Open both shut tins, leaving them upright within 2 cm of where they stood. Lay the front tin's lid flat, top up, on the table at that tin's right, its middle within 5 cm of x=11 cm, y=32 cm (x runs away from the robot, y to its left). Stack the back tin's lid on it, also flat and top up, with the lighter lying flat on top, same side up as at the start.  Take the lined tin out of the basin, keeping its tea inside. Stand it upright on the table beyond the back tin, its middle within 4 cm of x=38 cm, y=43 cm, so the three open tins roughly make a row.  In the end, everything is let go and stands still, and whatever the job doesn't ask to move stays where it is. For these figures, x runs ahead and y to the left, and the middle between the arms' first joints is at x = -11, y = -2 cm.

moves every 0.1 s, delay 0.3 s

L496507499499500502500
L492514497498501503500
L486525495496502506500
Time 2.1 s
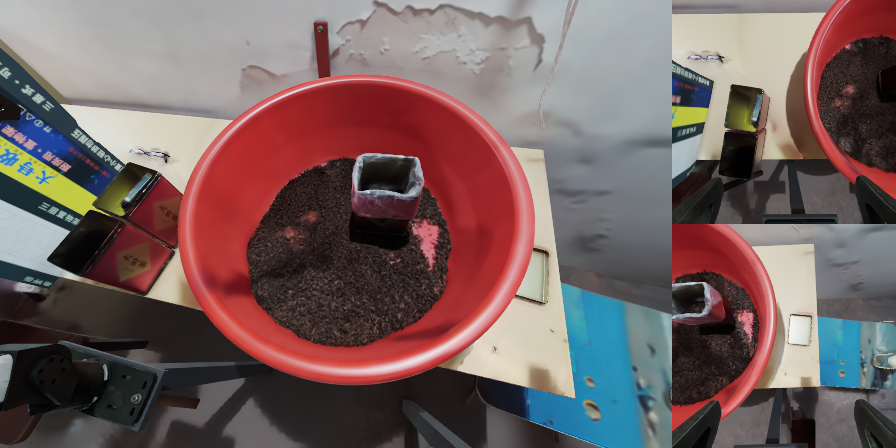C563 R573543274513587547597499475094 L399545312511589544598499479094

L480530493496503508500
L480523494499503508500
L479522494500503509500
L479522494501504510500
L476528493499504511500
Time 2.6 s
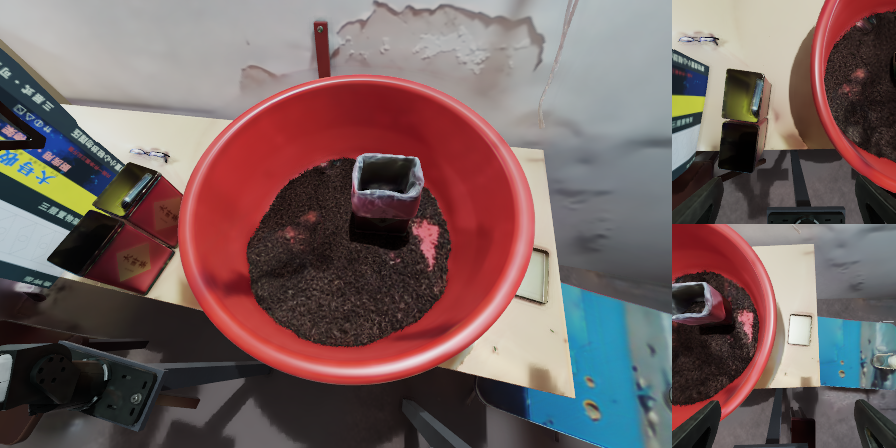C563 R573543274513587547597499475094 L395555310508593536597501477094

L481518496500503509500
L481518497500504509500
L479521497500504510500
L475531493498504510500
L481520495499503508500
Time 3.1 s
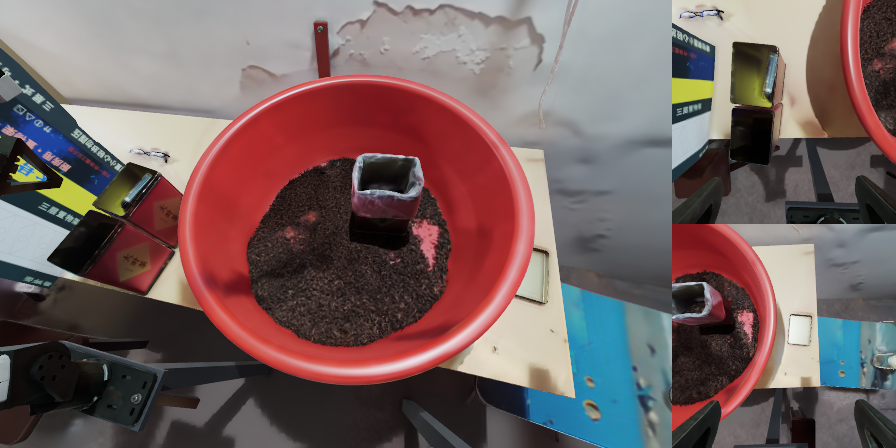C563 R573543274513587547597499475094 L388567307499596530596509474094

L481519497500504509500
L479520498500504510500
L475530493497504511500
L480520495499503509500
L480521498499503509500
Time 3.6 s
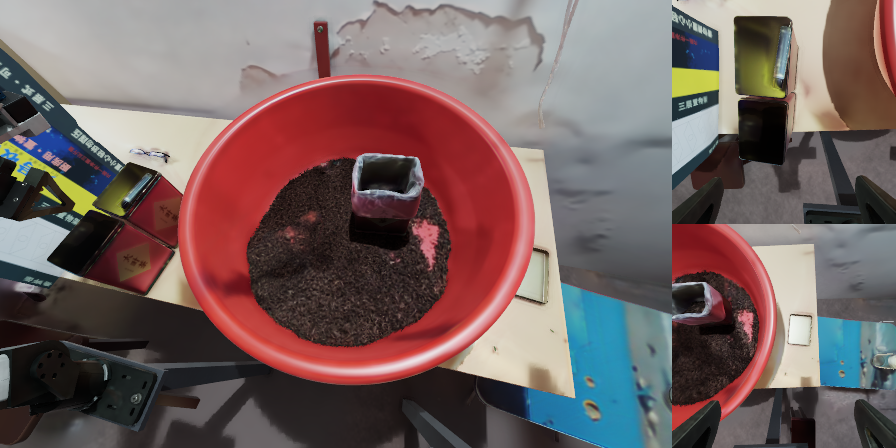C563 R573543274513587547597499475094 L382579305492597524594516470094

L479524499498503509500
L478530496496502509500
L483521497496502507500
L486519500496502506500
L487517501496501504500
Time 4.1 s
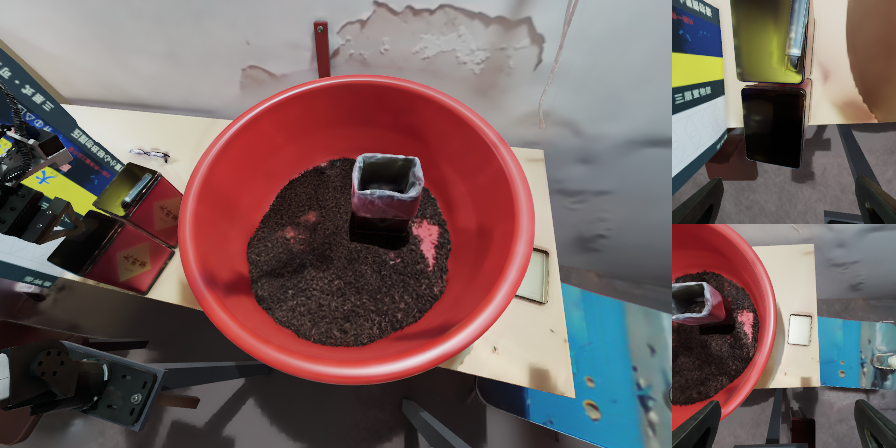C563 R573543274513587547597499475094 L375591302483597519592523467094

L488521499494500504500
L489520497494500503500
L491516497495500503500
L492511497496500502500
L494510497496500502500
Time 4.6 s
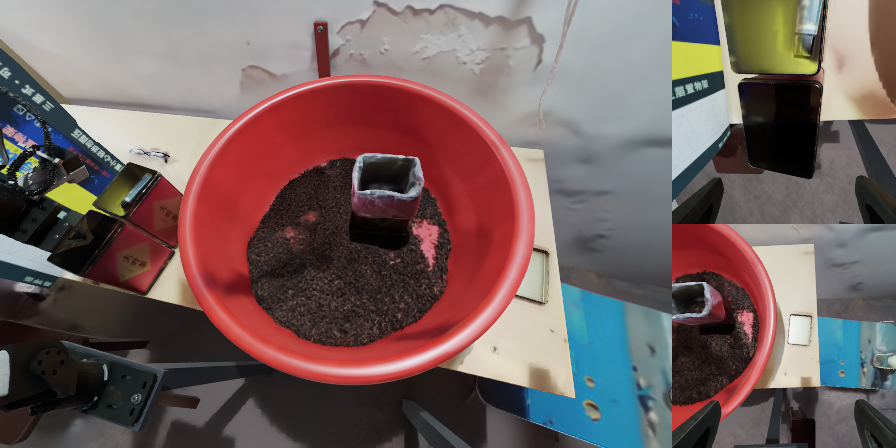C563 R573543274513587547597499475094 L371599302478597514590526465094

L495510496496500501500
L495511495495500501500
L495512495495500500500
L496511495495500500500
L497508495496500500500
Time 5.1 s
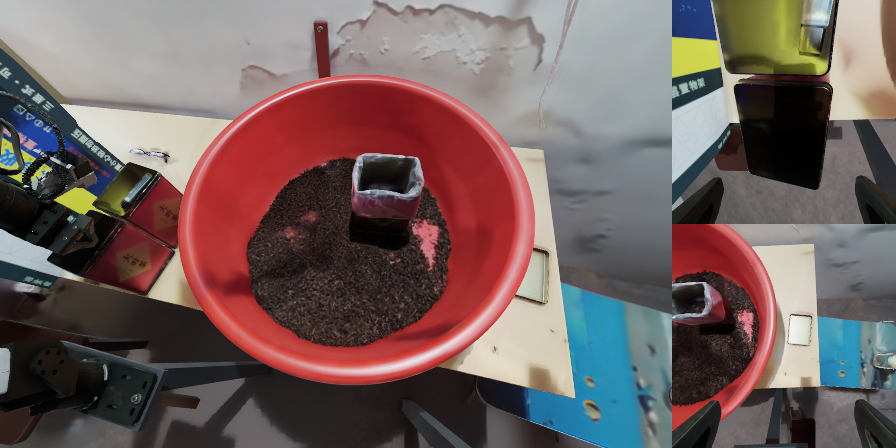C563 R573543274513587547597499475094 L369603303476597511589526464094

L498505494496500501500
L498504494497500501500
L498504494497500500500
L499503494
L499502496
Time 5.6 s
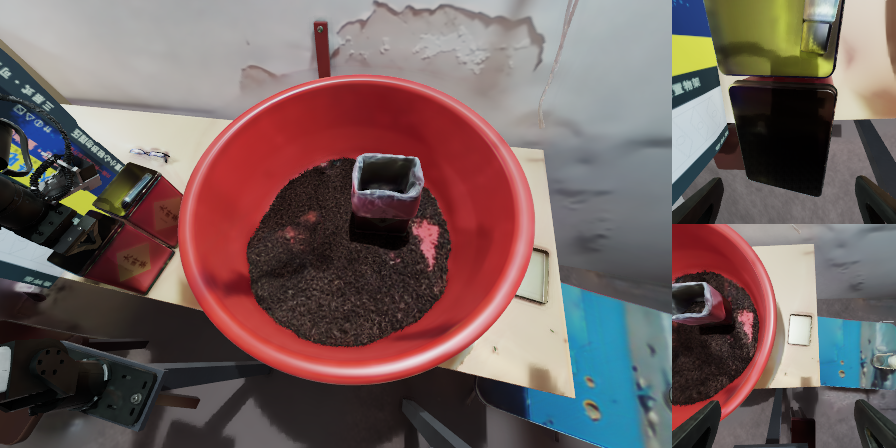C563 R573543274513587547597499475094 L368605303476597509590525464094

L500501496
L500501497
L500501497
L500501498
hold
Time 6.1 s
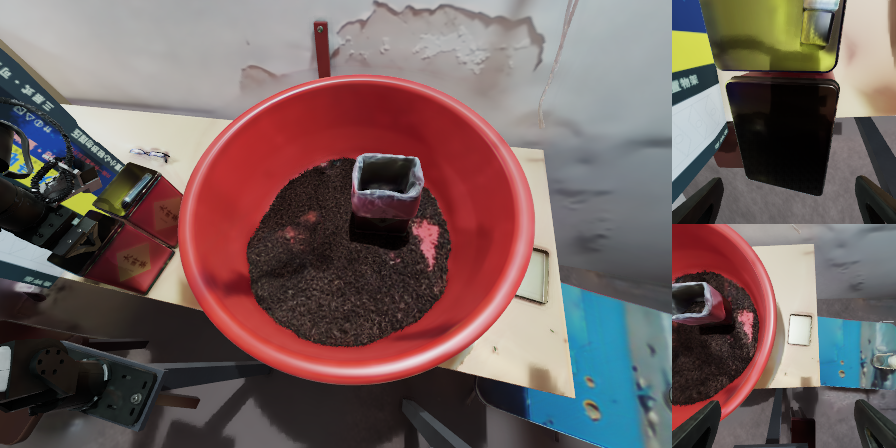C563 R573543274513587547597499475094 L368606302476597508589525463094

hold
L500505501498500500500
L499509502497500500500
L498514502496500500500
L497514504497500500500
L496512505498500500500
L496510506
L496507506501500500500
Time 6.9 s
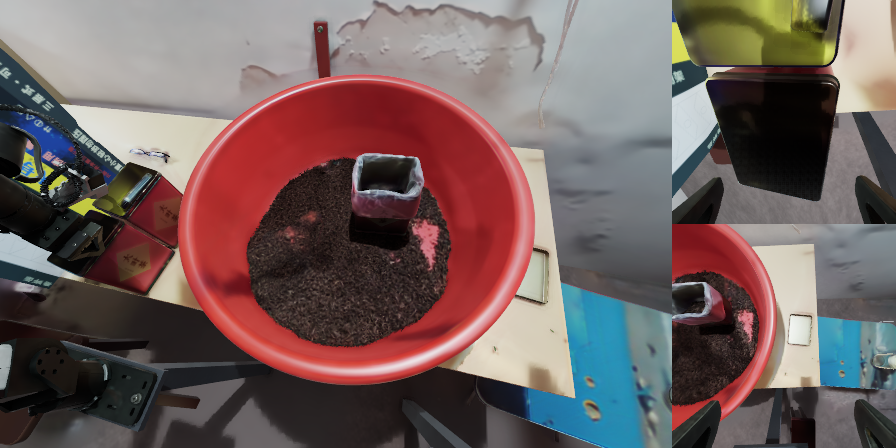C563 R573543274513587547597499475094 L368609301477597502590522462094

L496504506
L497502505
L499501504
L500501504
L500501504
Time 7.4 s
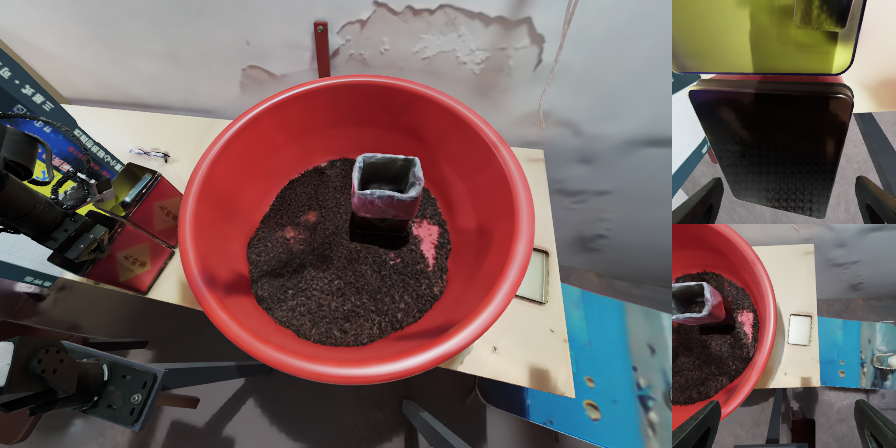C563 R573543274513587547597499475094 L367613301477597499590520461094

L500501503
L500500502
L498500502501500499500
L495500503502500498500
L493500504503500497500
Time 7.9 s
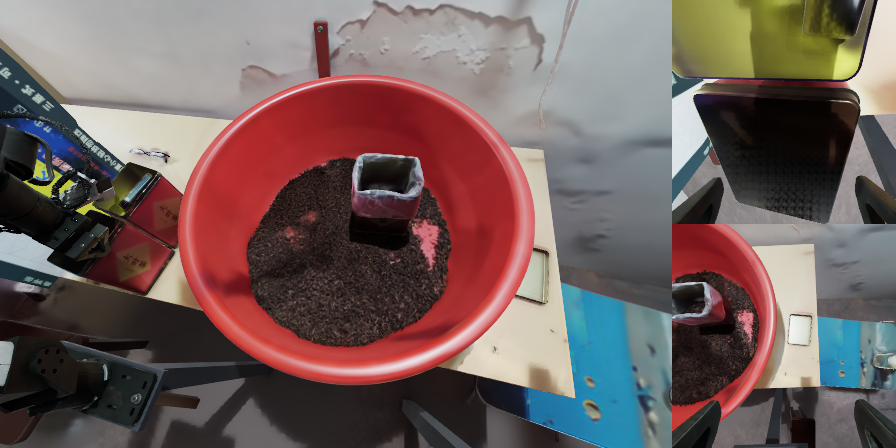C563 R573543274513587547597499475094 L366613302477597500590521461094

L492500505504501496500
L494500506505502495500
L495500507505502494500
L496500508506503494500
L496500509506502494500
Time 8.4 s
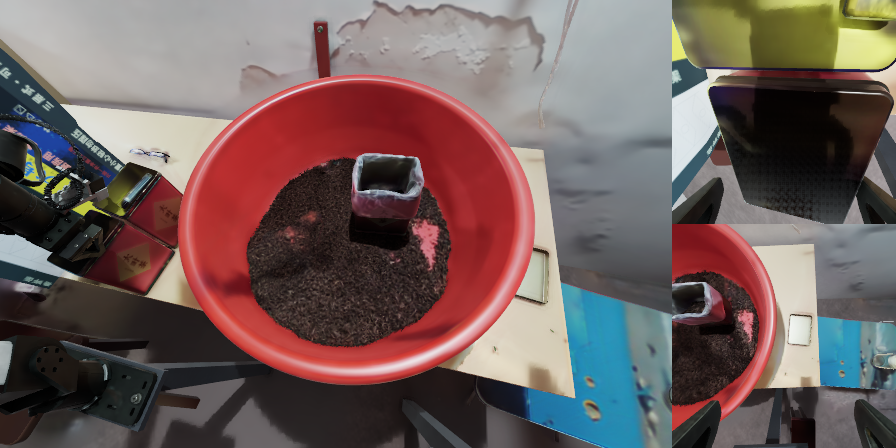C563 R573543274513587547597499475094 L363614302478598501590521462094

L497500509507502494500
L497500509507502493500
L498500509507502493500
L499500509507502492500
L501501509507502492500
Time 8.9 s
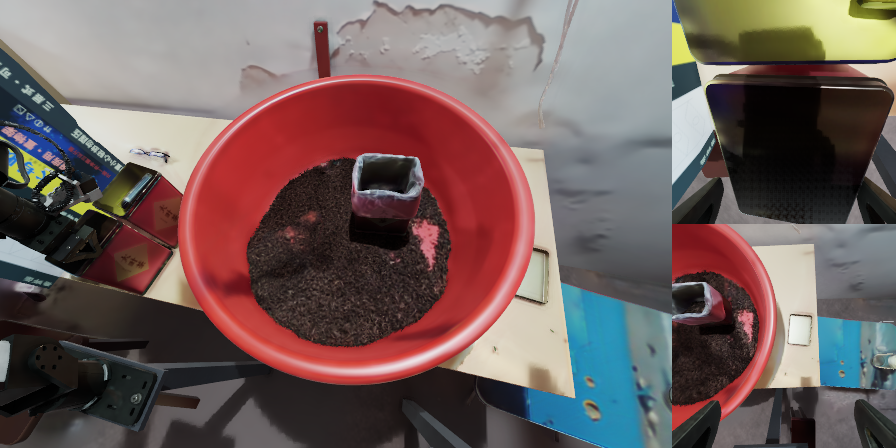C563 R573543274513587547597499475094 L361614302486599505591515462094

L501501508507502491500
L502501508507502491500
L503501508507502491500
L504501508506502492500
L504501508506501492500
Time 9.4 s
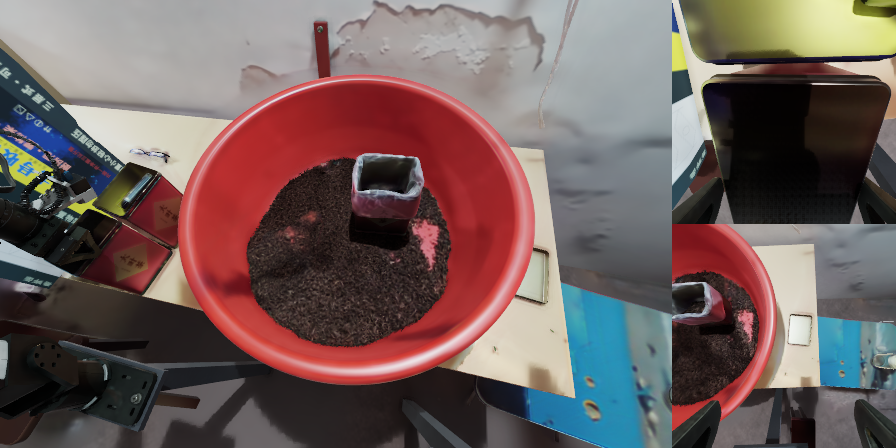C563 R573543274513587547597499475094 L361616302495600509592508462094

L505500507506501492500
L505500507505501492500
L505499507505501494500
L505498506504501495500
L505497506504501496495
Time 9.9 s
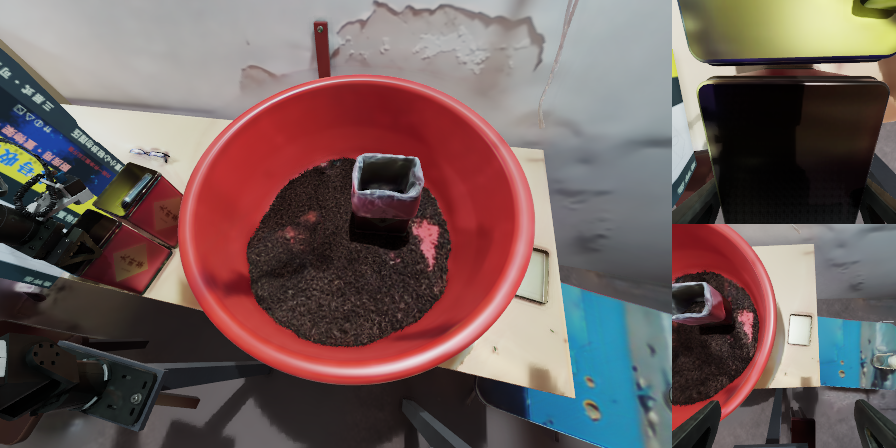C563 R573543274513587547597499475094 L361617302503599512592502462094

L504497505503501497495
L504497505503500497492
L504497505503500497495
L504498505502500498495
L502495505503500499506
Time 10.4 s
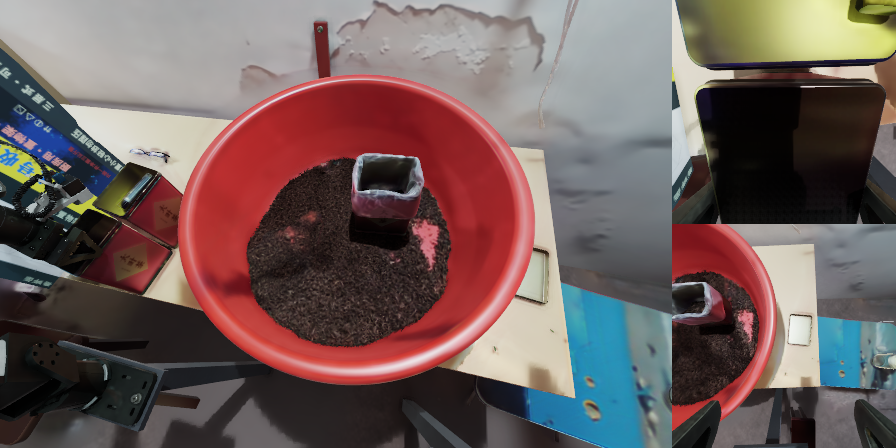C563 R573543274513587547597499475094 L361617302505599513592500461092

L500492505504500500500
L499490506504500501500
L498487506505500502500
L497485506505500504500
L496482507506500504500
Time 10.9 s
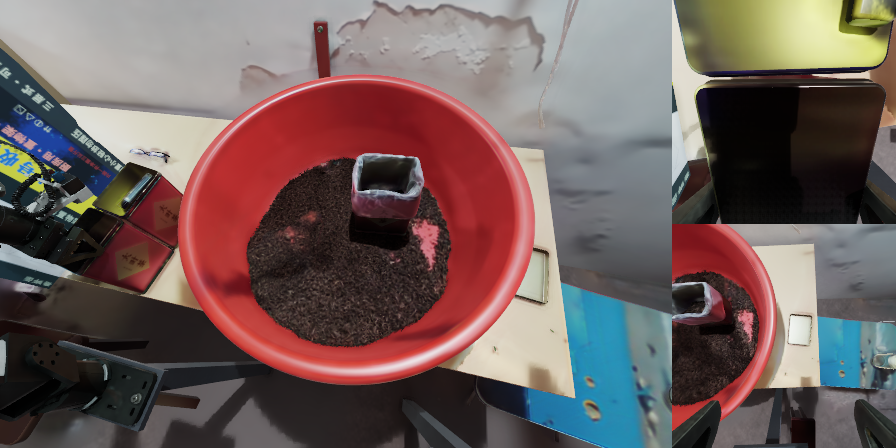C563 R573543274513587547597499475094 L362617303508599515592499461092

L496480507507500505500
L495480507507500505500
L496485505505500504500
L496488504504500504500
L496491503503500504500
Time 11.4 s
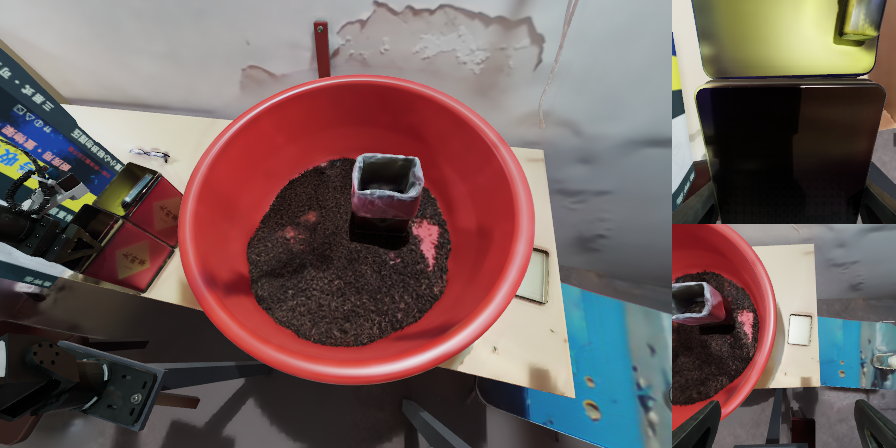C563 R573543274513587547597499475094 L362615304507598518592501461092

L496491503502500504500
L496491503502500504500
L496491502502500504500
L496492502502500503500
L496495501501500503500
L497498500
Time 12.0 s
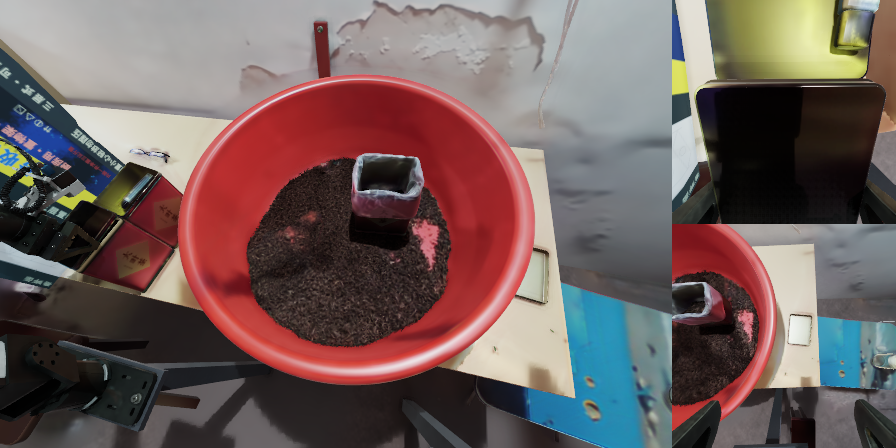C563 R573543274513587547597499475094 L362613305506598521592503461092

L497499500
L497499500
L498499500
L498499500
L498499501
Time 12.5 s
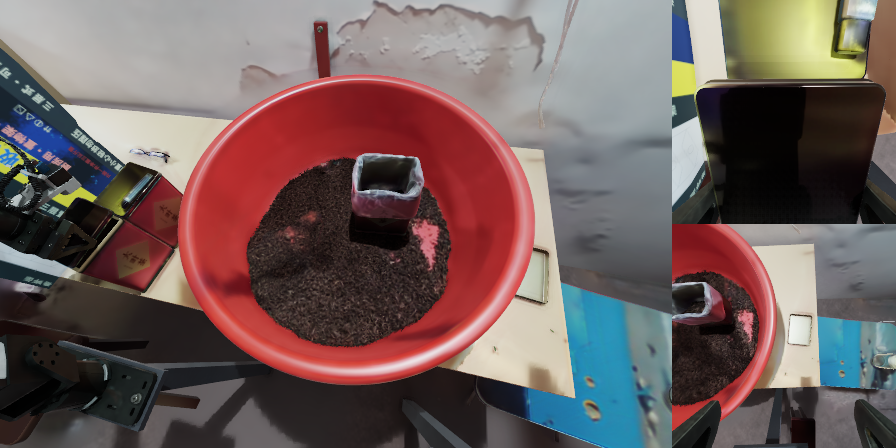C563 R573543274513587547597499475094 L361612305504597522592505461092

hold
hold
hold
hold
hold
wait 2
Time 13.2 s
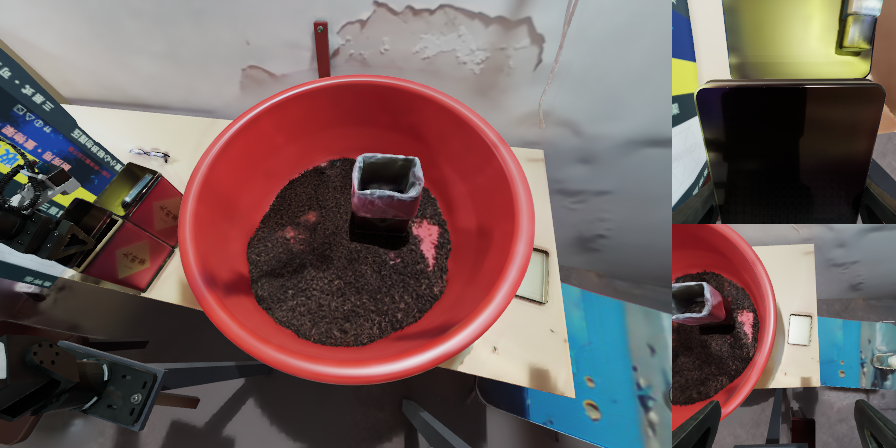C563 R573543274513587547597499475094 L361611305503597522592506461092

L504493499498499499500
L507487498496498498500
L516478494493495497500
L529474488490493495500
L542482481490491494500
L547492476491489495500
L545501474492488495500
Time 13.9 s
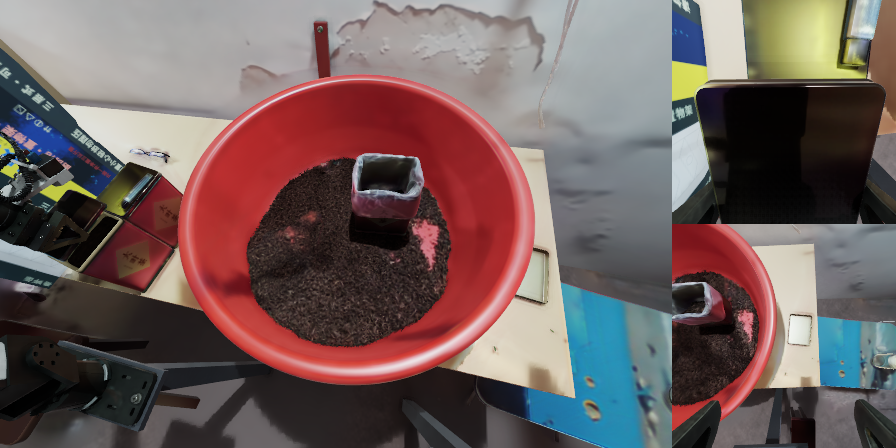C563 R573543274513587547597499475094 L361606307502597522592507462092

L545508471491487495500
L545512470491486496500
L544512472492486497500
L542518473493486497500
L538525474493485498500
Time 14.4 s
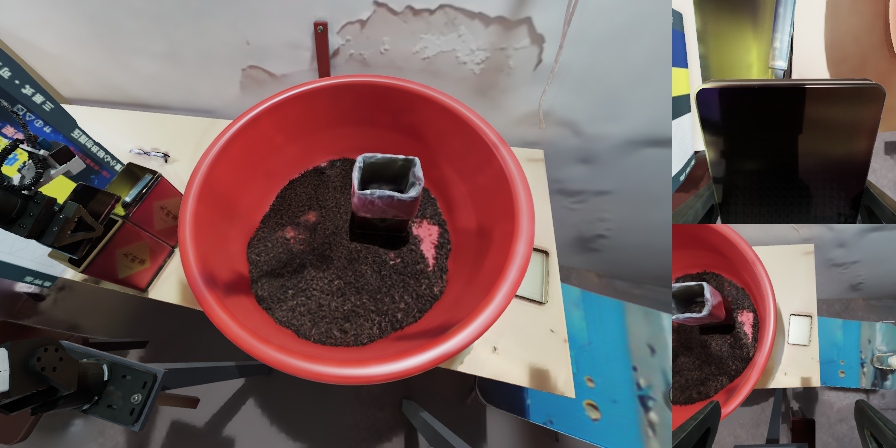C563 R573543274513587547597499475094 L378600304503598521594504467092

L526526478493487499500
L515534484495488500500
L507540492498490500500
L505542494499492501500
L503546497499495501500
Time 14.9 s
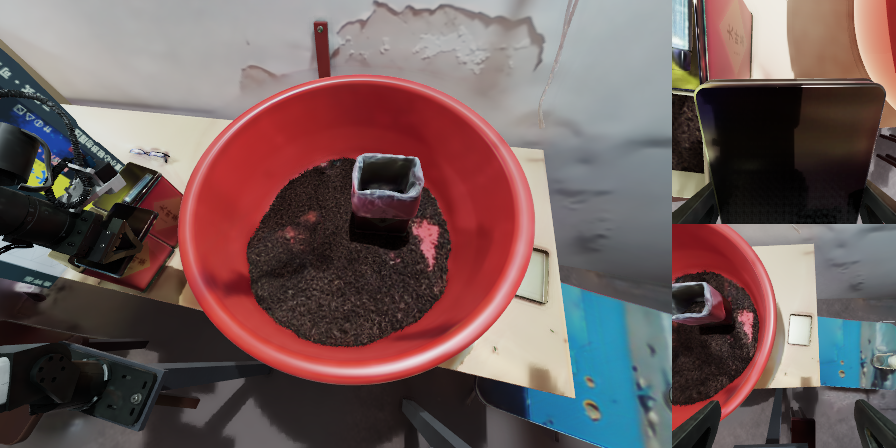C563 R573543274513587547597499475094 L394604297505599515597499475092

L501549501500496501500
L499551501500497501500
L499552500
L500551502502498501500
L500549502502498501500
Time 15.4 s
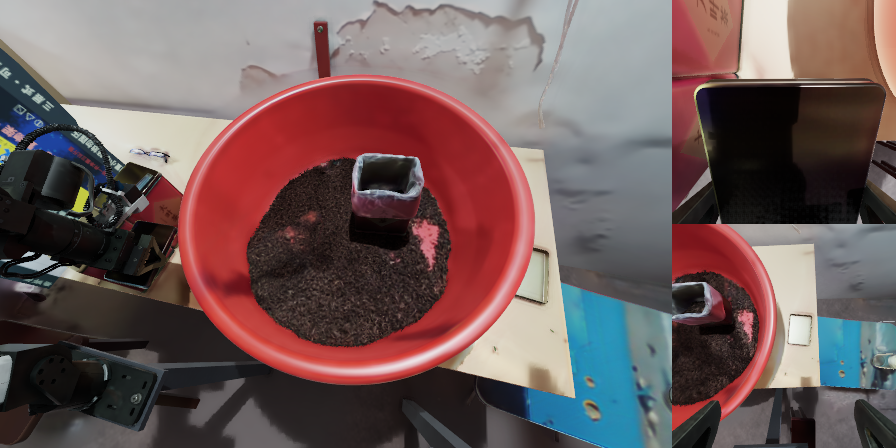C563 R573543274513587547597499475094 L396619294504599513598499480092

L500549502503498501500
L500549502503498501500
L500547501503498500500
L500533500503498500500
L500526500504498501500
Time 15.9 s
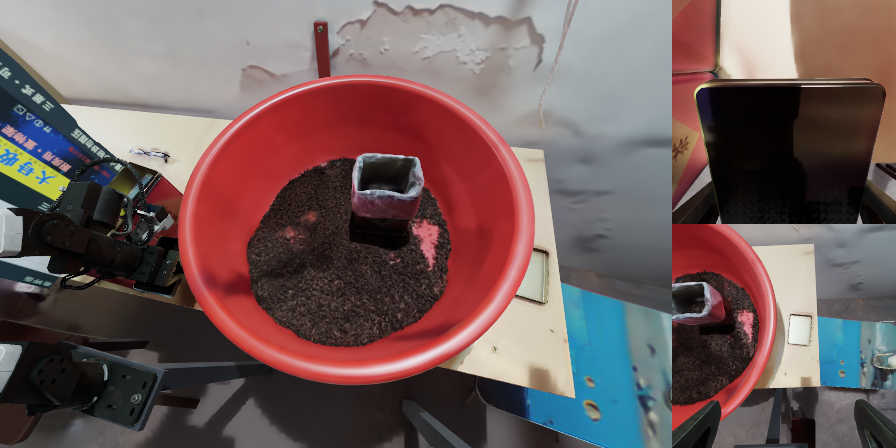C563 R573543274513587547597499475094 L396637294504599512598499481092

L499524499503498501500
L499527493
L500525488
L500520489
L500516489
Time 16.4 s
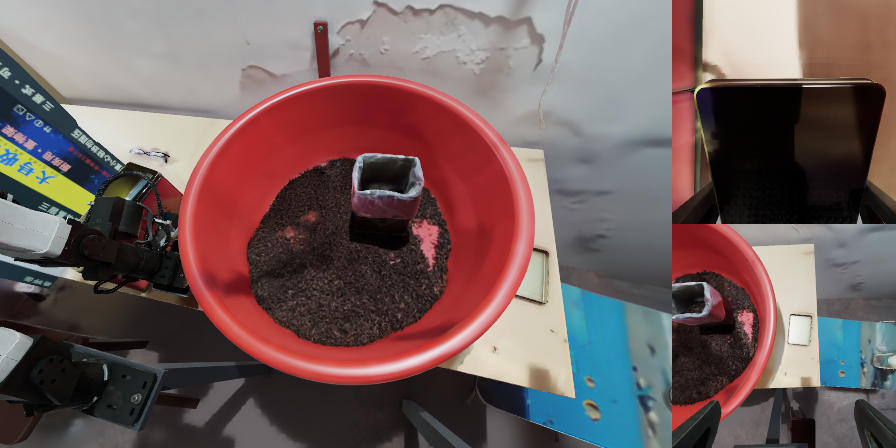C563 R573543274513587547597499475094 L396649297504599516598499481092

L500515487
L500515486497498500500
L500516485497498500500
L500517484496498500500
L499514485497498501500
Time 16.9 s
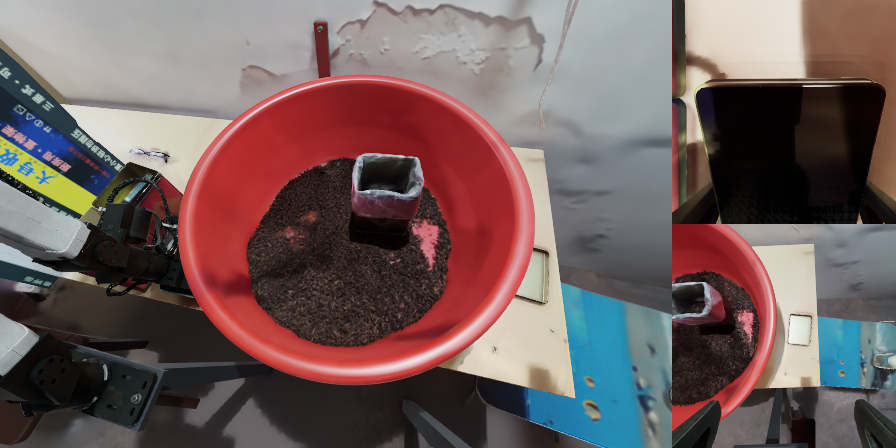C563 R573543274513587547597499475094 L396654298504598517598500481092

L499511486497498501500
L499508487497498501500
L500507486497498500500
L500508484496498500500
L500508484496498500500
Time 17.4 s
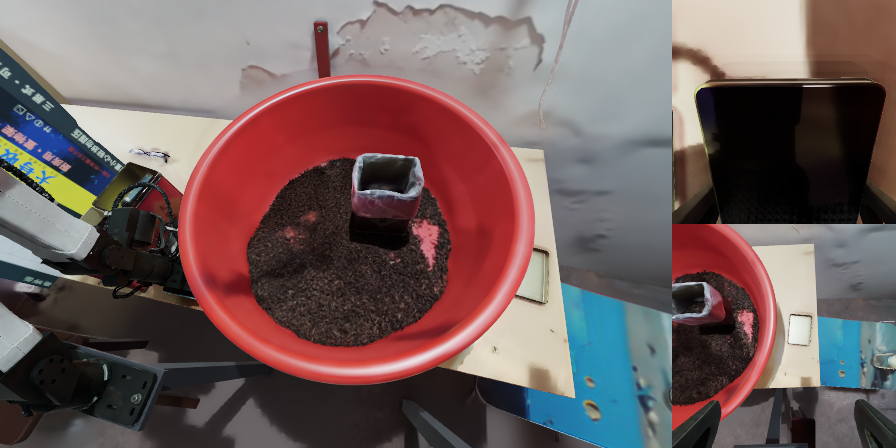C563 R573543274513587547597499475094 L396657298504598518598500481092

L500506484496499500500
L500503488497499501500
L500501494
L500501498
hold
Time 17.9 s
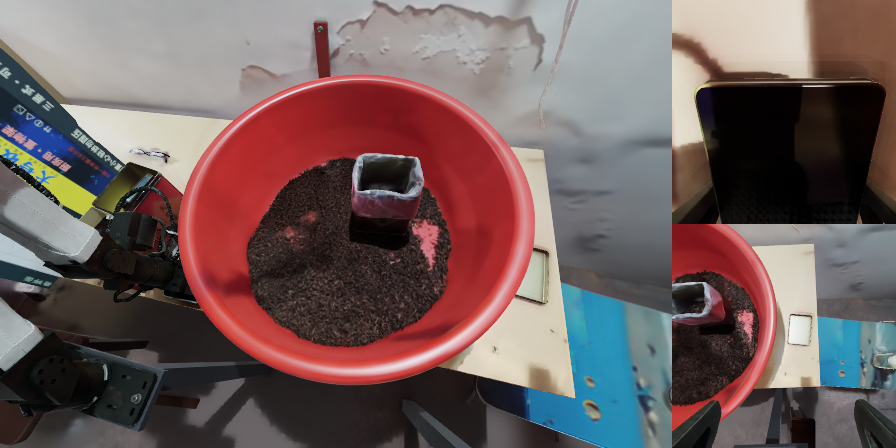C563 R573543274513587547597499475094 L396658295503599515598499482092

L500501498
hold
hold
hold
hold
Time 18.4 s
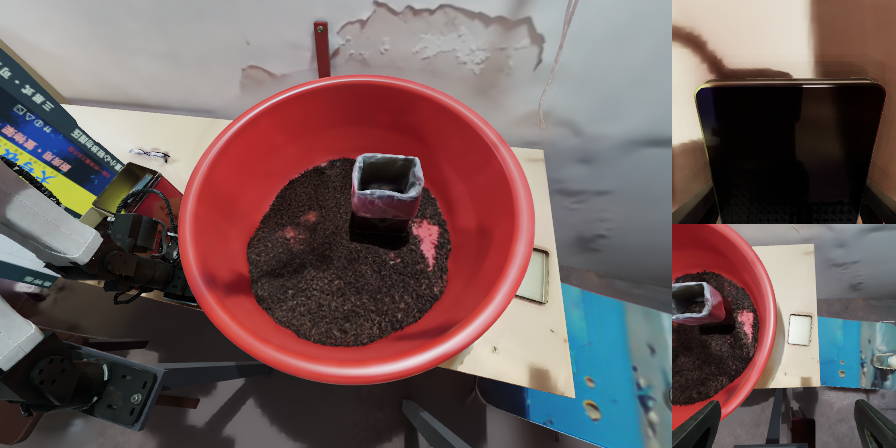C563 R573543274513587547597499475094 L396659294503599515598500483092

L500500499500500500514
hold
hold
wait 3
L500493501
L500486500
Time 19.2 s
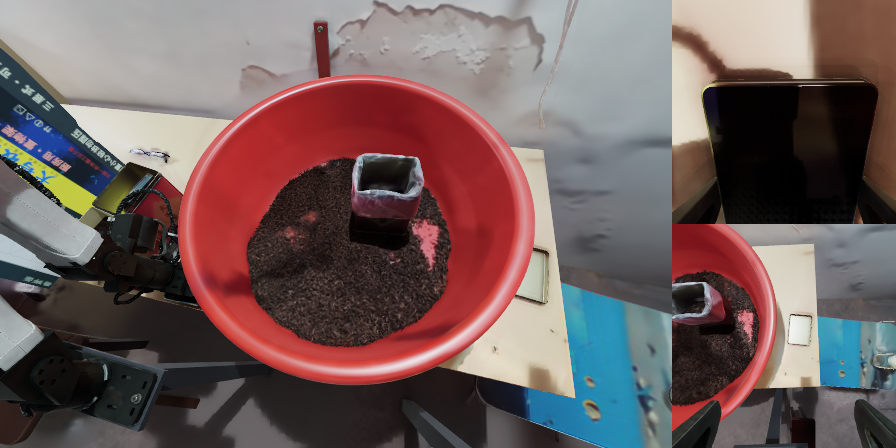C563 R573543274513587547597499475094 L396659294503599515598500483093

L500471502
L500458505
L500444503
L500437499496500500500
L500431496493500500500
L500429495492500500500
L500428491491500500500
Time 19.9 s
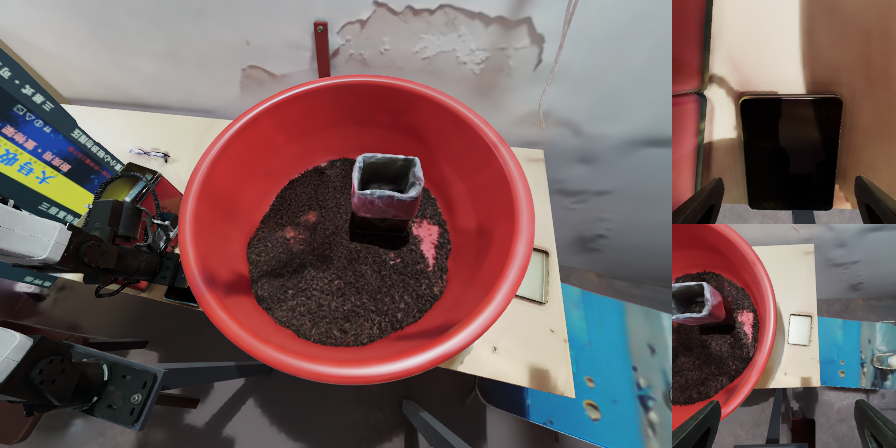C563 R573543274513587547597499475094 L396645298503598521598501483093

L500429487490500500500
L495432494490502503500
L490433504492504505500
L485449513493506509500
L480464518494507511500
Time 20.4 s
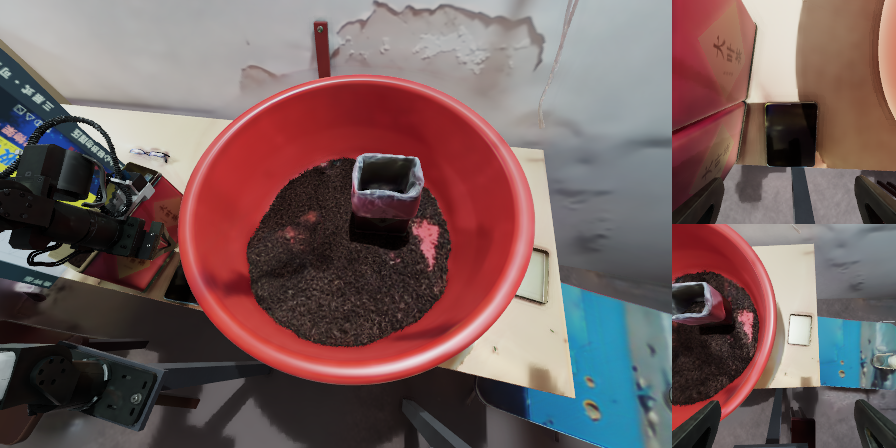C563 R573543274513587547597499475094 L396617304502598522598501483093

L477478520493508512500
L481486512494507510500
L479486519497507510500
L476487525499507511500
L473489533499508512500
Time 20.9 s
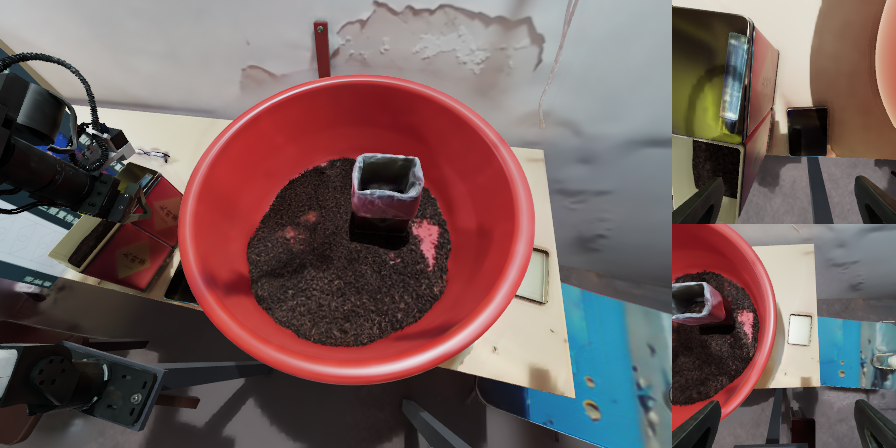C563 R573543274513587547597499475094 L392602314494598518597510476093

L476490527500507511500
L478494523500506509500
L480497520499505507500
L481499522499504506500
L482498521500503505500
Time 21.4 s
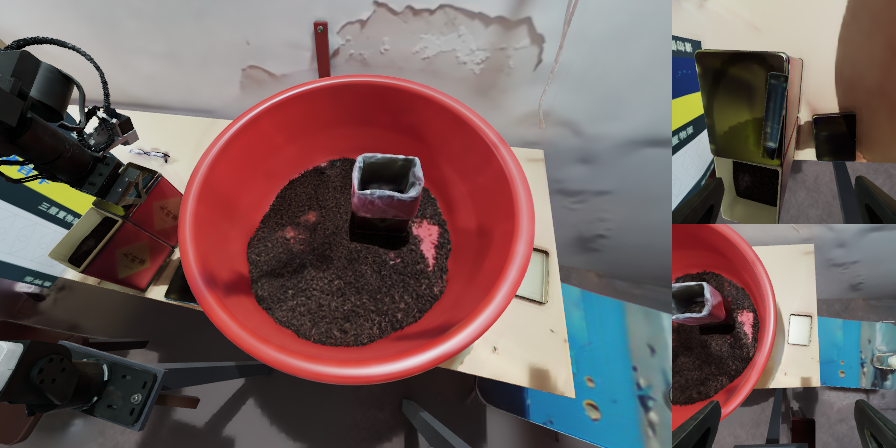C563 R573543274513587547597499475094 L386602323484597516592520468093

L485496519502503504500
L487493516503502503500
L488494514503501503500
L489496513502501502500
L489498512
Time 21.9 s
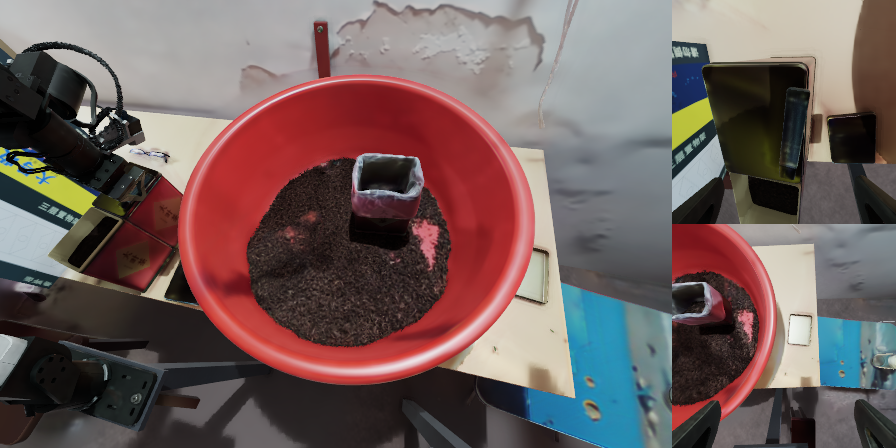C563 R573543274513587547597499475094 L383605328480597513590523463093

L489498512501500501500
L490498512
L491495511
L491493510
L492491510
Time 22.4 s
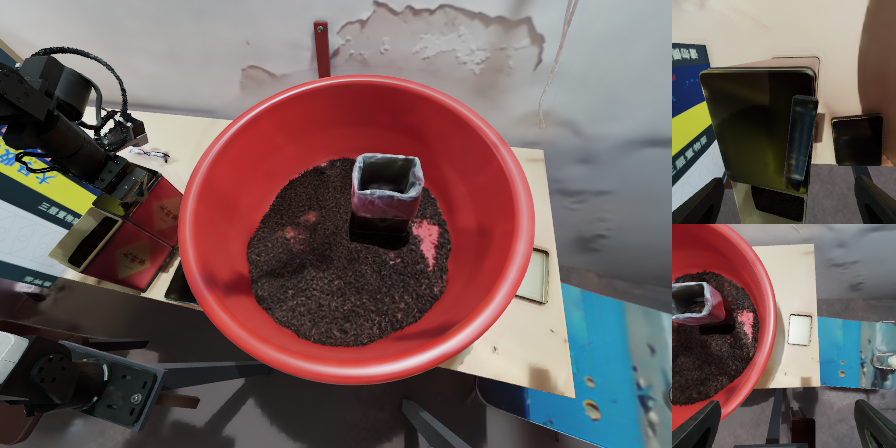C563 R573543274513587547597499475094 L381608329479597511589524462093

L492491509
L492491509
L492491509
L493492507
L496496504
L498499501
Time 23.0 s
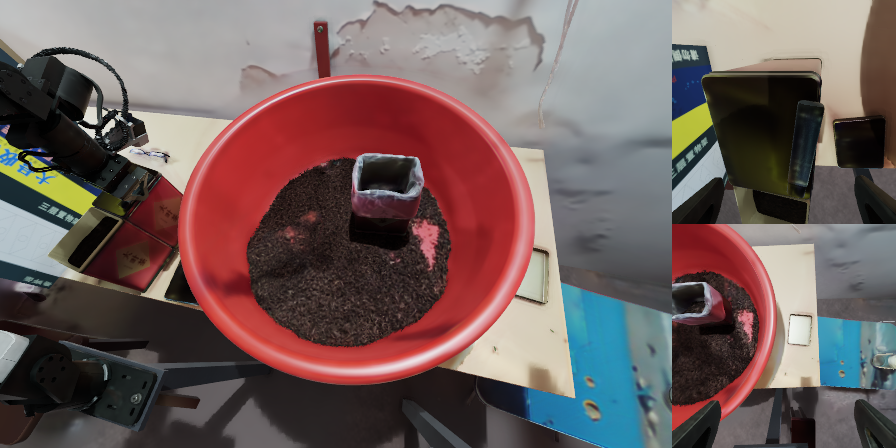C563 R573543274513587547597499475094 L380608330479597512589524462093

hold
hold
L498503502500500499500
L497505504
L497511504499500498500
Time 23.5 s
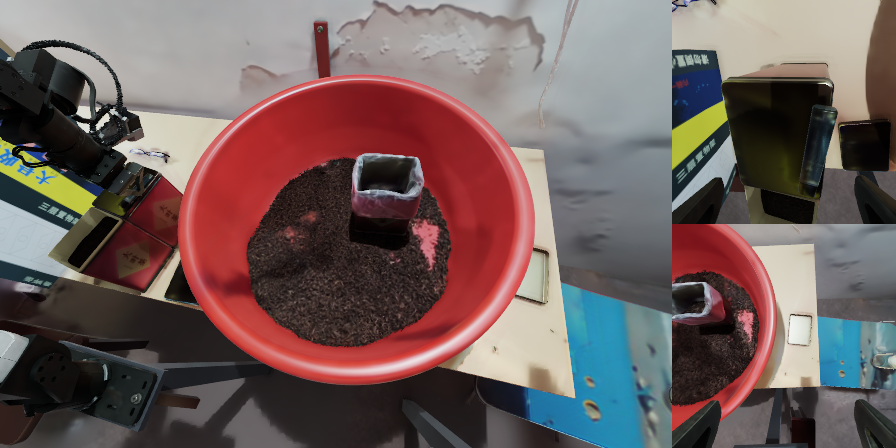C563 R573543274513587547597499475094 L379606332478597513589525462093

L498514504499500497500
L499514504499500497500
L500512504500500496500
L501508504500500496500
L502506503501501496500
L504503503501501496500
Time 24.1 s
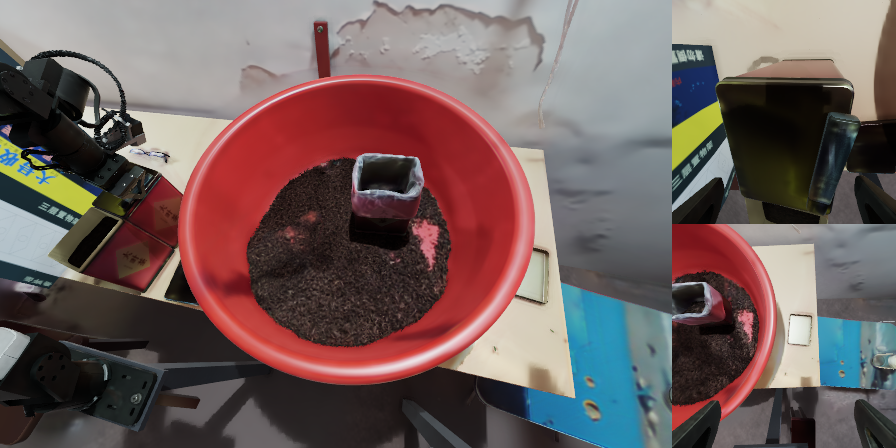C563 R573543274513587547597499475094 L376611333478597510589524462093

L505502503501501496500
L506502501501501496500
L506502501501500497500
L506502501501500497500
L505502500
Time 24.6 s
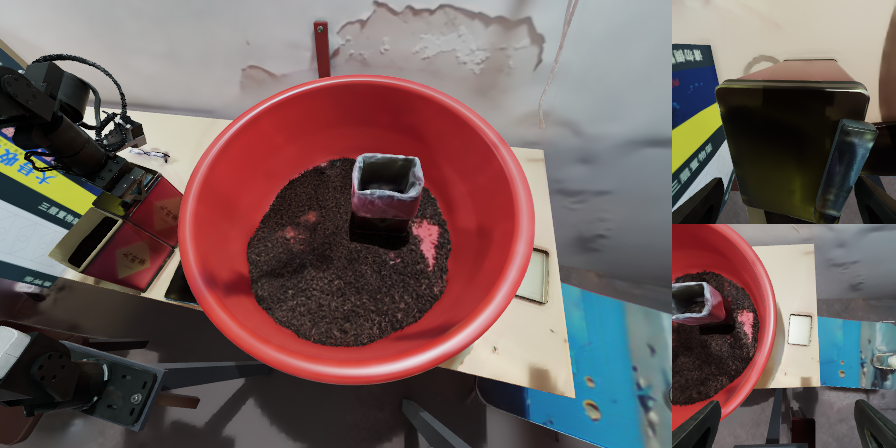C563 R573543274513587547597499475094 L375612333479597510590523462093

L501502501
L497502501501500498500
L493502502501500498500
L491502503502501497500
L491502503502501497500
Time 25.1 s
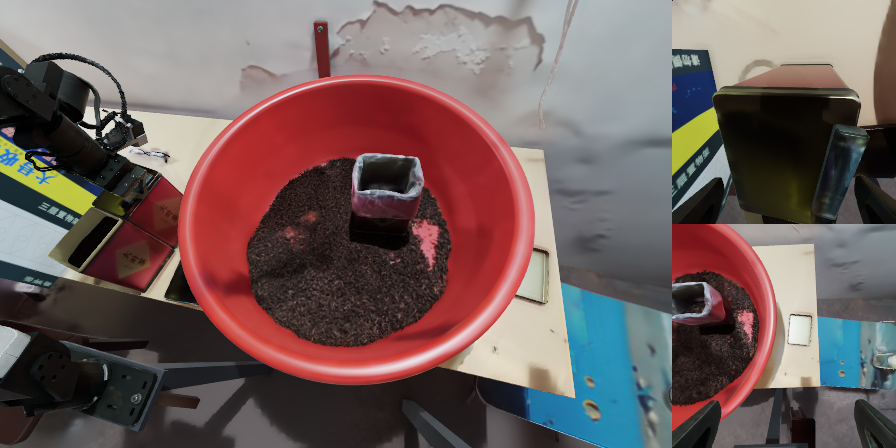C563 R573543274513587547597499475094 L376612334481598511590522462093

L492502503502502497500
L491502504502502497500
L491502504503501497500
L491502504503501497500
L492502505503501497500
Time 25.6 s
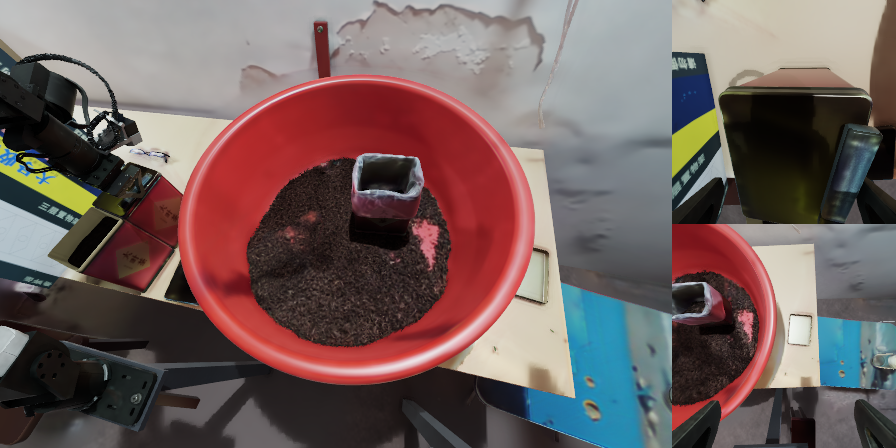C563 R573543274513587547597499475094 L374613334488598513591516462093

L493503505503501497500
L494503504503501496500
L495503504503501496500
L496504504503500495500
L497505503502500496500
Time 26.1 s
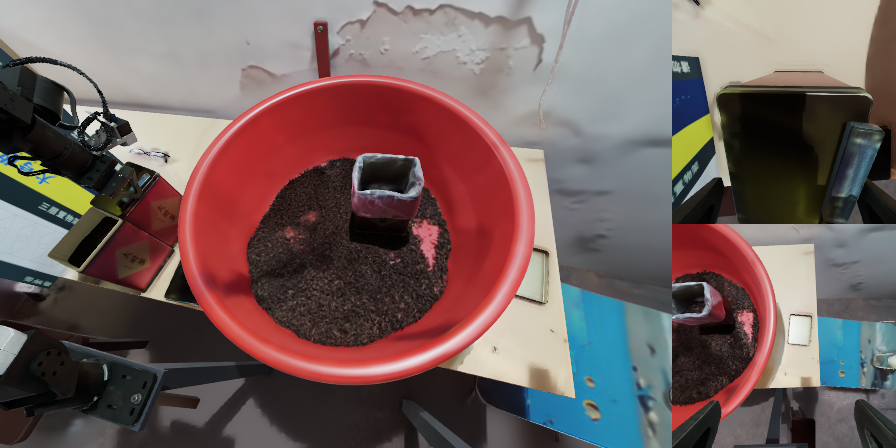C563 R573543274513587547597499475094 L373613334495599514592511462094

L498506503502500496500
L498506503501500496500
L499507502501500495500
L500506502501500495500
L501504502501501496500
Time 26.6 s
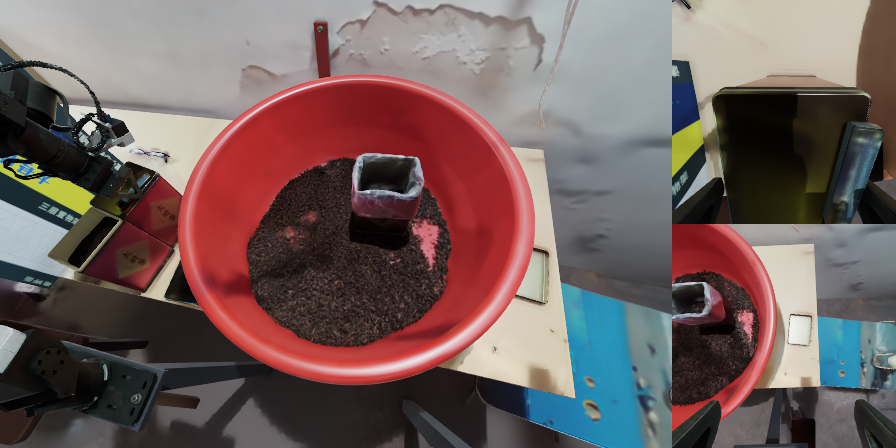C563 R573543274513587547597499475094 L373615334502599515592504462094

L500502502
L500502502
L500501501501501499495
L500501501501500499495
L500501501501500500492
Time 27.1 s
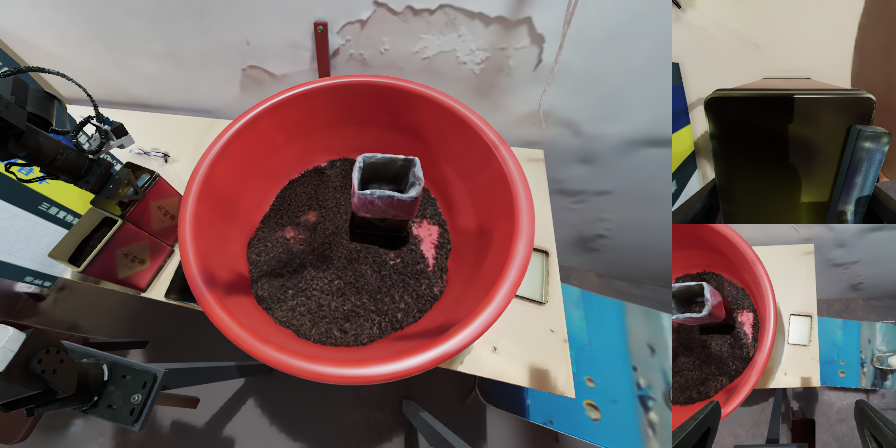C563 R573543274513587547597499475094 L373616334507599515593500462094

L500501501501500500495
L500501501501500500495
L500497502502500500506
L499493503503500501500
L499489504504500501500
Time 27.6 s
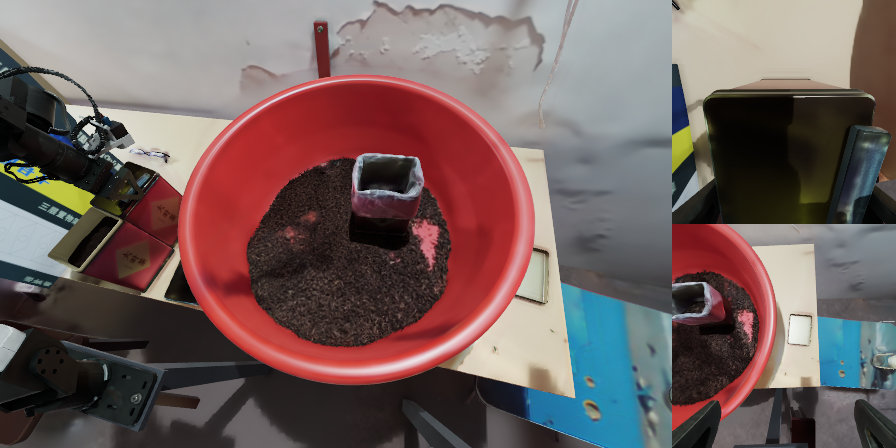C563 R573543274513587547597499475094 L373616335508598516592499462092

L499486505505500501500
L499482506506500502500
L498479506507500502500
L498475507508500502500
L498471508509500503500
L498472508509500503500
L498473507509500503500
L498477506508500502500
L499481504506500502500
L499483503505500502500
L500484501504500501500
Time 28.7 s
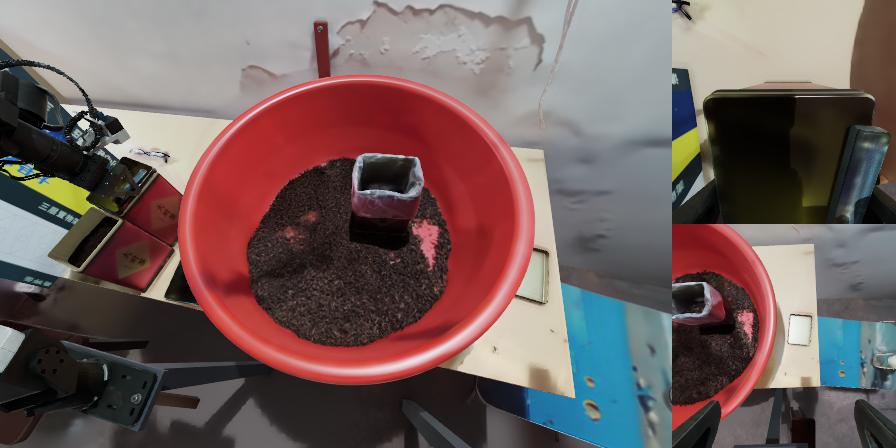C563 R573543274513587547597499475094 L373614336507598519592501462092

L501487500503500501500
L501492498
L501499497
L502503496
L502504496
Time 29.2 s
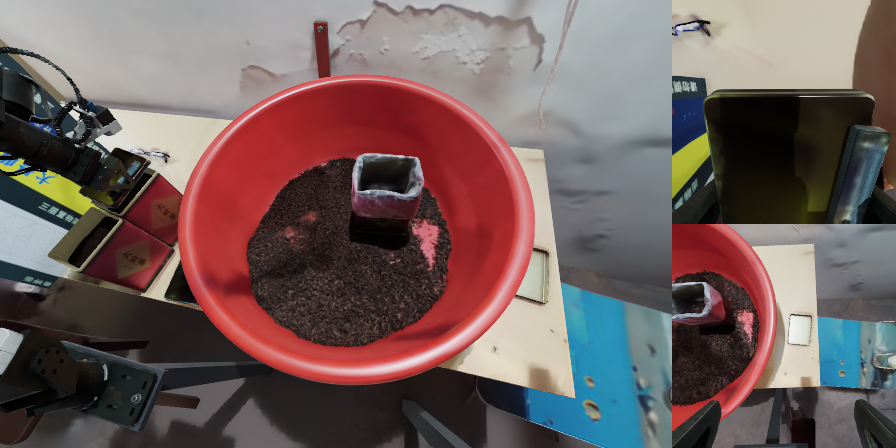C563 R573543274513587547597499475094 L372609338505597525592505462092

L501503496
L501503497
L501502497
L501502497
L501502498
L501502498
L501501498
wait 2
L502498497497498500500
L503494495495497499500
L506487489492493499500
L507479486491489499500
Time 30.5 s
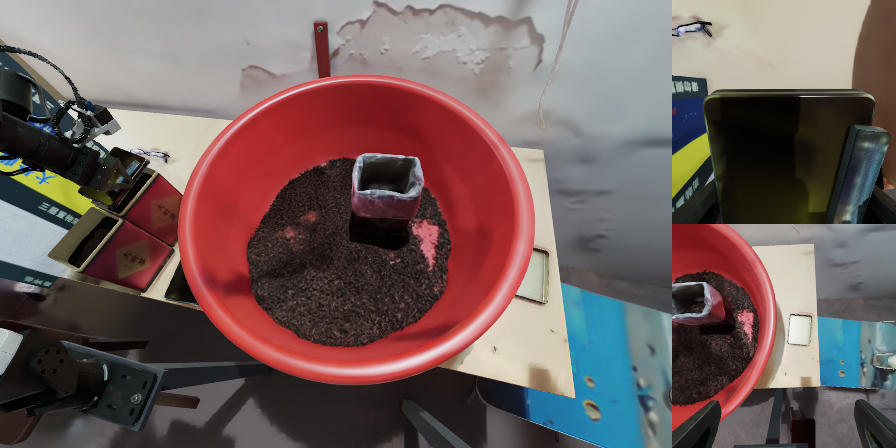C563 R573543274513587547597499475094 L372609337505597525592505462092

L513478479493487501500
L519480471495486501500
L517484471498487502500
L518491466497487502500
L518497465498486502500
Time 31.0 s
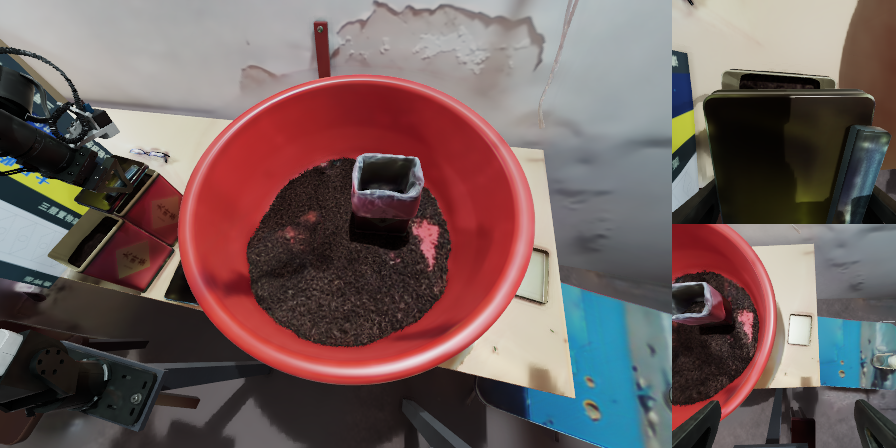C563 R573543274513587547597499475094 L375606331506599516595499470092

L519499464498486502500
L519498464499486502500
L518496467501485502500
L517497468501485502500
L518502467500485503500
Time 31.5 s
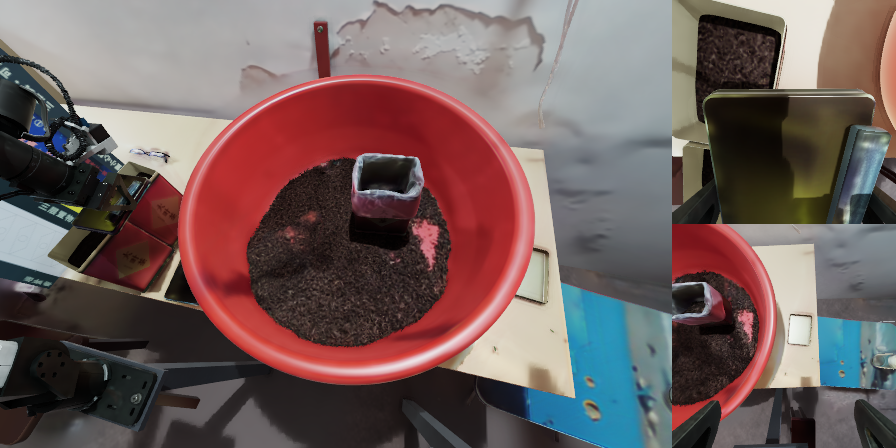C563 R573543274513587547597499475094 L384603316505599514598498482092

L518507467500485503500
L513508472499487503500
L507519481500488503500
L503528489501489503500
L502529493501492503500
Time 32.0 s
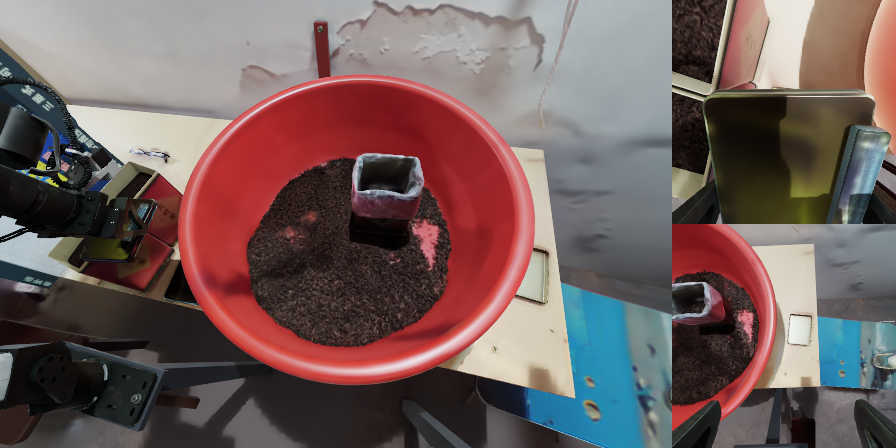C563 R573543274513587547597499475094 L394604301503599514600497495092

L499530504504494503500
L498532514507496503500
L497538515506497503500
L497543514505498503500
L497542517507498503500
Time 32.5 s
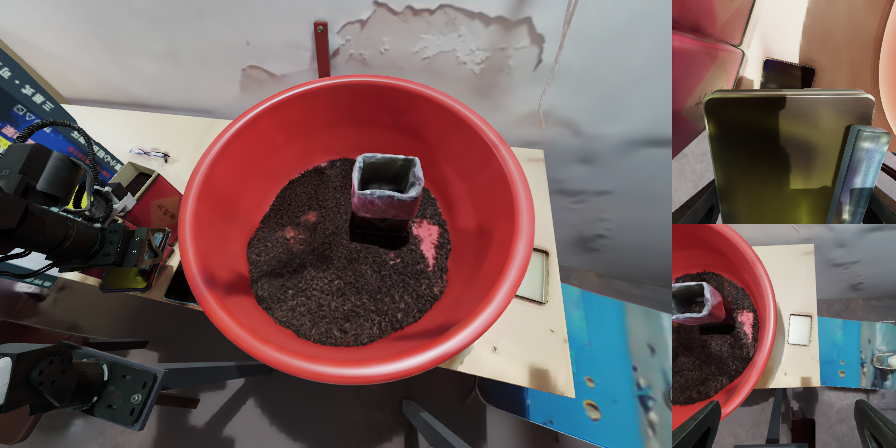C563 R573543274513587547597499475094 L396615292502600510600498504092

L497540519508499503500
L497540520508499503500
L497541520508499503500
L497539520508499503500
L497526519508499503500
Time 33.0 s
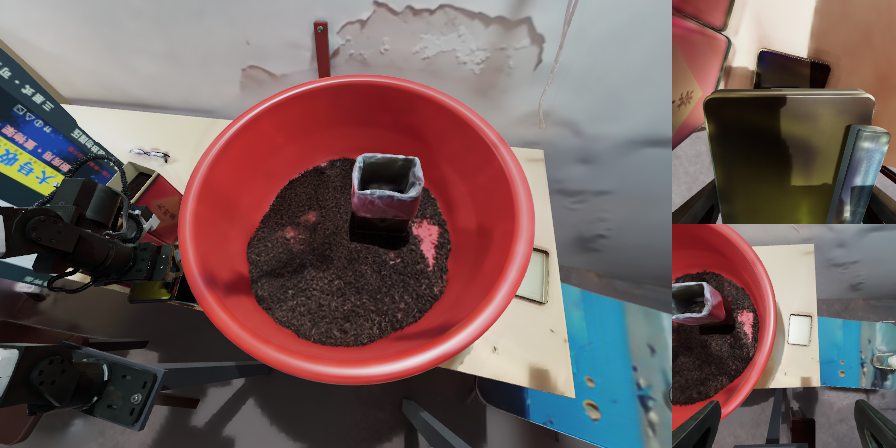C563 R573543274513587547597499475094 L396633291502600507600498505092

L497521520509499503500
L497519518508499503500
L497522512506499503500
L497520508504499503500
L497516509504499503500
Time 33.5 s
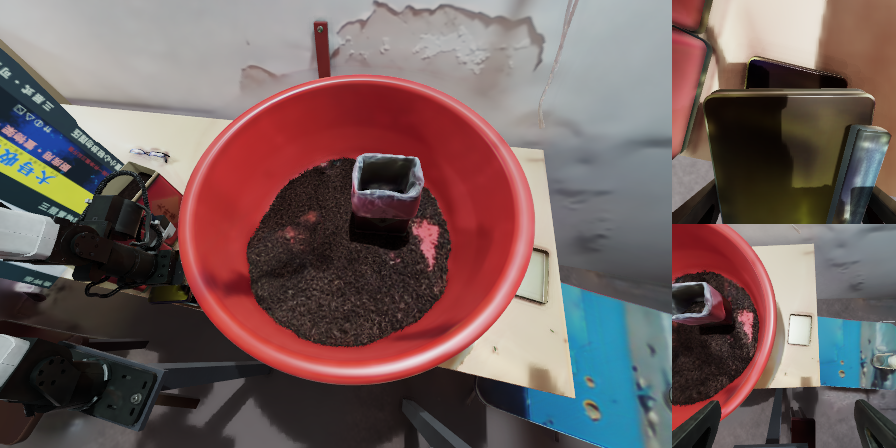C563 R573543274513587547597499475094 L396645293502599510600498505092

L497512510504499503500
L497511508504499503500
L497511507503499503500
L497512505503499503500
L497513504502499503500
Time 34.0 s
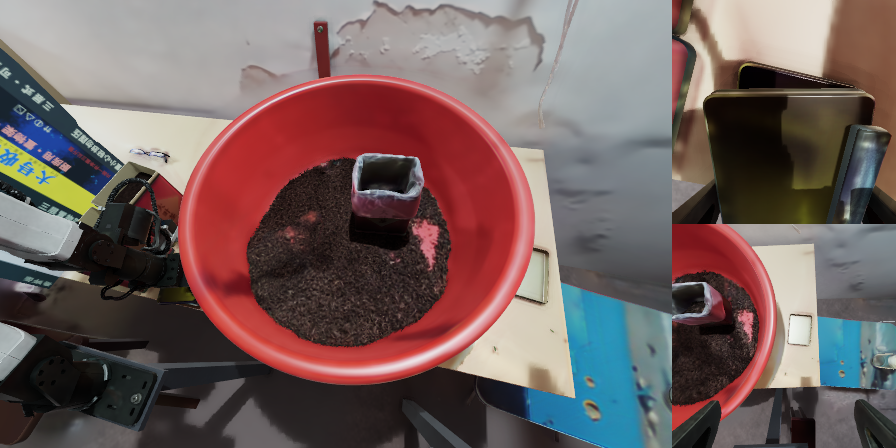C563 R573543274513587547597499475094 L396651294502599512600498505092

L497511504502499503500
L497507504502499503500
L497505505502499503500
L497504504502499503500
L497504503501499503500
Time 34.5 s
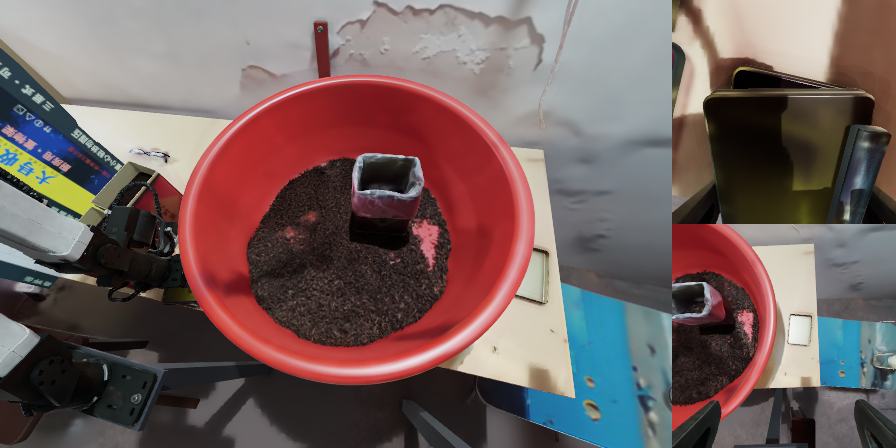C563 R573543274513587547597499475094 L396654294502599513600497505092

L497504502501499503500
L497503502
L498502502
L499501502
hold
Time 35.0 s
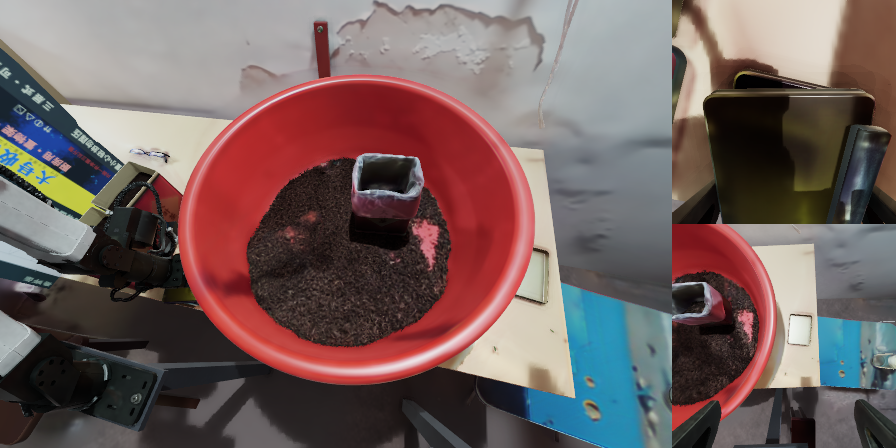C563 R573543274513587547597499475094 L396655295501599514600499505092

hold
hold
hold
L500500500500500500514
hold
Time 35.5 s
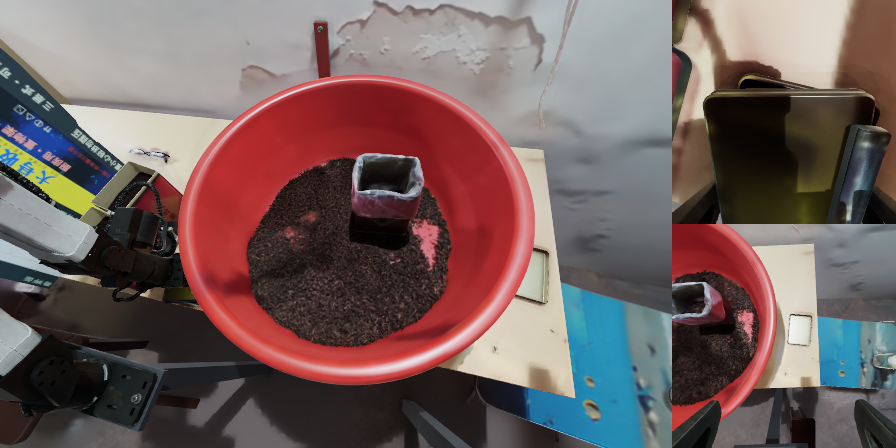C563 R573543274513587547597499475094 L396655295499599515600500506092

hold
hold
hold
L500493500
L500487500
L500473500
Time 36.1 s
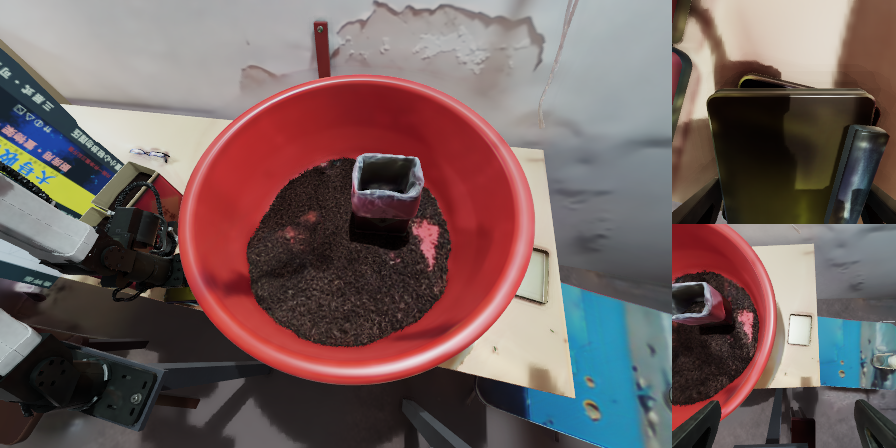C563 R573543274513587547597499475094 L396655295499599515600500506093

L500460502
L500445500
L500438494496500500500
L500432491494501500500
L500430488492502500500
L500431483491506499500
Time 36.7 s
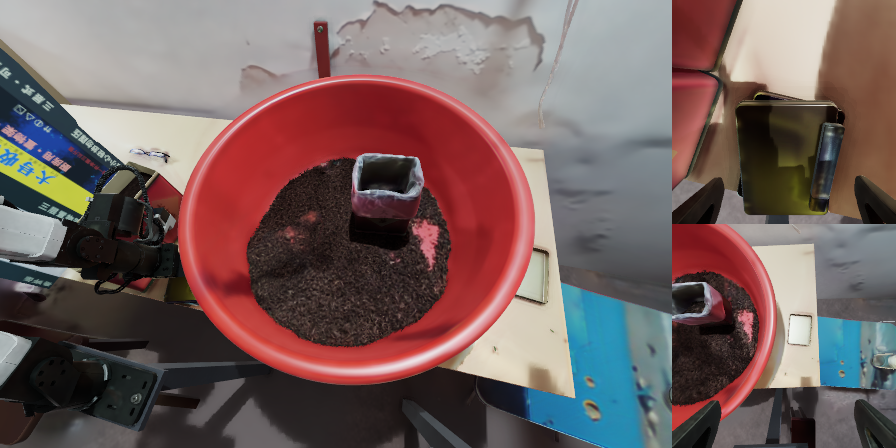C563 R573543274513587547597499475094 L396642300499598521600499506093

L501432480491509499500
L505432480492514498500
L509431481493517497500
L521438484495522496500
L531444487497525494500
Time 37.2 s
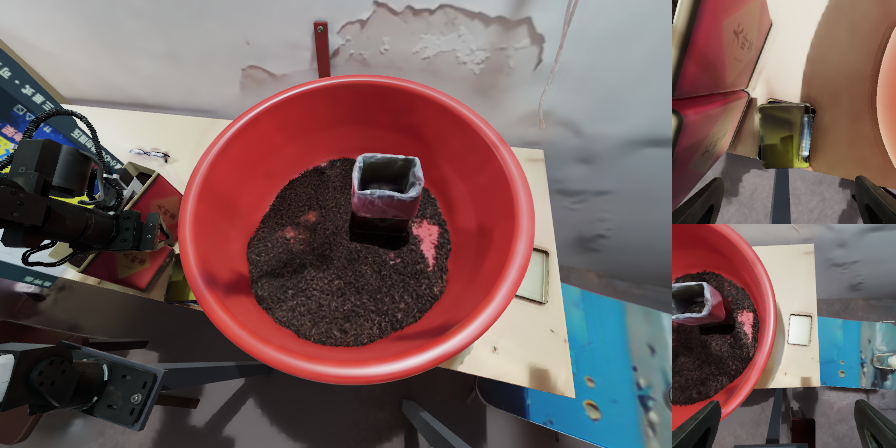C563 R573543274513587547597499475094 L396614303499597524600500502093

L540460488498527494495
L545469491499527493495
L534479492499520494500
L535485496500519494495
L539489500501520494495
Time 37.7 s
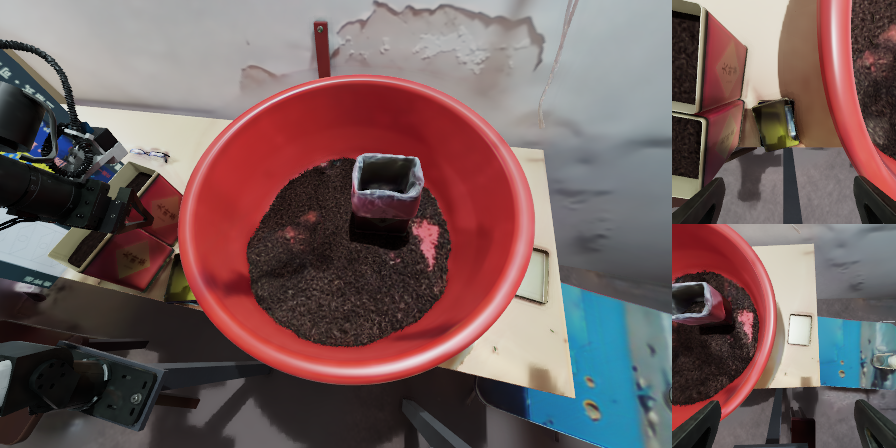C563 R573543274513587547597499475094 L405594304507597522597498477090

L536492500501518494500
L539491503502519493500
L541491507504519493500
L539490510505518492500
L543489512506519491495
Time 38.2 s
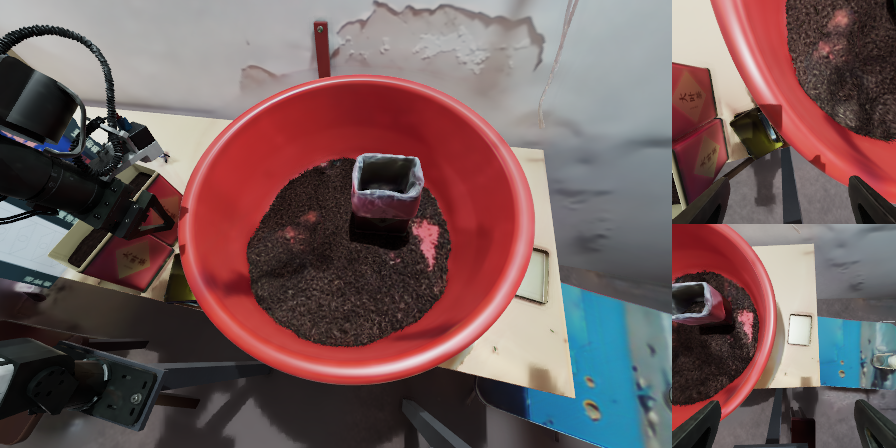C563 R573543274513587547597499475094 L418592303515597518589495454085

L545488514507520491495
L542488513507518491495
L545488513507519491494
L546488513506520491495
L543488512506519491500
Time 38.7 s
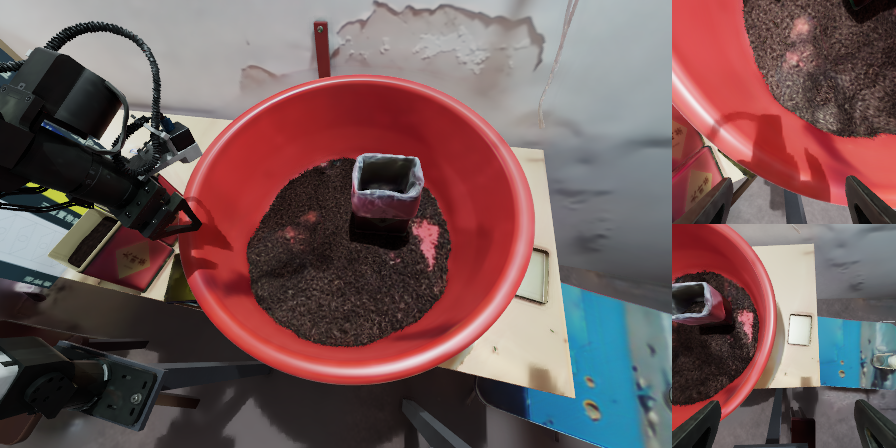C563 R573543274513587547597499475094 L431592304522596515577493436080

L545488512506520490495
L547488511506521490500
L543487511506519490500
L546488511506520490500
L547488510506522490500
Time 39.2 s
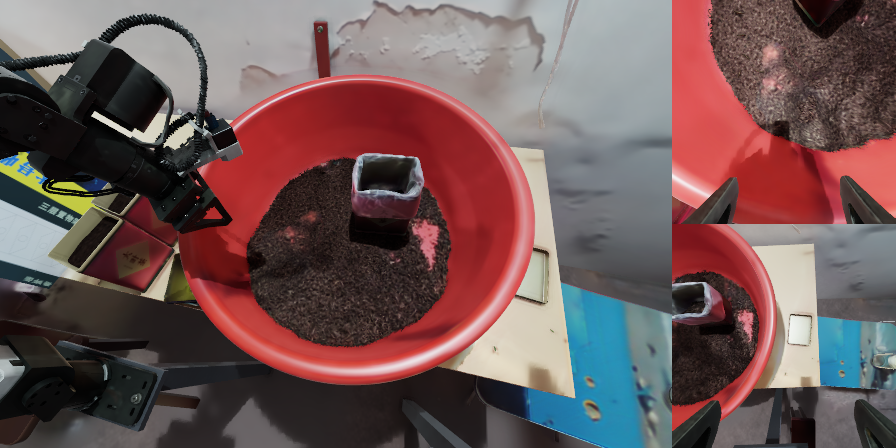C563 R573543274513587547597499475094 L445593307529595513561492422072

L544488510505520491500
L546488509505521490495
L548488508505522490495
L543488507505520490495
L545488507505521490494
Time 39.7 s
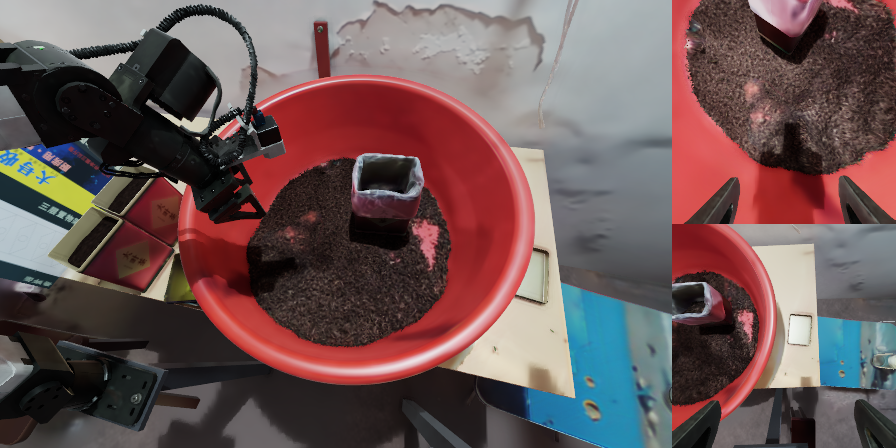C563 R573543274513587547597499475094 L460594311536593509542492410069

L546488507504522490495
L543488507504520491500
L543492504503520492500
L543495501502521492500
L545496502502521492500
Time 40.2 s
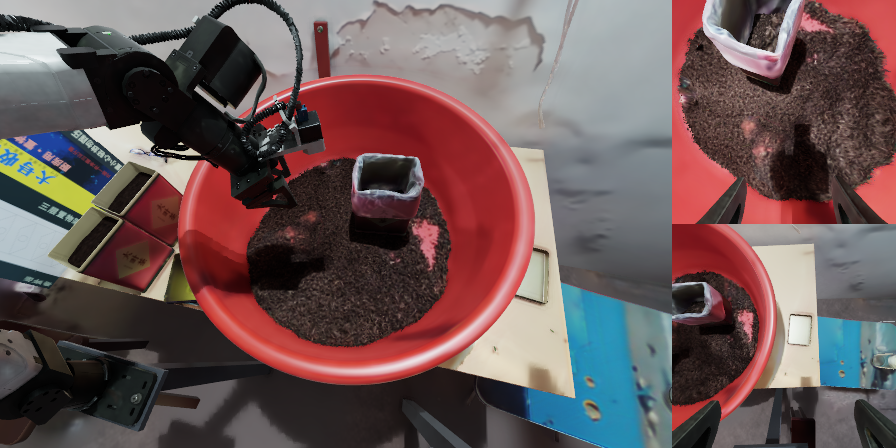C563 R573543274513587547597499475094 L475593315543590505521495402061

L545501501501518494495
L544505499500516495495
L542507499499514495500
L530505497498511496500
L524505497497508497500
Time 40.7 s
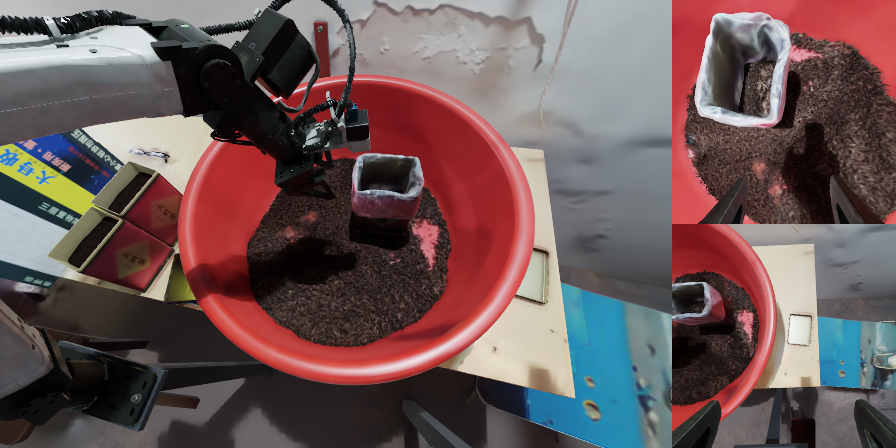C563 R573543274513587547597499475094 L492595319548588501501500400057

L520504497497506497500
L521503497497506496500
L519504495497505497500
L517503495497505497500
L514500495497504497500
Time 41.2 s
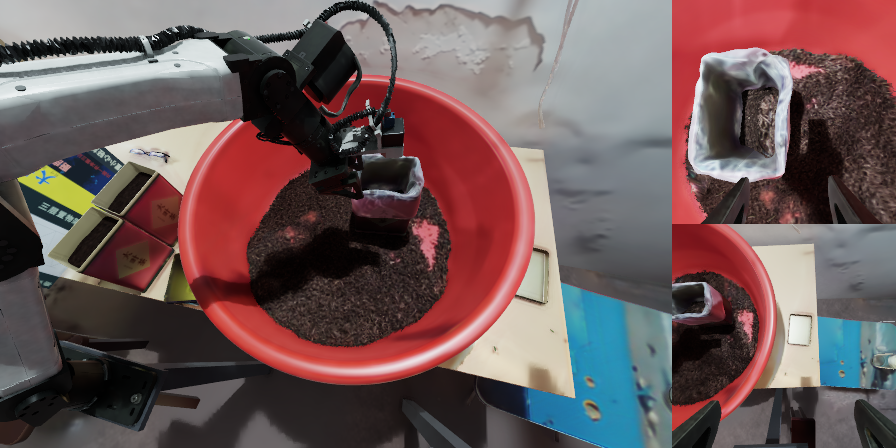C563 R573543274513587547597499475094 L503601321549587498493501400056

L512499496497503497500
L511499496497503497500
L511500496497503497500
L511501496496503498500
L511501496496503498500
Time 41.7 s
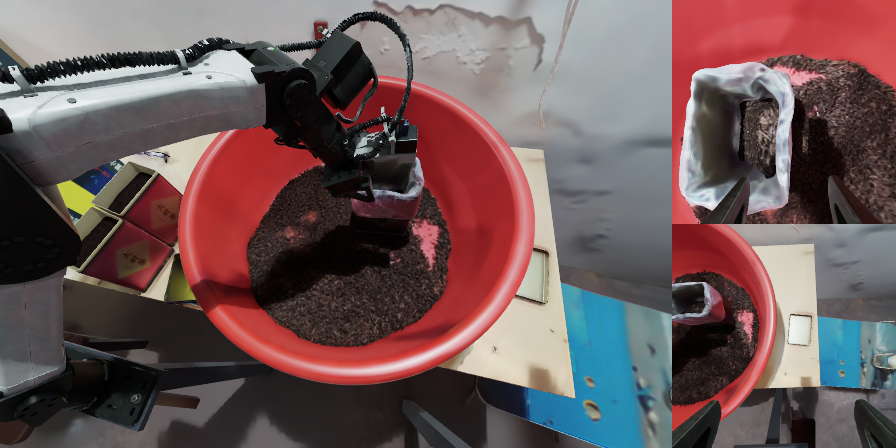C563 R573543274513587547597499475094 L508603321549587497491502400056

L508498495496502498500
L505497493496502498500
L503496493496502498500
L503496494496502498500
L503496494496502498500
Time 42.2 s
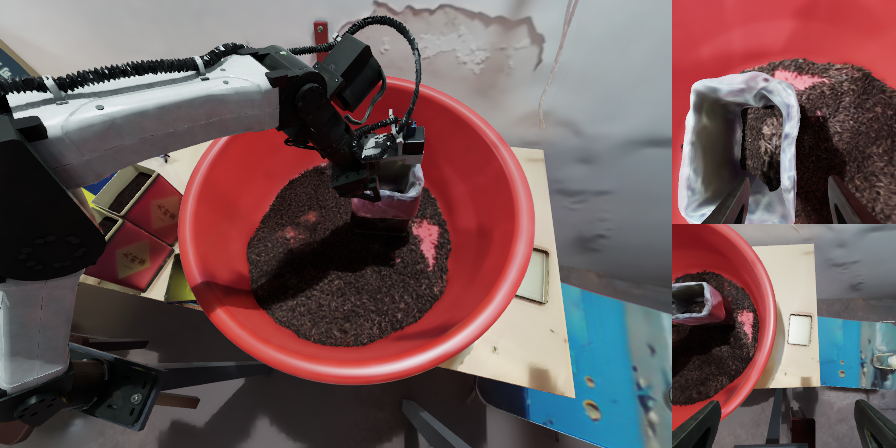C563 R573543274513587547597499475094 L510605322550587497491502400056

L503496494496502498500
L503497495497502498500
L502499496497501499500
L501500497
hold
hold
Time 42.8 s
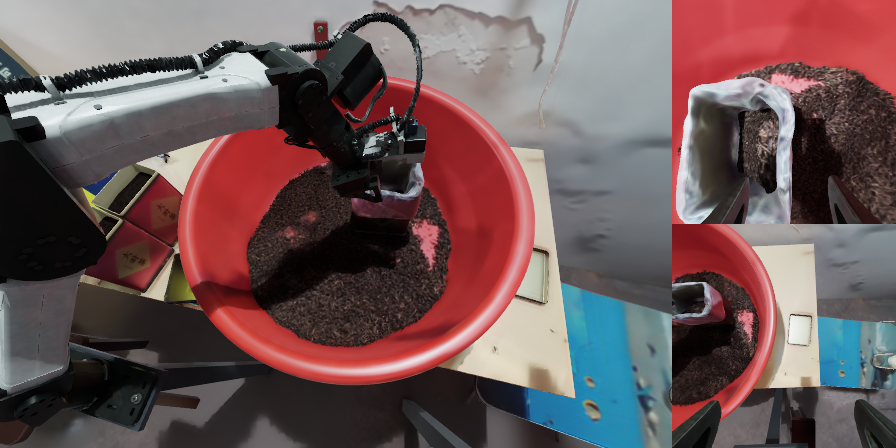C563 R573543274513587547597499475094 L511604321551586495489500401056

hold
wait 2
L504505503
L507510505
L511520506
L513527505501500500500
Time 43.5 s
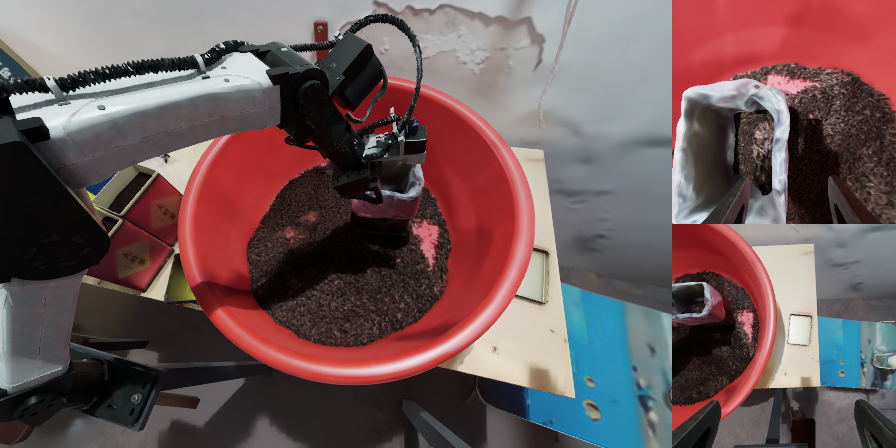C563 R573543274513587547597499475094 L511604320551586493489498401056

L514530503
L516529503
L516522505503500497500
L514517506504500497500
L511508508504499497500
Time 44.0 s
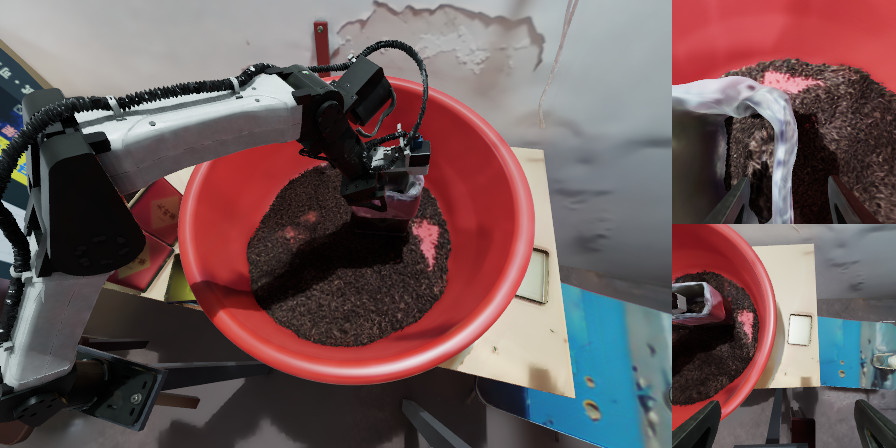C563 R573543274513587547597499475094 L514614320549587490489495401056

L509501508505499496500
L508496508505499496500
L507496508504500497500
L504497506504500498460
L504497506503500498460
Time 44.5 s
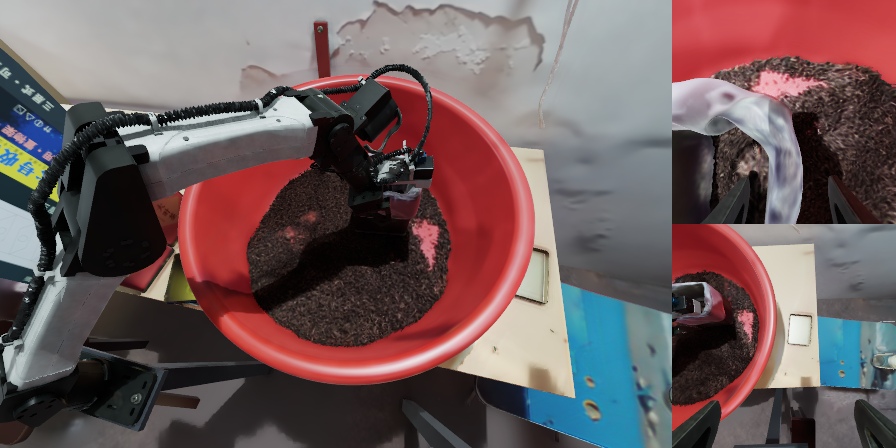C563 R573543274513587547597499475094 L517620320549587490489495401056

L503499505503500499463
L502499504503500499483
L501500503
L500500503
L499501502
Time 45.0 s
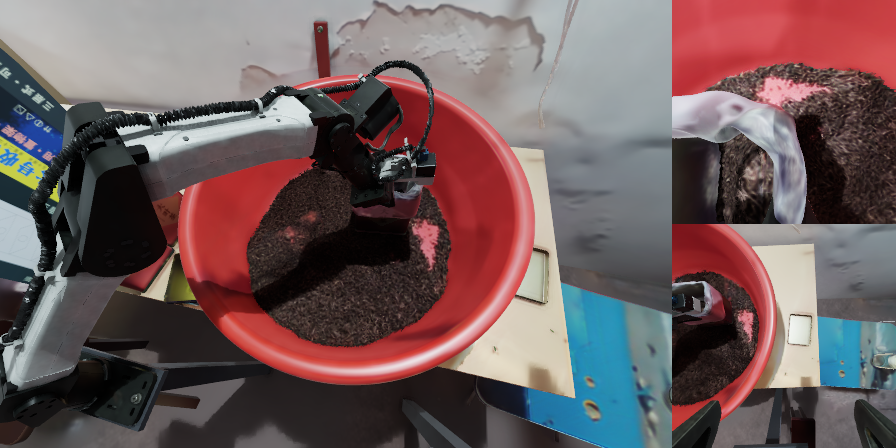C563 R573543274513587547597499475094 L518619321551586492488497401004

L499495502
L499489502
L497479502
L495468501
L490459500
L485450499
L484447498
L484443497
L489446499502500497497
L494448502503500495497
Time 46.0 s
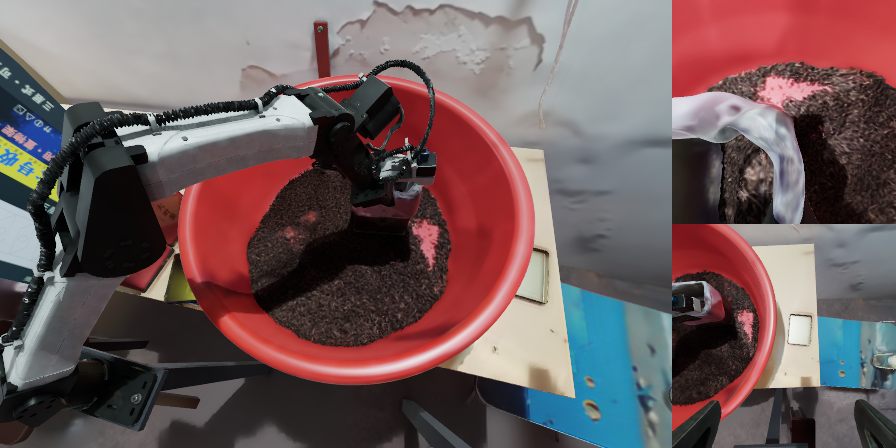C563 R573543274513587547597499475094 L517619320549587492488497401004

L497451504504500494497
L498452505505500494497
L498452506505500493497
L498452506505500493497
L499454506505500493497
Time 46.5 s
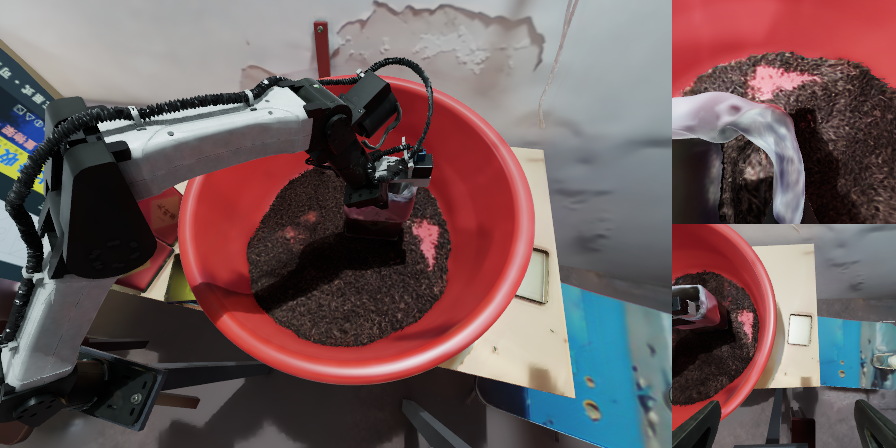C563 R573543274513587547597499475094 L514617318546588489489494401004

L501461506504501494497
L502473503503501495497
L503487500501501497497
L504495499
L504499498
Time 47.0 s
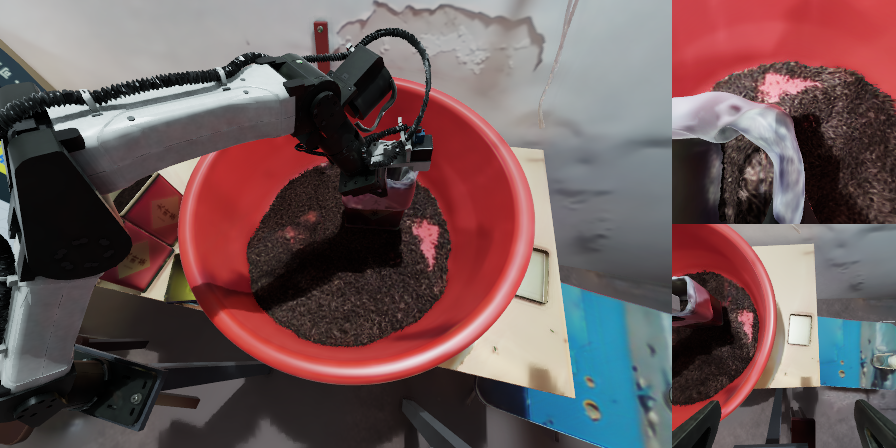C563 R573543274513587547597499475094 L513607320549587493489498401004

L504498499
L504498499
L504498500
L503499501
L503499501
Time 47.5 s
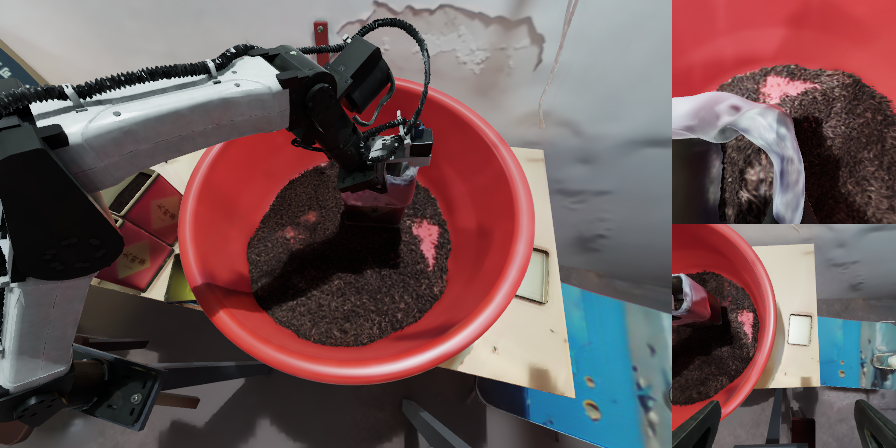C563 R573543274513587547597499475094 L513605320550586493489498401004

L503499501
L503499501
L502500501
L501502500
L501502500
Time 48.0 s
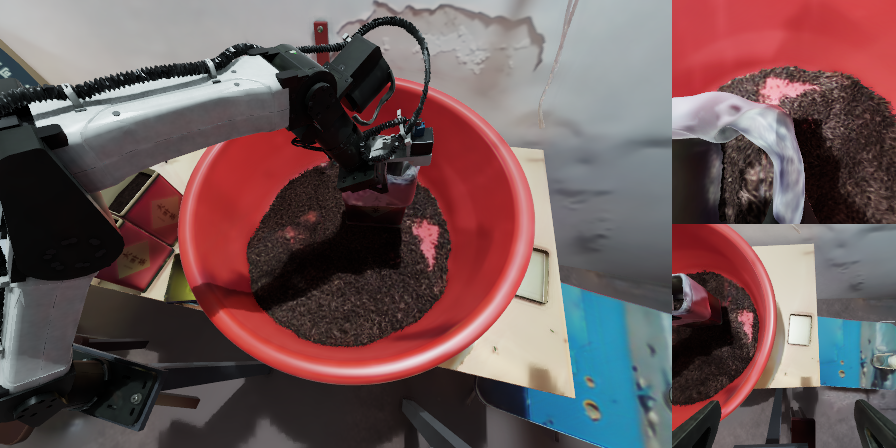C563 R573543274513587547597499475094 L513605320551586492489498401004

L501502500
L500502501
L500502501
L495497503500498500497
L489491505500496500497
L476479511500490500497
L463466516500485501497
L450452524501480500497
L444444529502477500497
L439445528501475502497
L438452524499474504497
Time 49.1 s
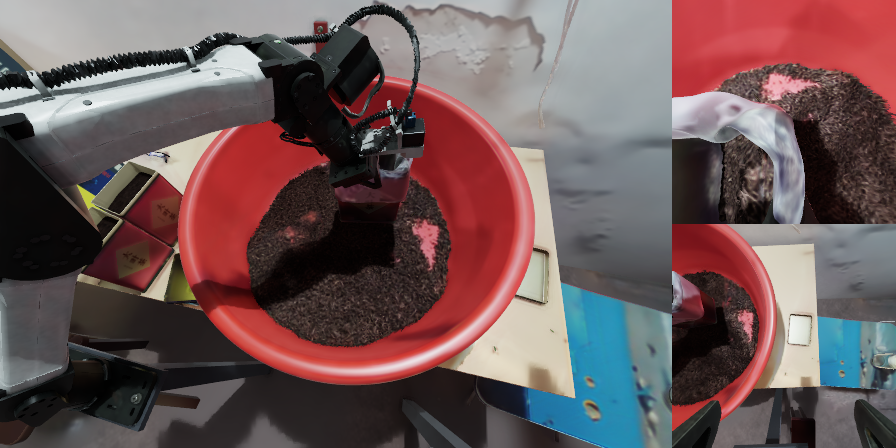C563 R573543274513587547597499475094 L509600322552586495495497400004

L437461520496474506497
L436466518495474506497
L435466519495474506497
L434459522498473505497
L439460520500475504497
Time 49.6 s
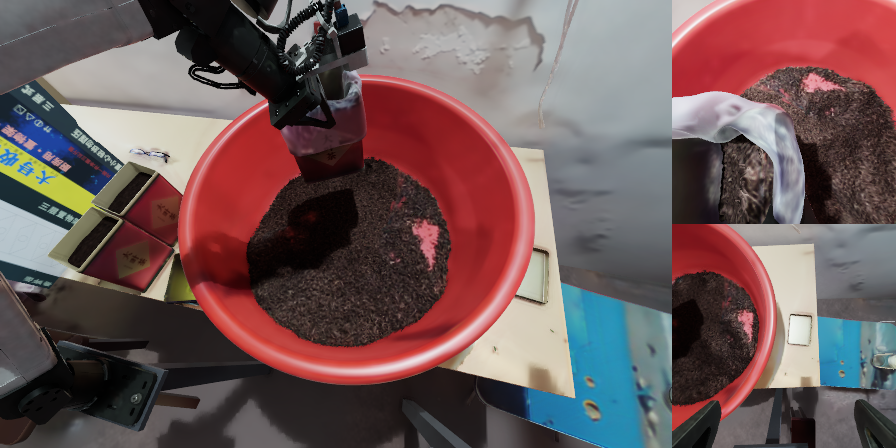C563 R573543274513587547597499475094 L490576334554583512522500402004

L444465517500478503497
L448473513499480503497
L461484508498485504497
L460489509498484504497
L457489510499483504497
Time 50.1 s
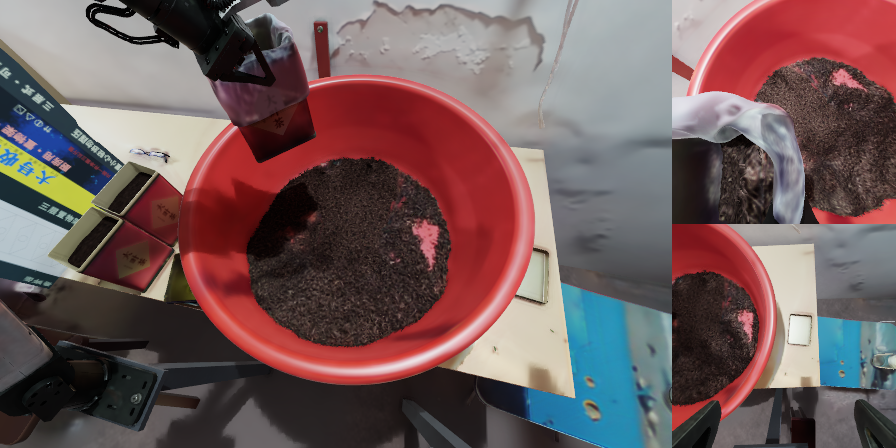C563 R573543274513587547597499475094 L469563343548584524547498412004

L451487513500482504497
L456486511501484504497
L455486512502483503497
L454487511502483503497
L450489512501482503497
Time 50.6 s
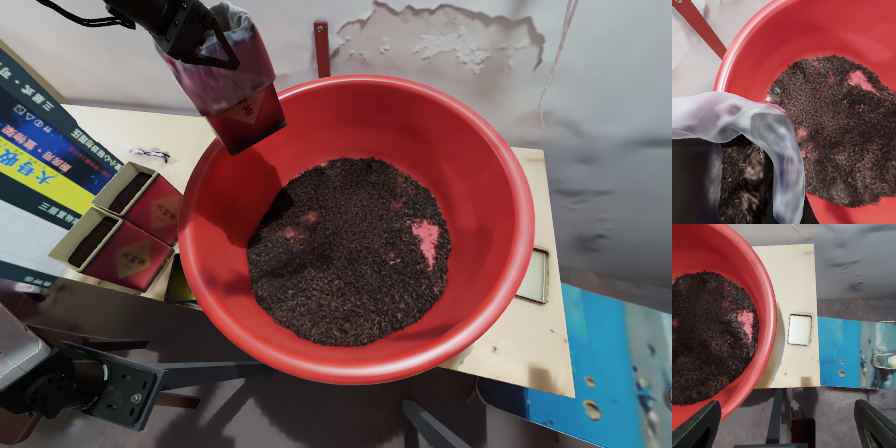C563 R573543274513587547597499475094 L456559348543585529561496421004

L457494510500484504497
L455498511499484504497
L454498511499484504497
L450497513500482503497
L457497511501484503497
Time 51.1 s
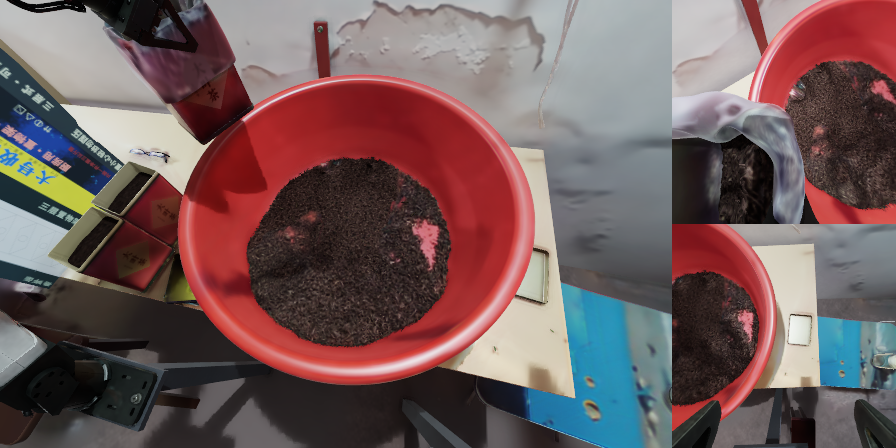C563 R573543274513587547597499475094 L442556353538585537573497432004

L456498511501484504497
L456498512501484503497
L452498514501482503497
L457497512501484503497
L457502515501484504497
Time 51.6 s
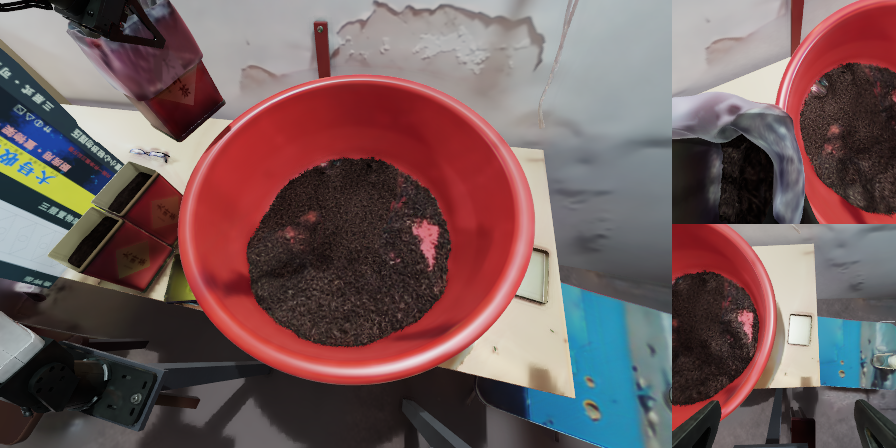C563 R573543274513587547597499475094 L428556358532586541582497444004

L458509517500485504497
L455517520499484503497
L462517518500486504497
L467530522500488504497
L473543524499491504497
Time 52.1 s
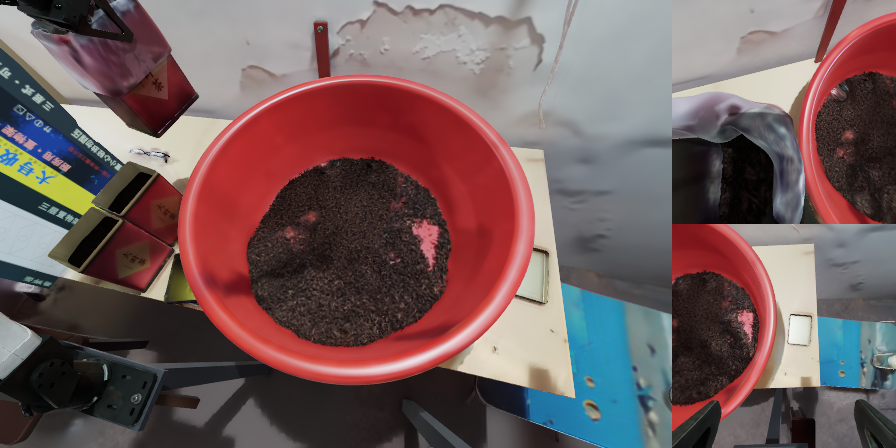C563 R573543274513587547597499475094 L414555361526585546590497456004

L474554525498491503497
L476544520498492503497
L479545521500493503497
L483550522500494503497
L485561521499495503497
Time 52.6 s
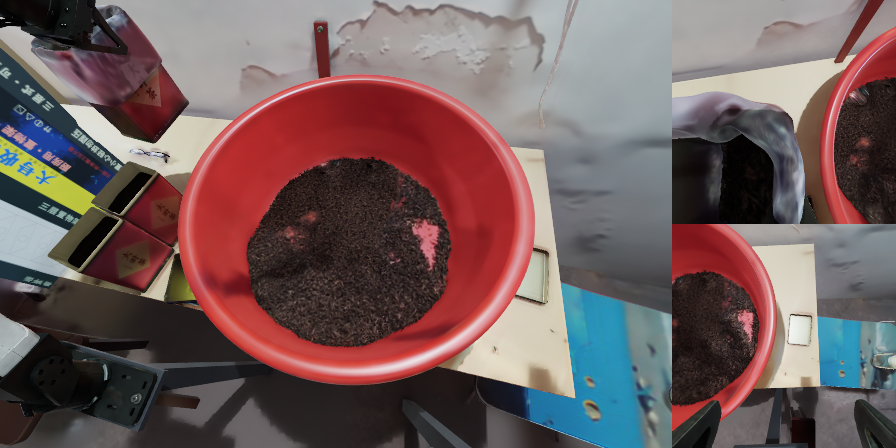C563 R573543274513587547597499475094 L405563366521586547593497464004

L486551517499495503497
L486552516500495503497
L487555514500496503497
L488563512500496503497
L488566509499496503497
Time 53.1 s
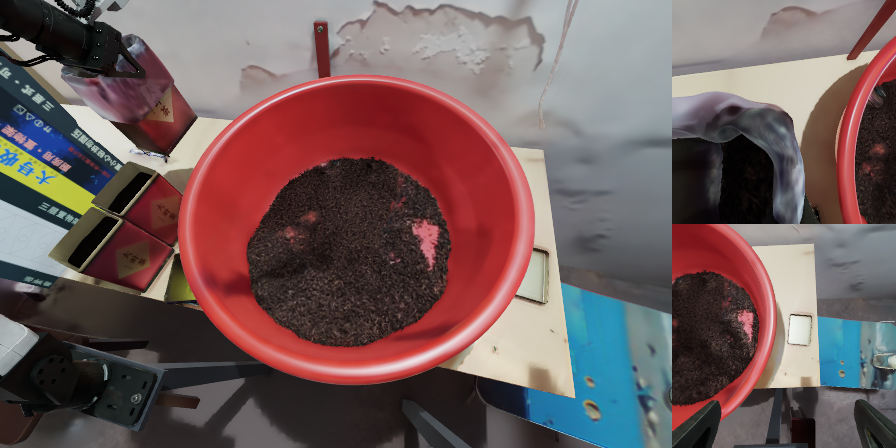C563 R573543274513587547597499475094 L403575369520585548594497466004

L488566509499496503497
L488565510500496503497
L488566509500496503497
L489567507500496503497
L489566506500496503497
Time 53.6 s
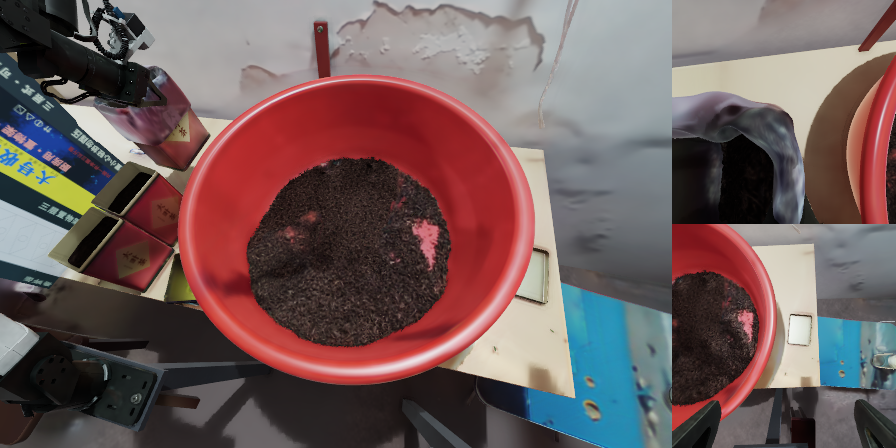C563 R573543274513587547597499475094 L403592370520585548594497466004

L489552505499496503497
L489548504499496503497
L489544503500496503497
L489545501500496503497
L489547498498496503497
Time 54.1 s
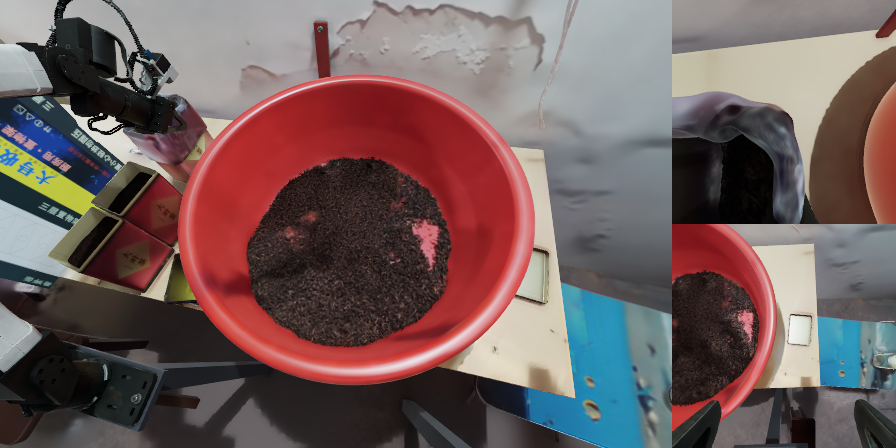C563 R573543274513587547597499475094 L403608371520585548594497466004

L489546496497496503497
L489540496497496503497
L489536496497496503497
L489535496497496503497
L489536495497496503497
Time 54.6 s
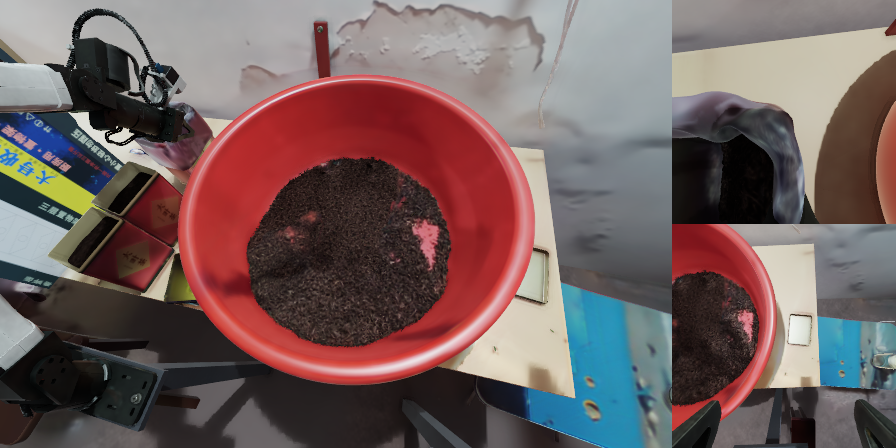C563 R573543274513587547597499475094 L403615373520584550594498466004

L489539494496496503497
L489540492495496503497
L489537492495496503497
L489533492495496503497
L489530492496496503497
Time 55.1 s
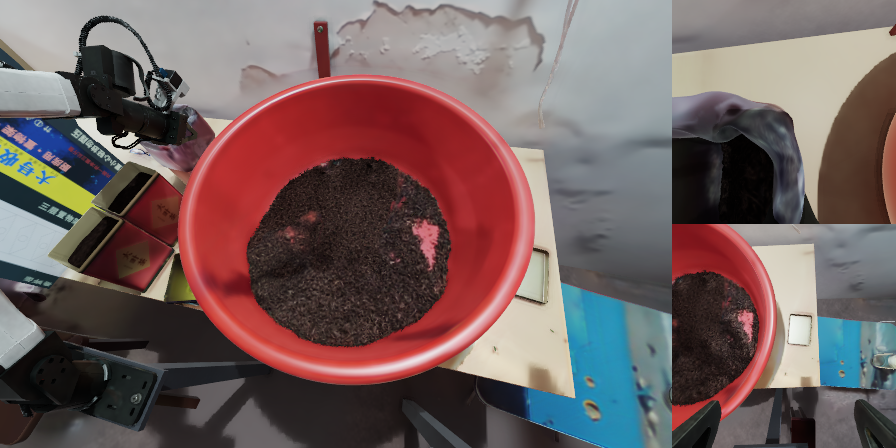C563 R573543274513587547597499475094 L403618374520583551594498466004

L489529492496496503497
L489529492496496503497
L489529492496496503497
L490527492495496503497
L492518494496497503497
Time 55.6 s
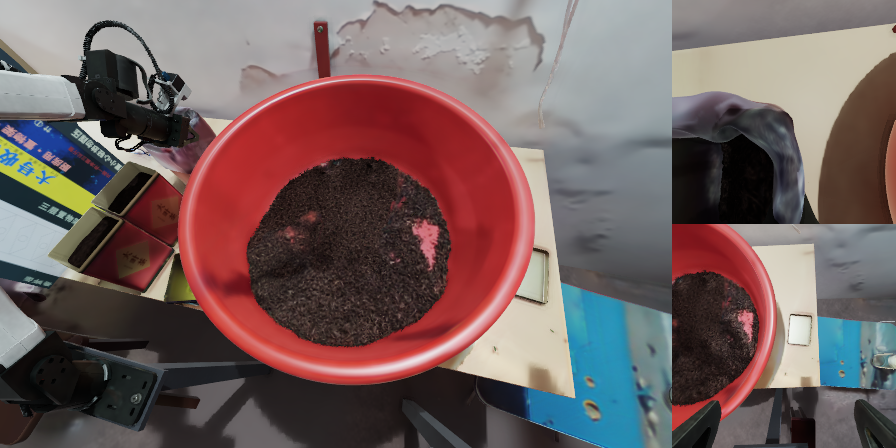C563 R573543274513587547597499475094 L403620374520584551594498466004

L494508497498497502497
L497507496
L498507495
L499506495
L499506495
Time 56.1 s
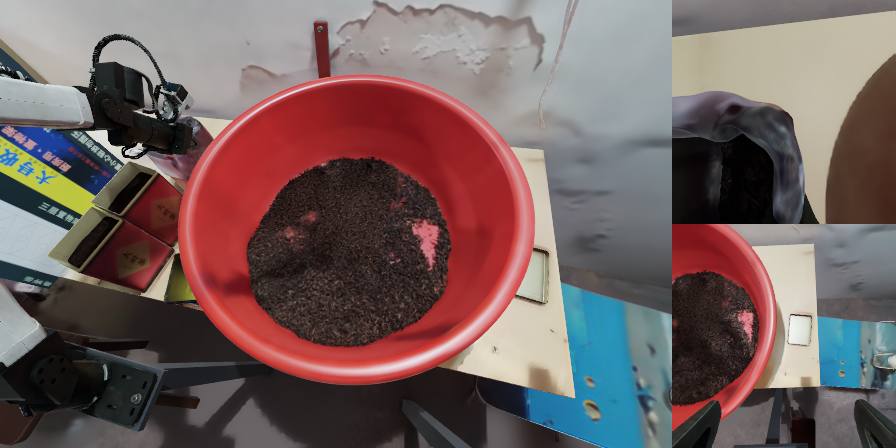C563 R573543274513587547597499475094 L401625373517585550595500468004

L499506495
L499506495
L500506495
L500506495498500500525
L500506495498500500525
L500506495497500500518
L502503496
L503502497
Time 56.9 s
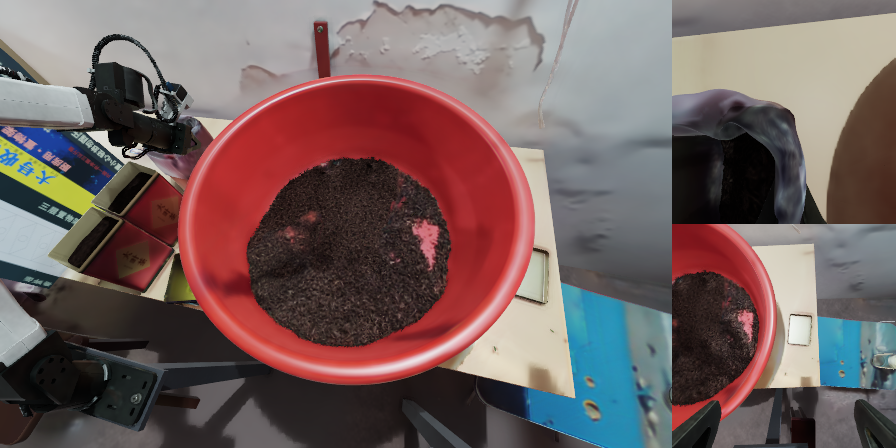C563 R573543274513587547597499475094 L400625373516585551595501470019

L503502497
L503496497
L503489498
L503476499498501499511
L504463501499501499511
L503446502501501499516
L502431501503501499511
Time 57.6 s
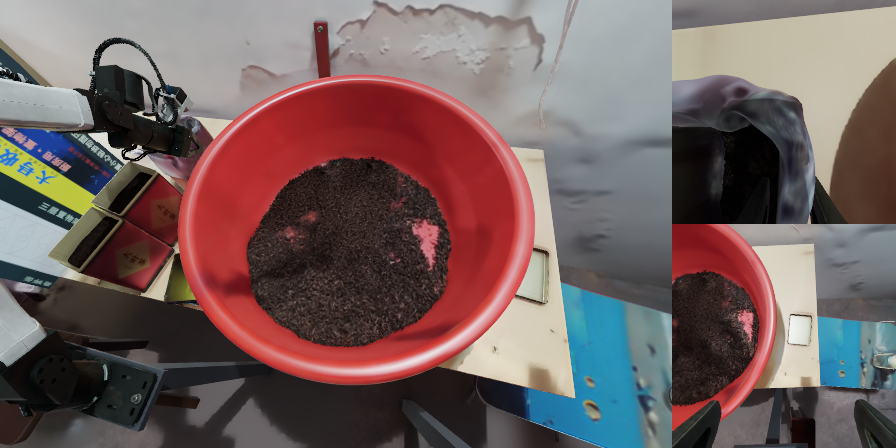C563 R573543274513587547597499475094 L399626372515586549595500470030

L501422499504501499514
L501418498506501499509
L500430497505501499508
L500445494504501499500
L500461495
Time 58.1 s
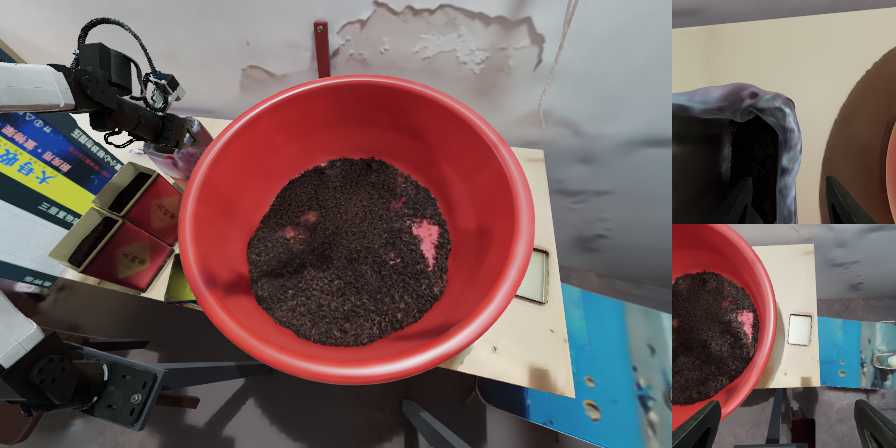C563 R573543274513587547597499475094 L399615371515588545595499470055

L501468496503501499500
L501469499504501499500
L501467502505501499500
L501467503506501499500
L501466504507501499500
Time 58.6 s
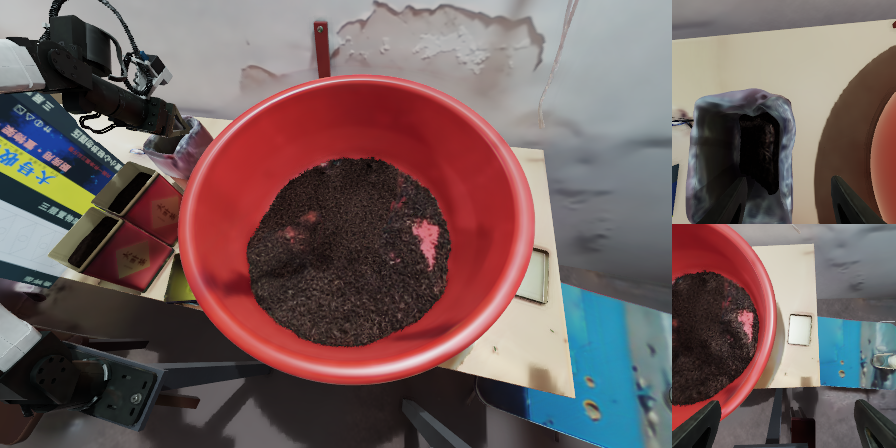C563 R573543274513587547597499475094 L399607369515588544596499470060

L501468505507501499500
L502475504505501499500
L502488503503501499500
L502501499
L501507497
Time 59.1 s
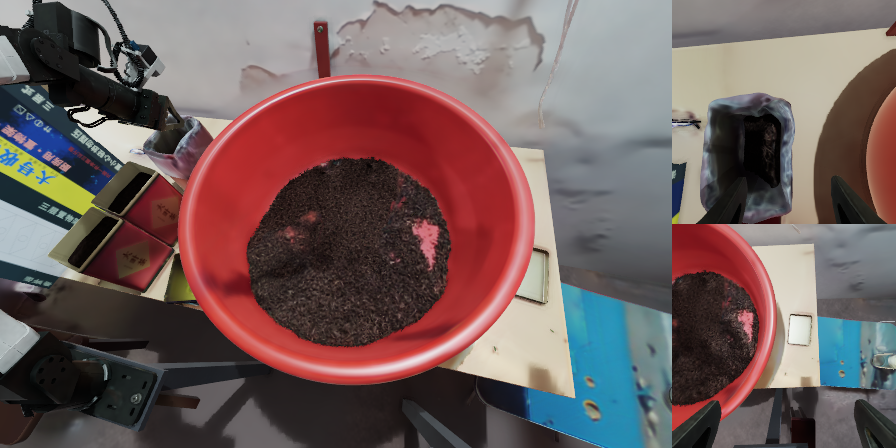C563 R573543274513587547597499475094 L399601369515587548596500471060

L501507497
L500507497
L500507497
L500507497
L500507497
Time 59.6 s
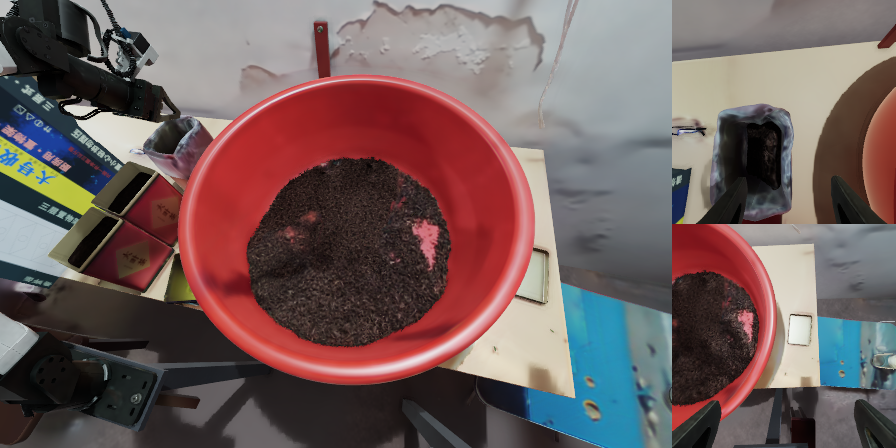C563 R573543274513587547597499475094 L399597370516585550595500470060

L500507498
L500505498
L500503500
L500503500
L500502500
L500502500
L500502500
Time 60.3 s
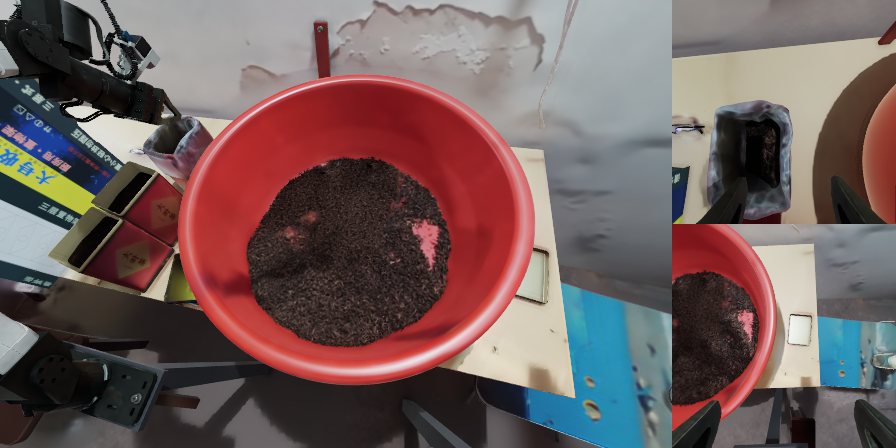C563 R573543274513587547597499475094 L399598370516586549595499470060

hold
hold
hold
hold
hold
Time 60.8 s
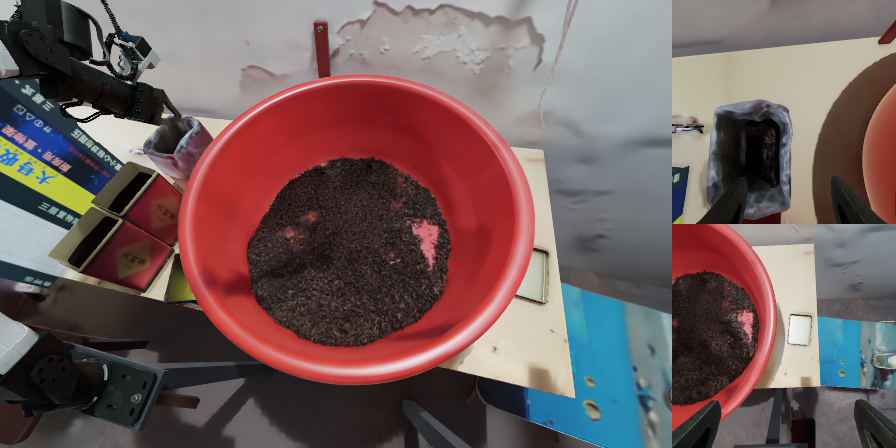C563 R573543274513587547597499475094 L399599370516586549595499470060

hold
hold
hold
hold
hold
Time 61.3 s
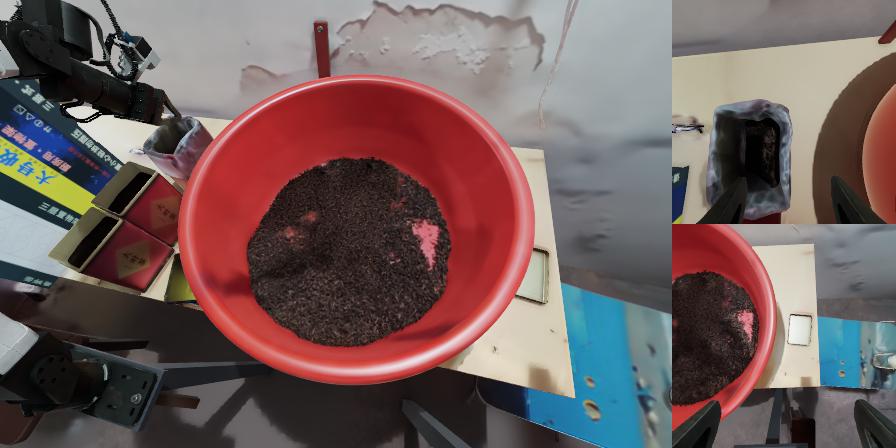C563 R573543274513587547597499475094 L399599369516586549595499470060

done
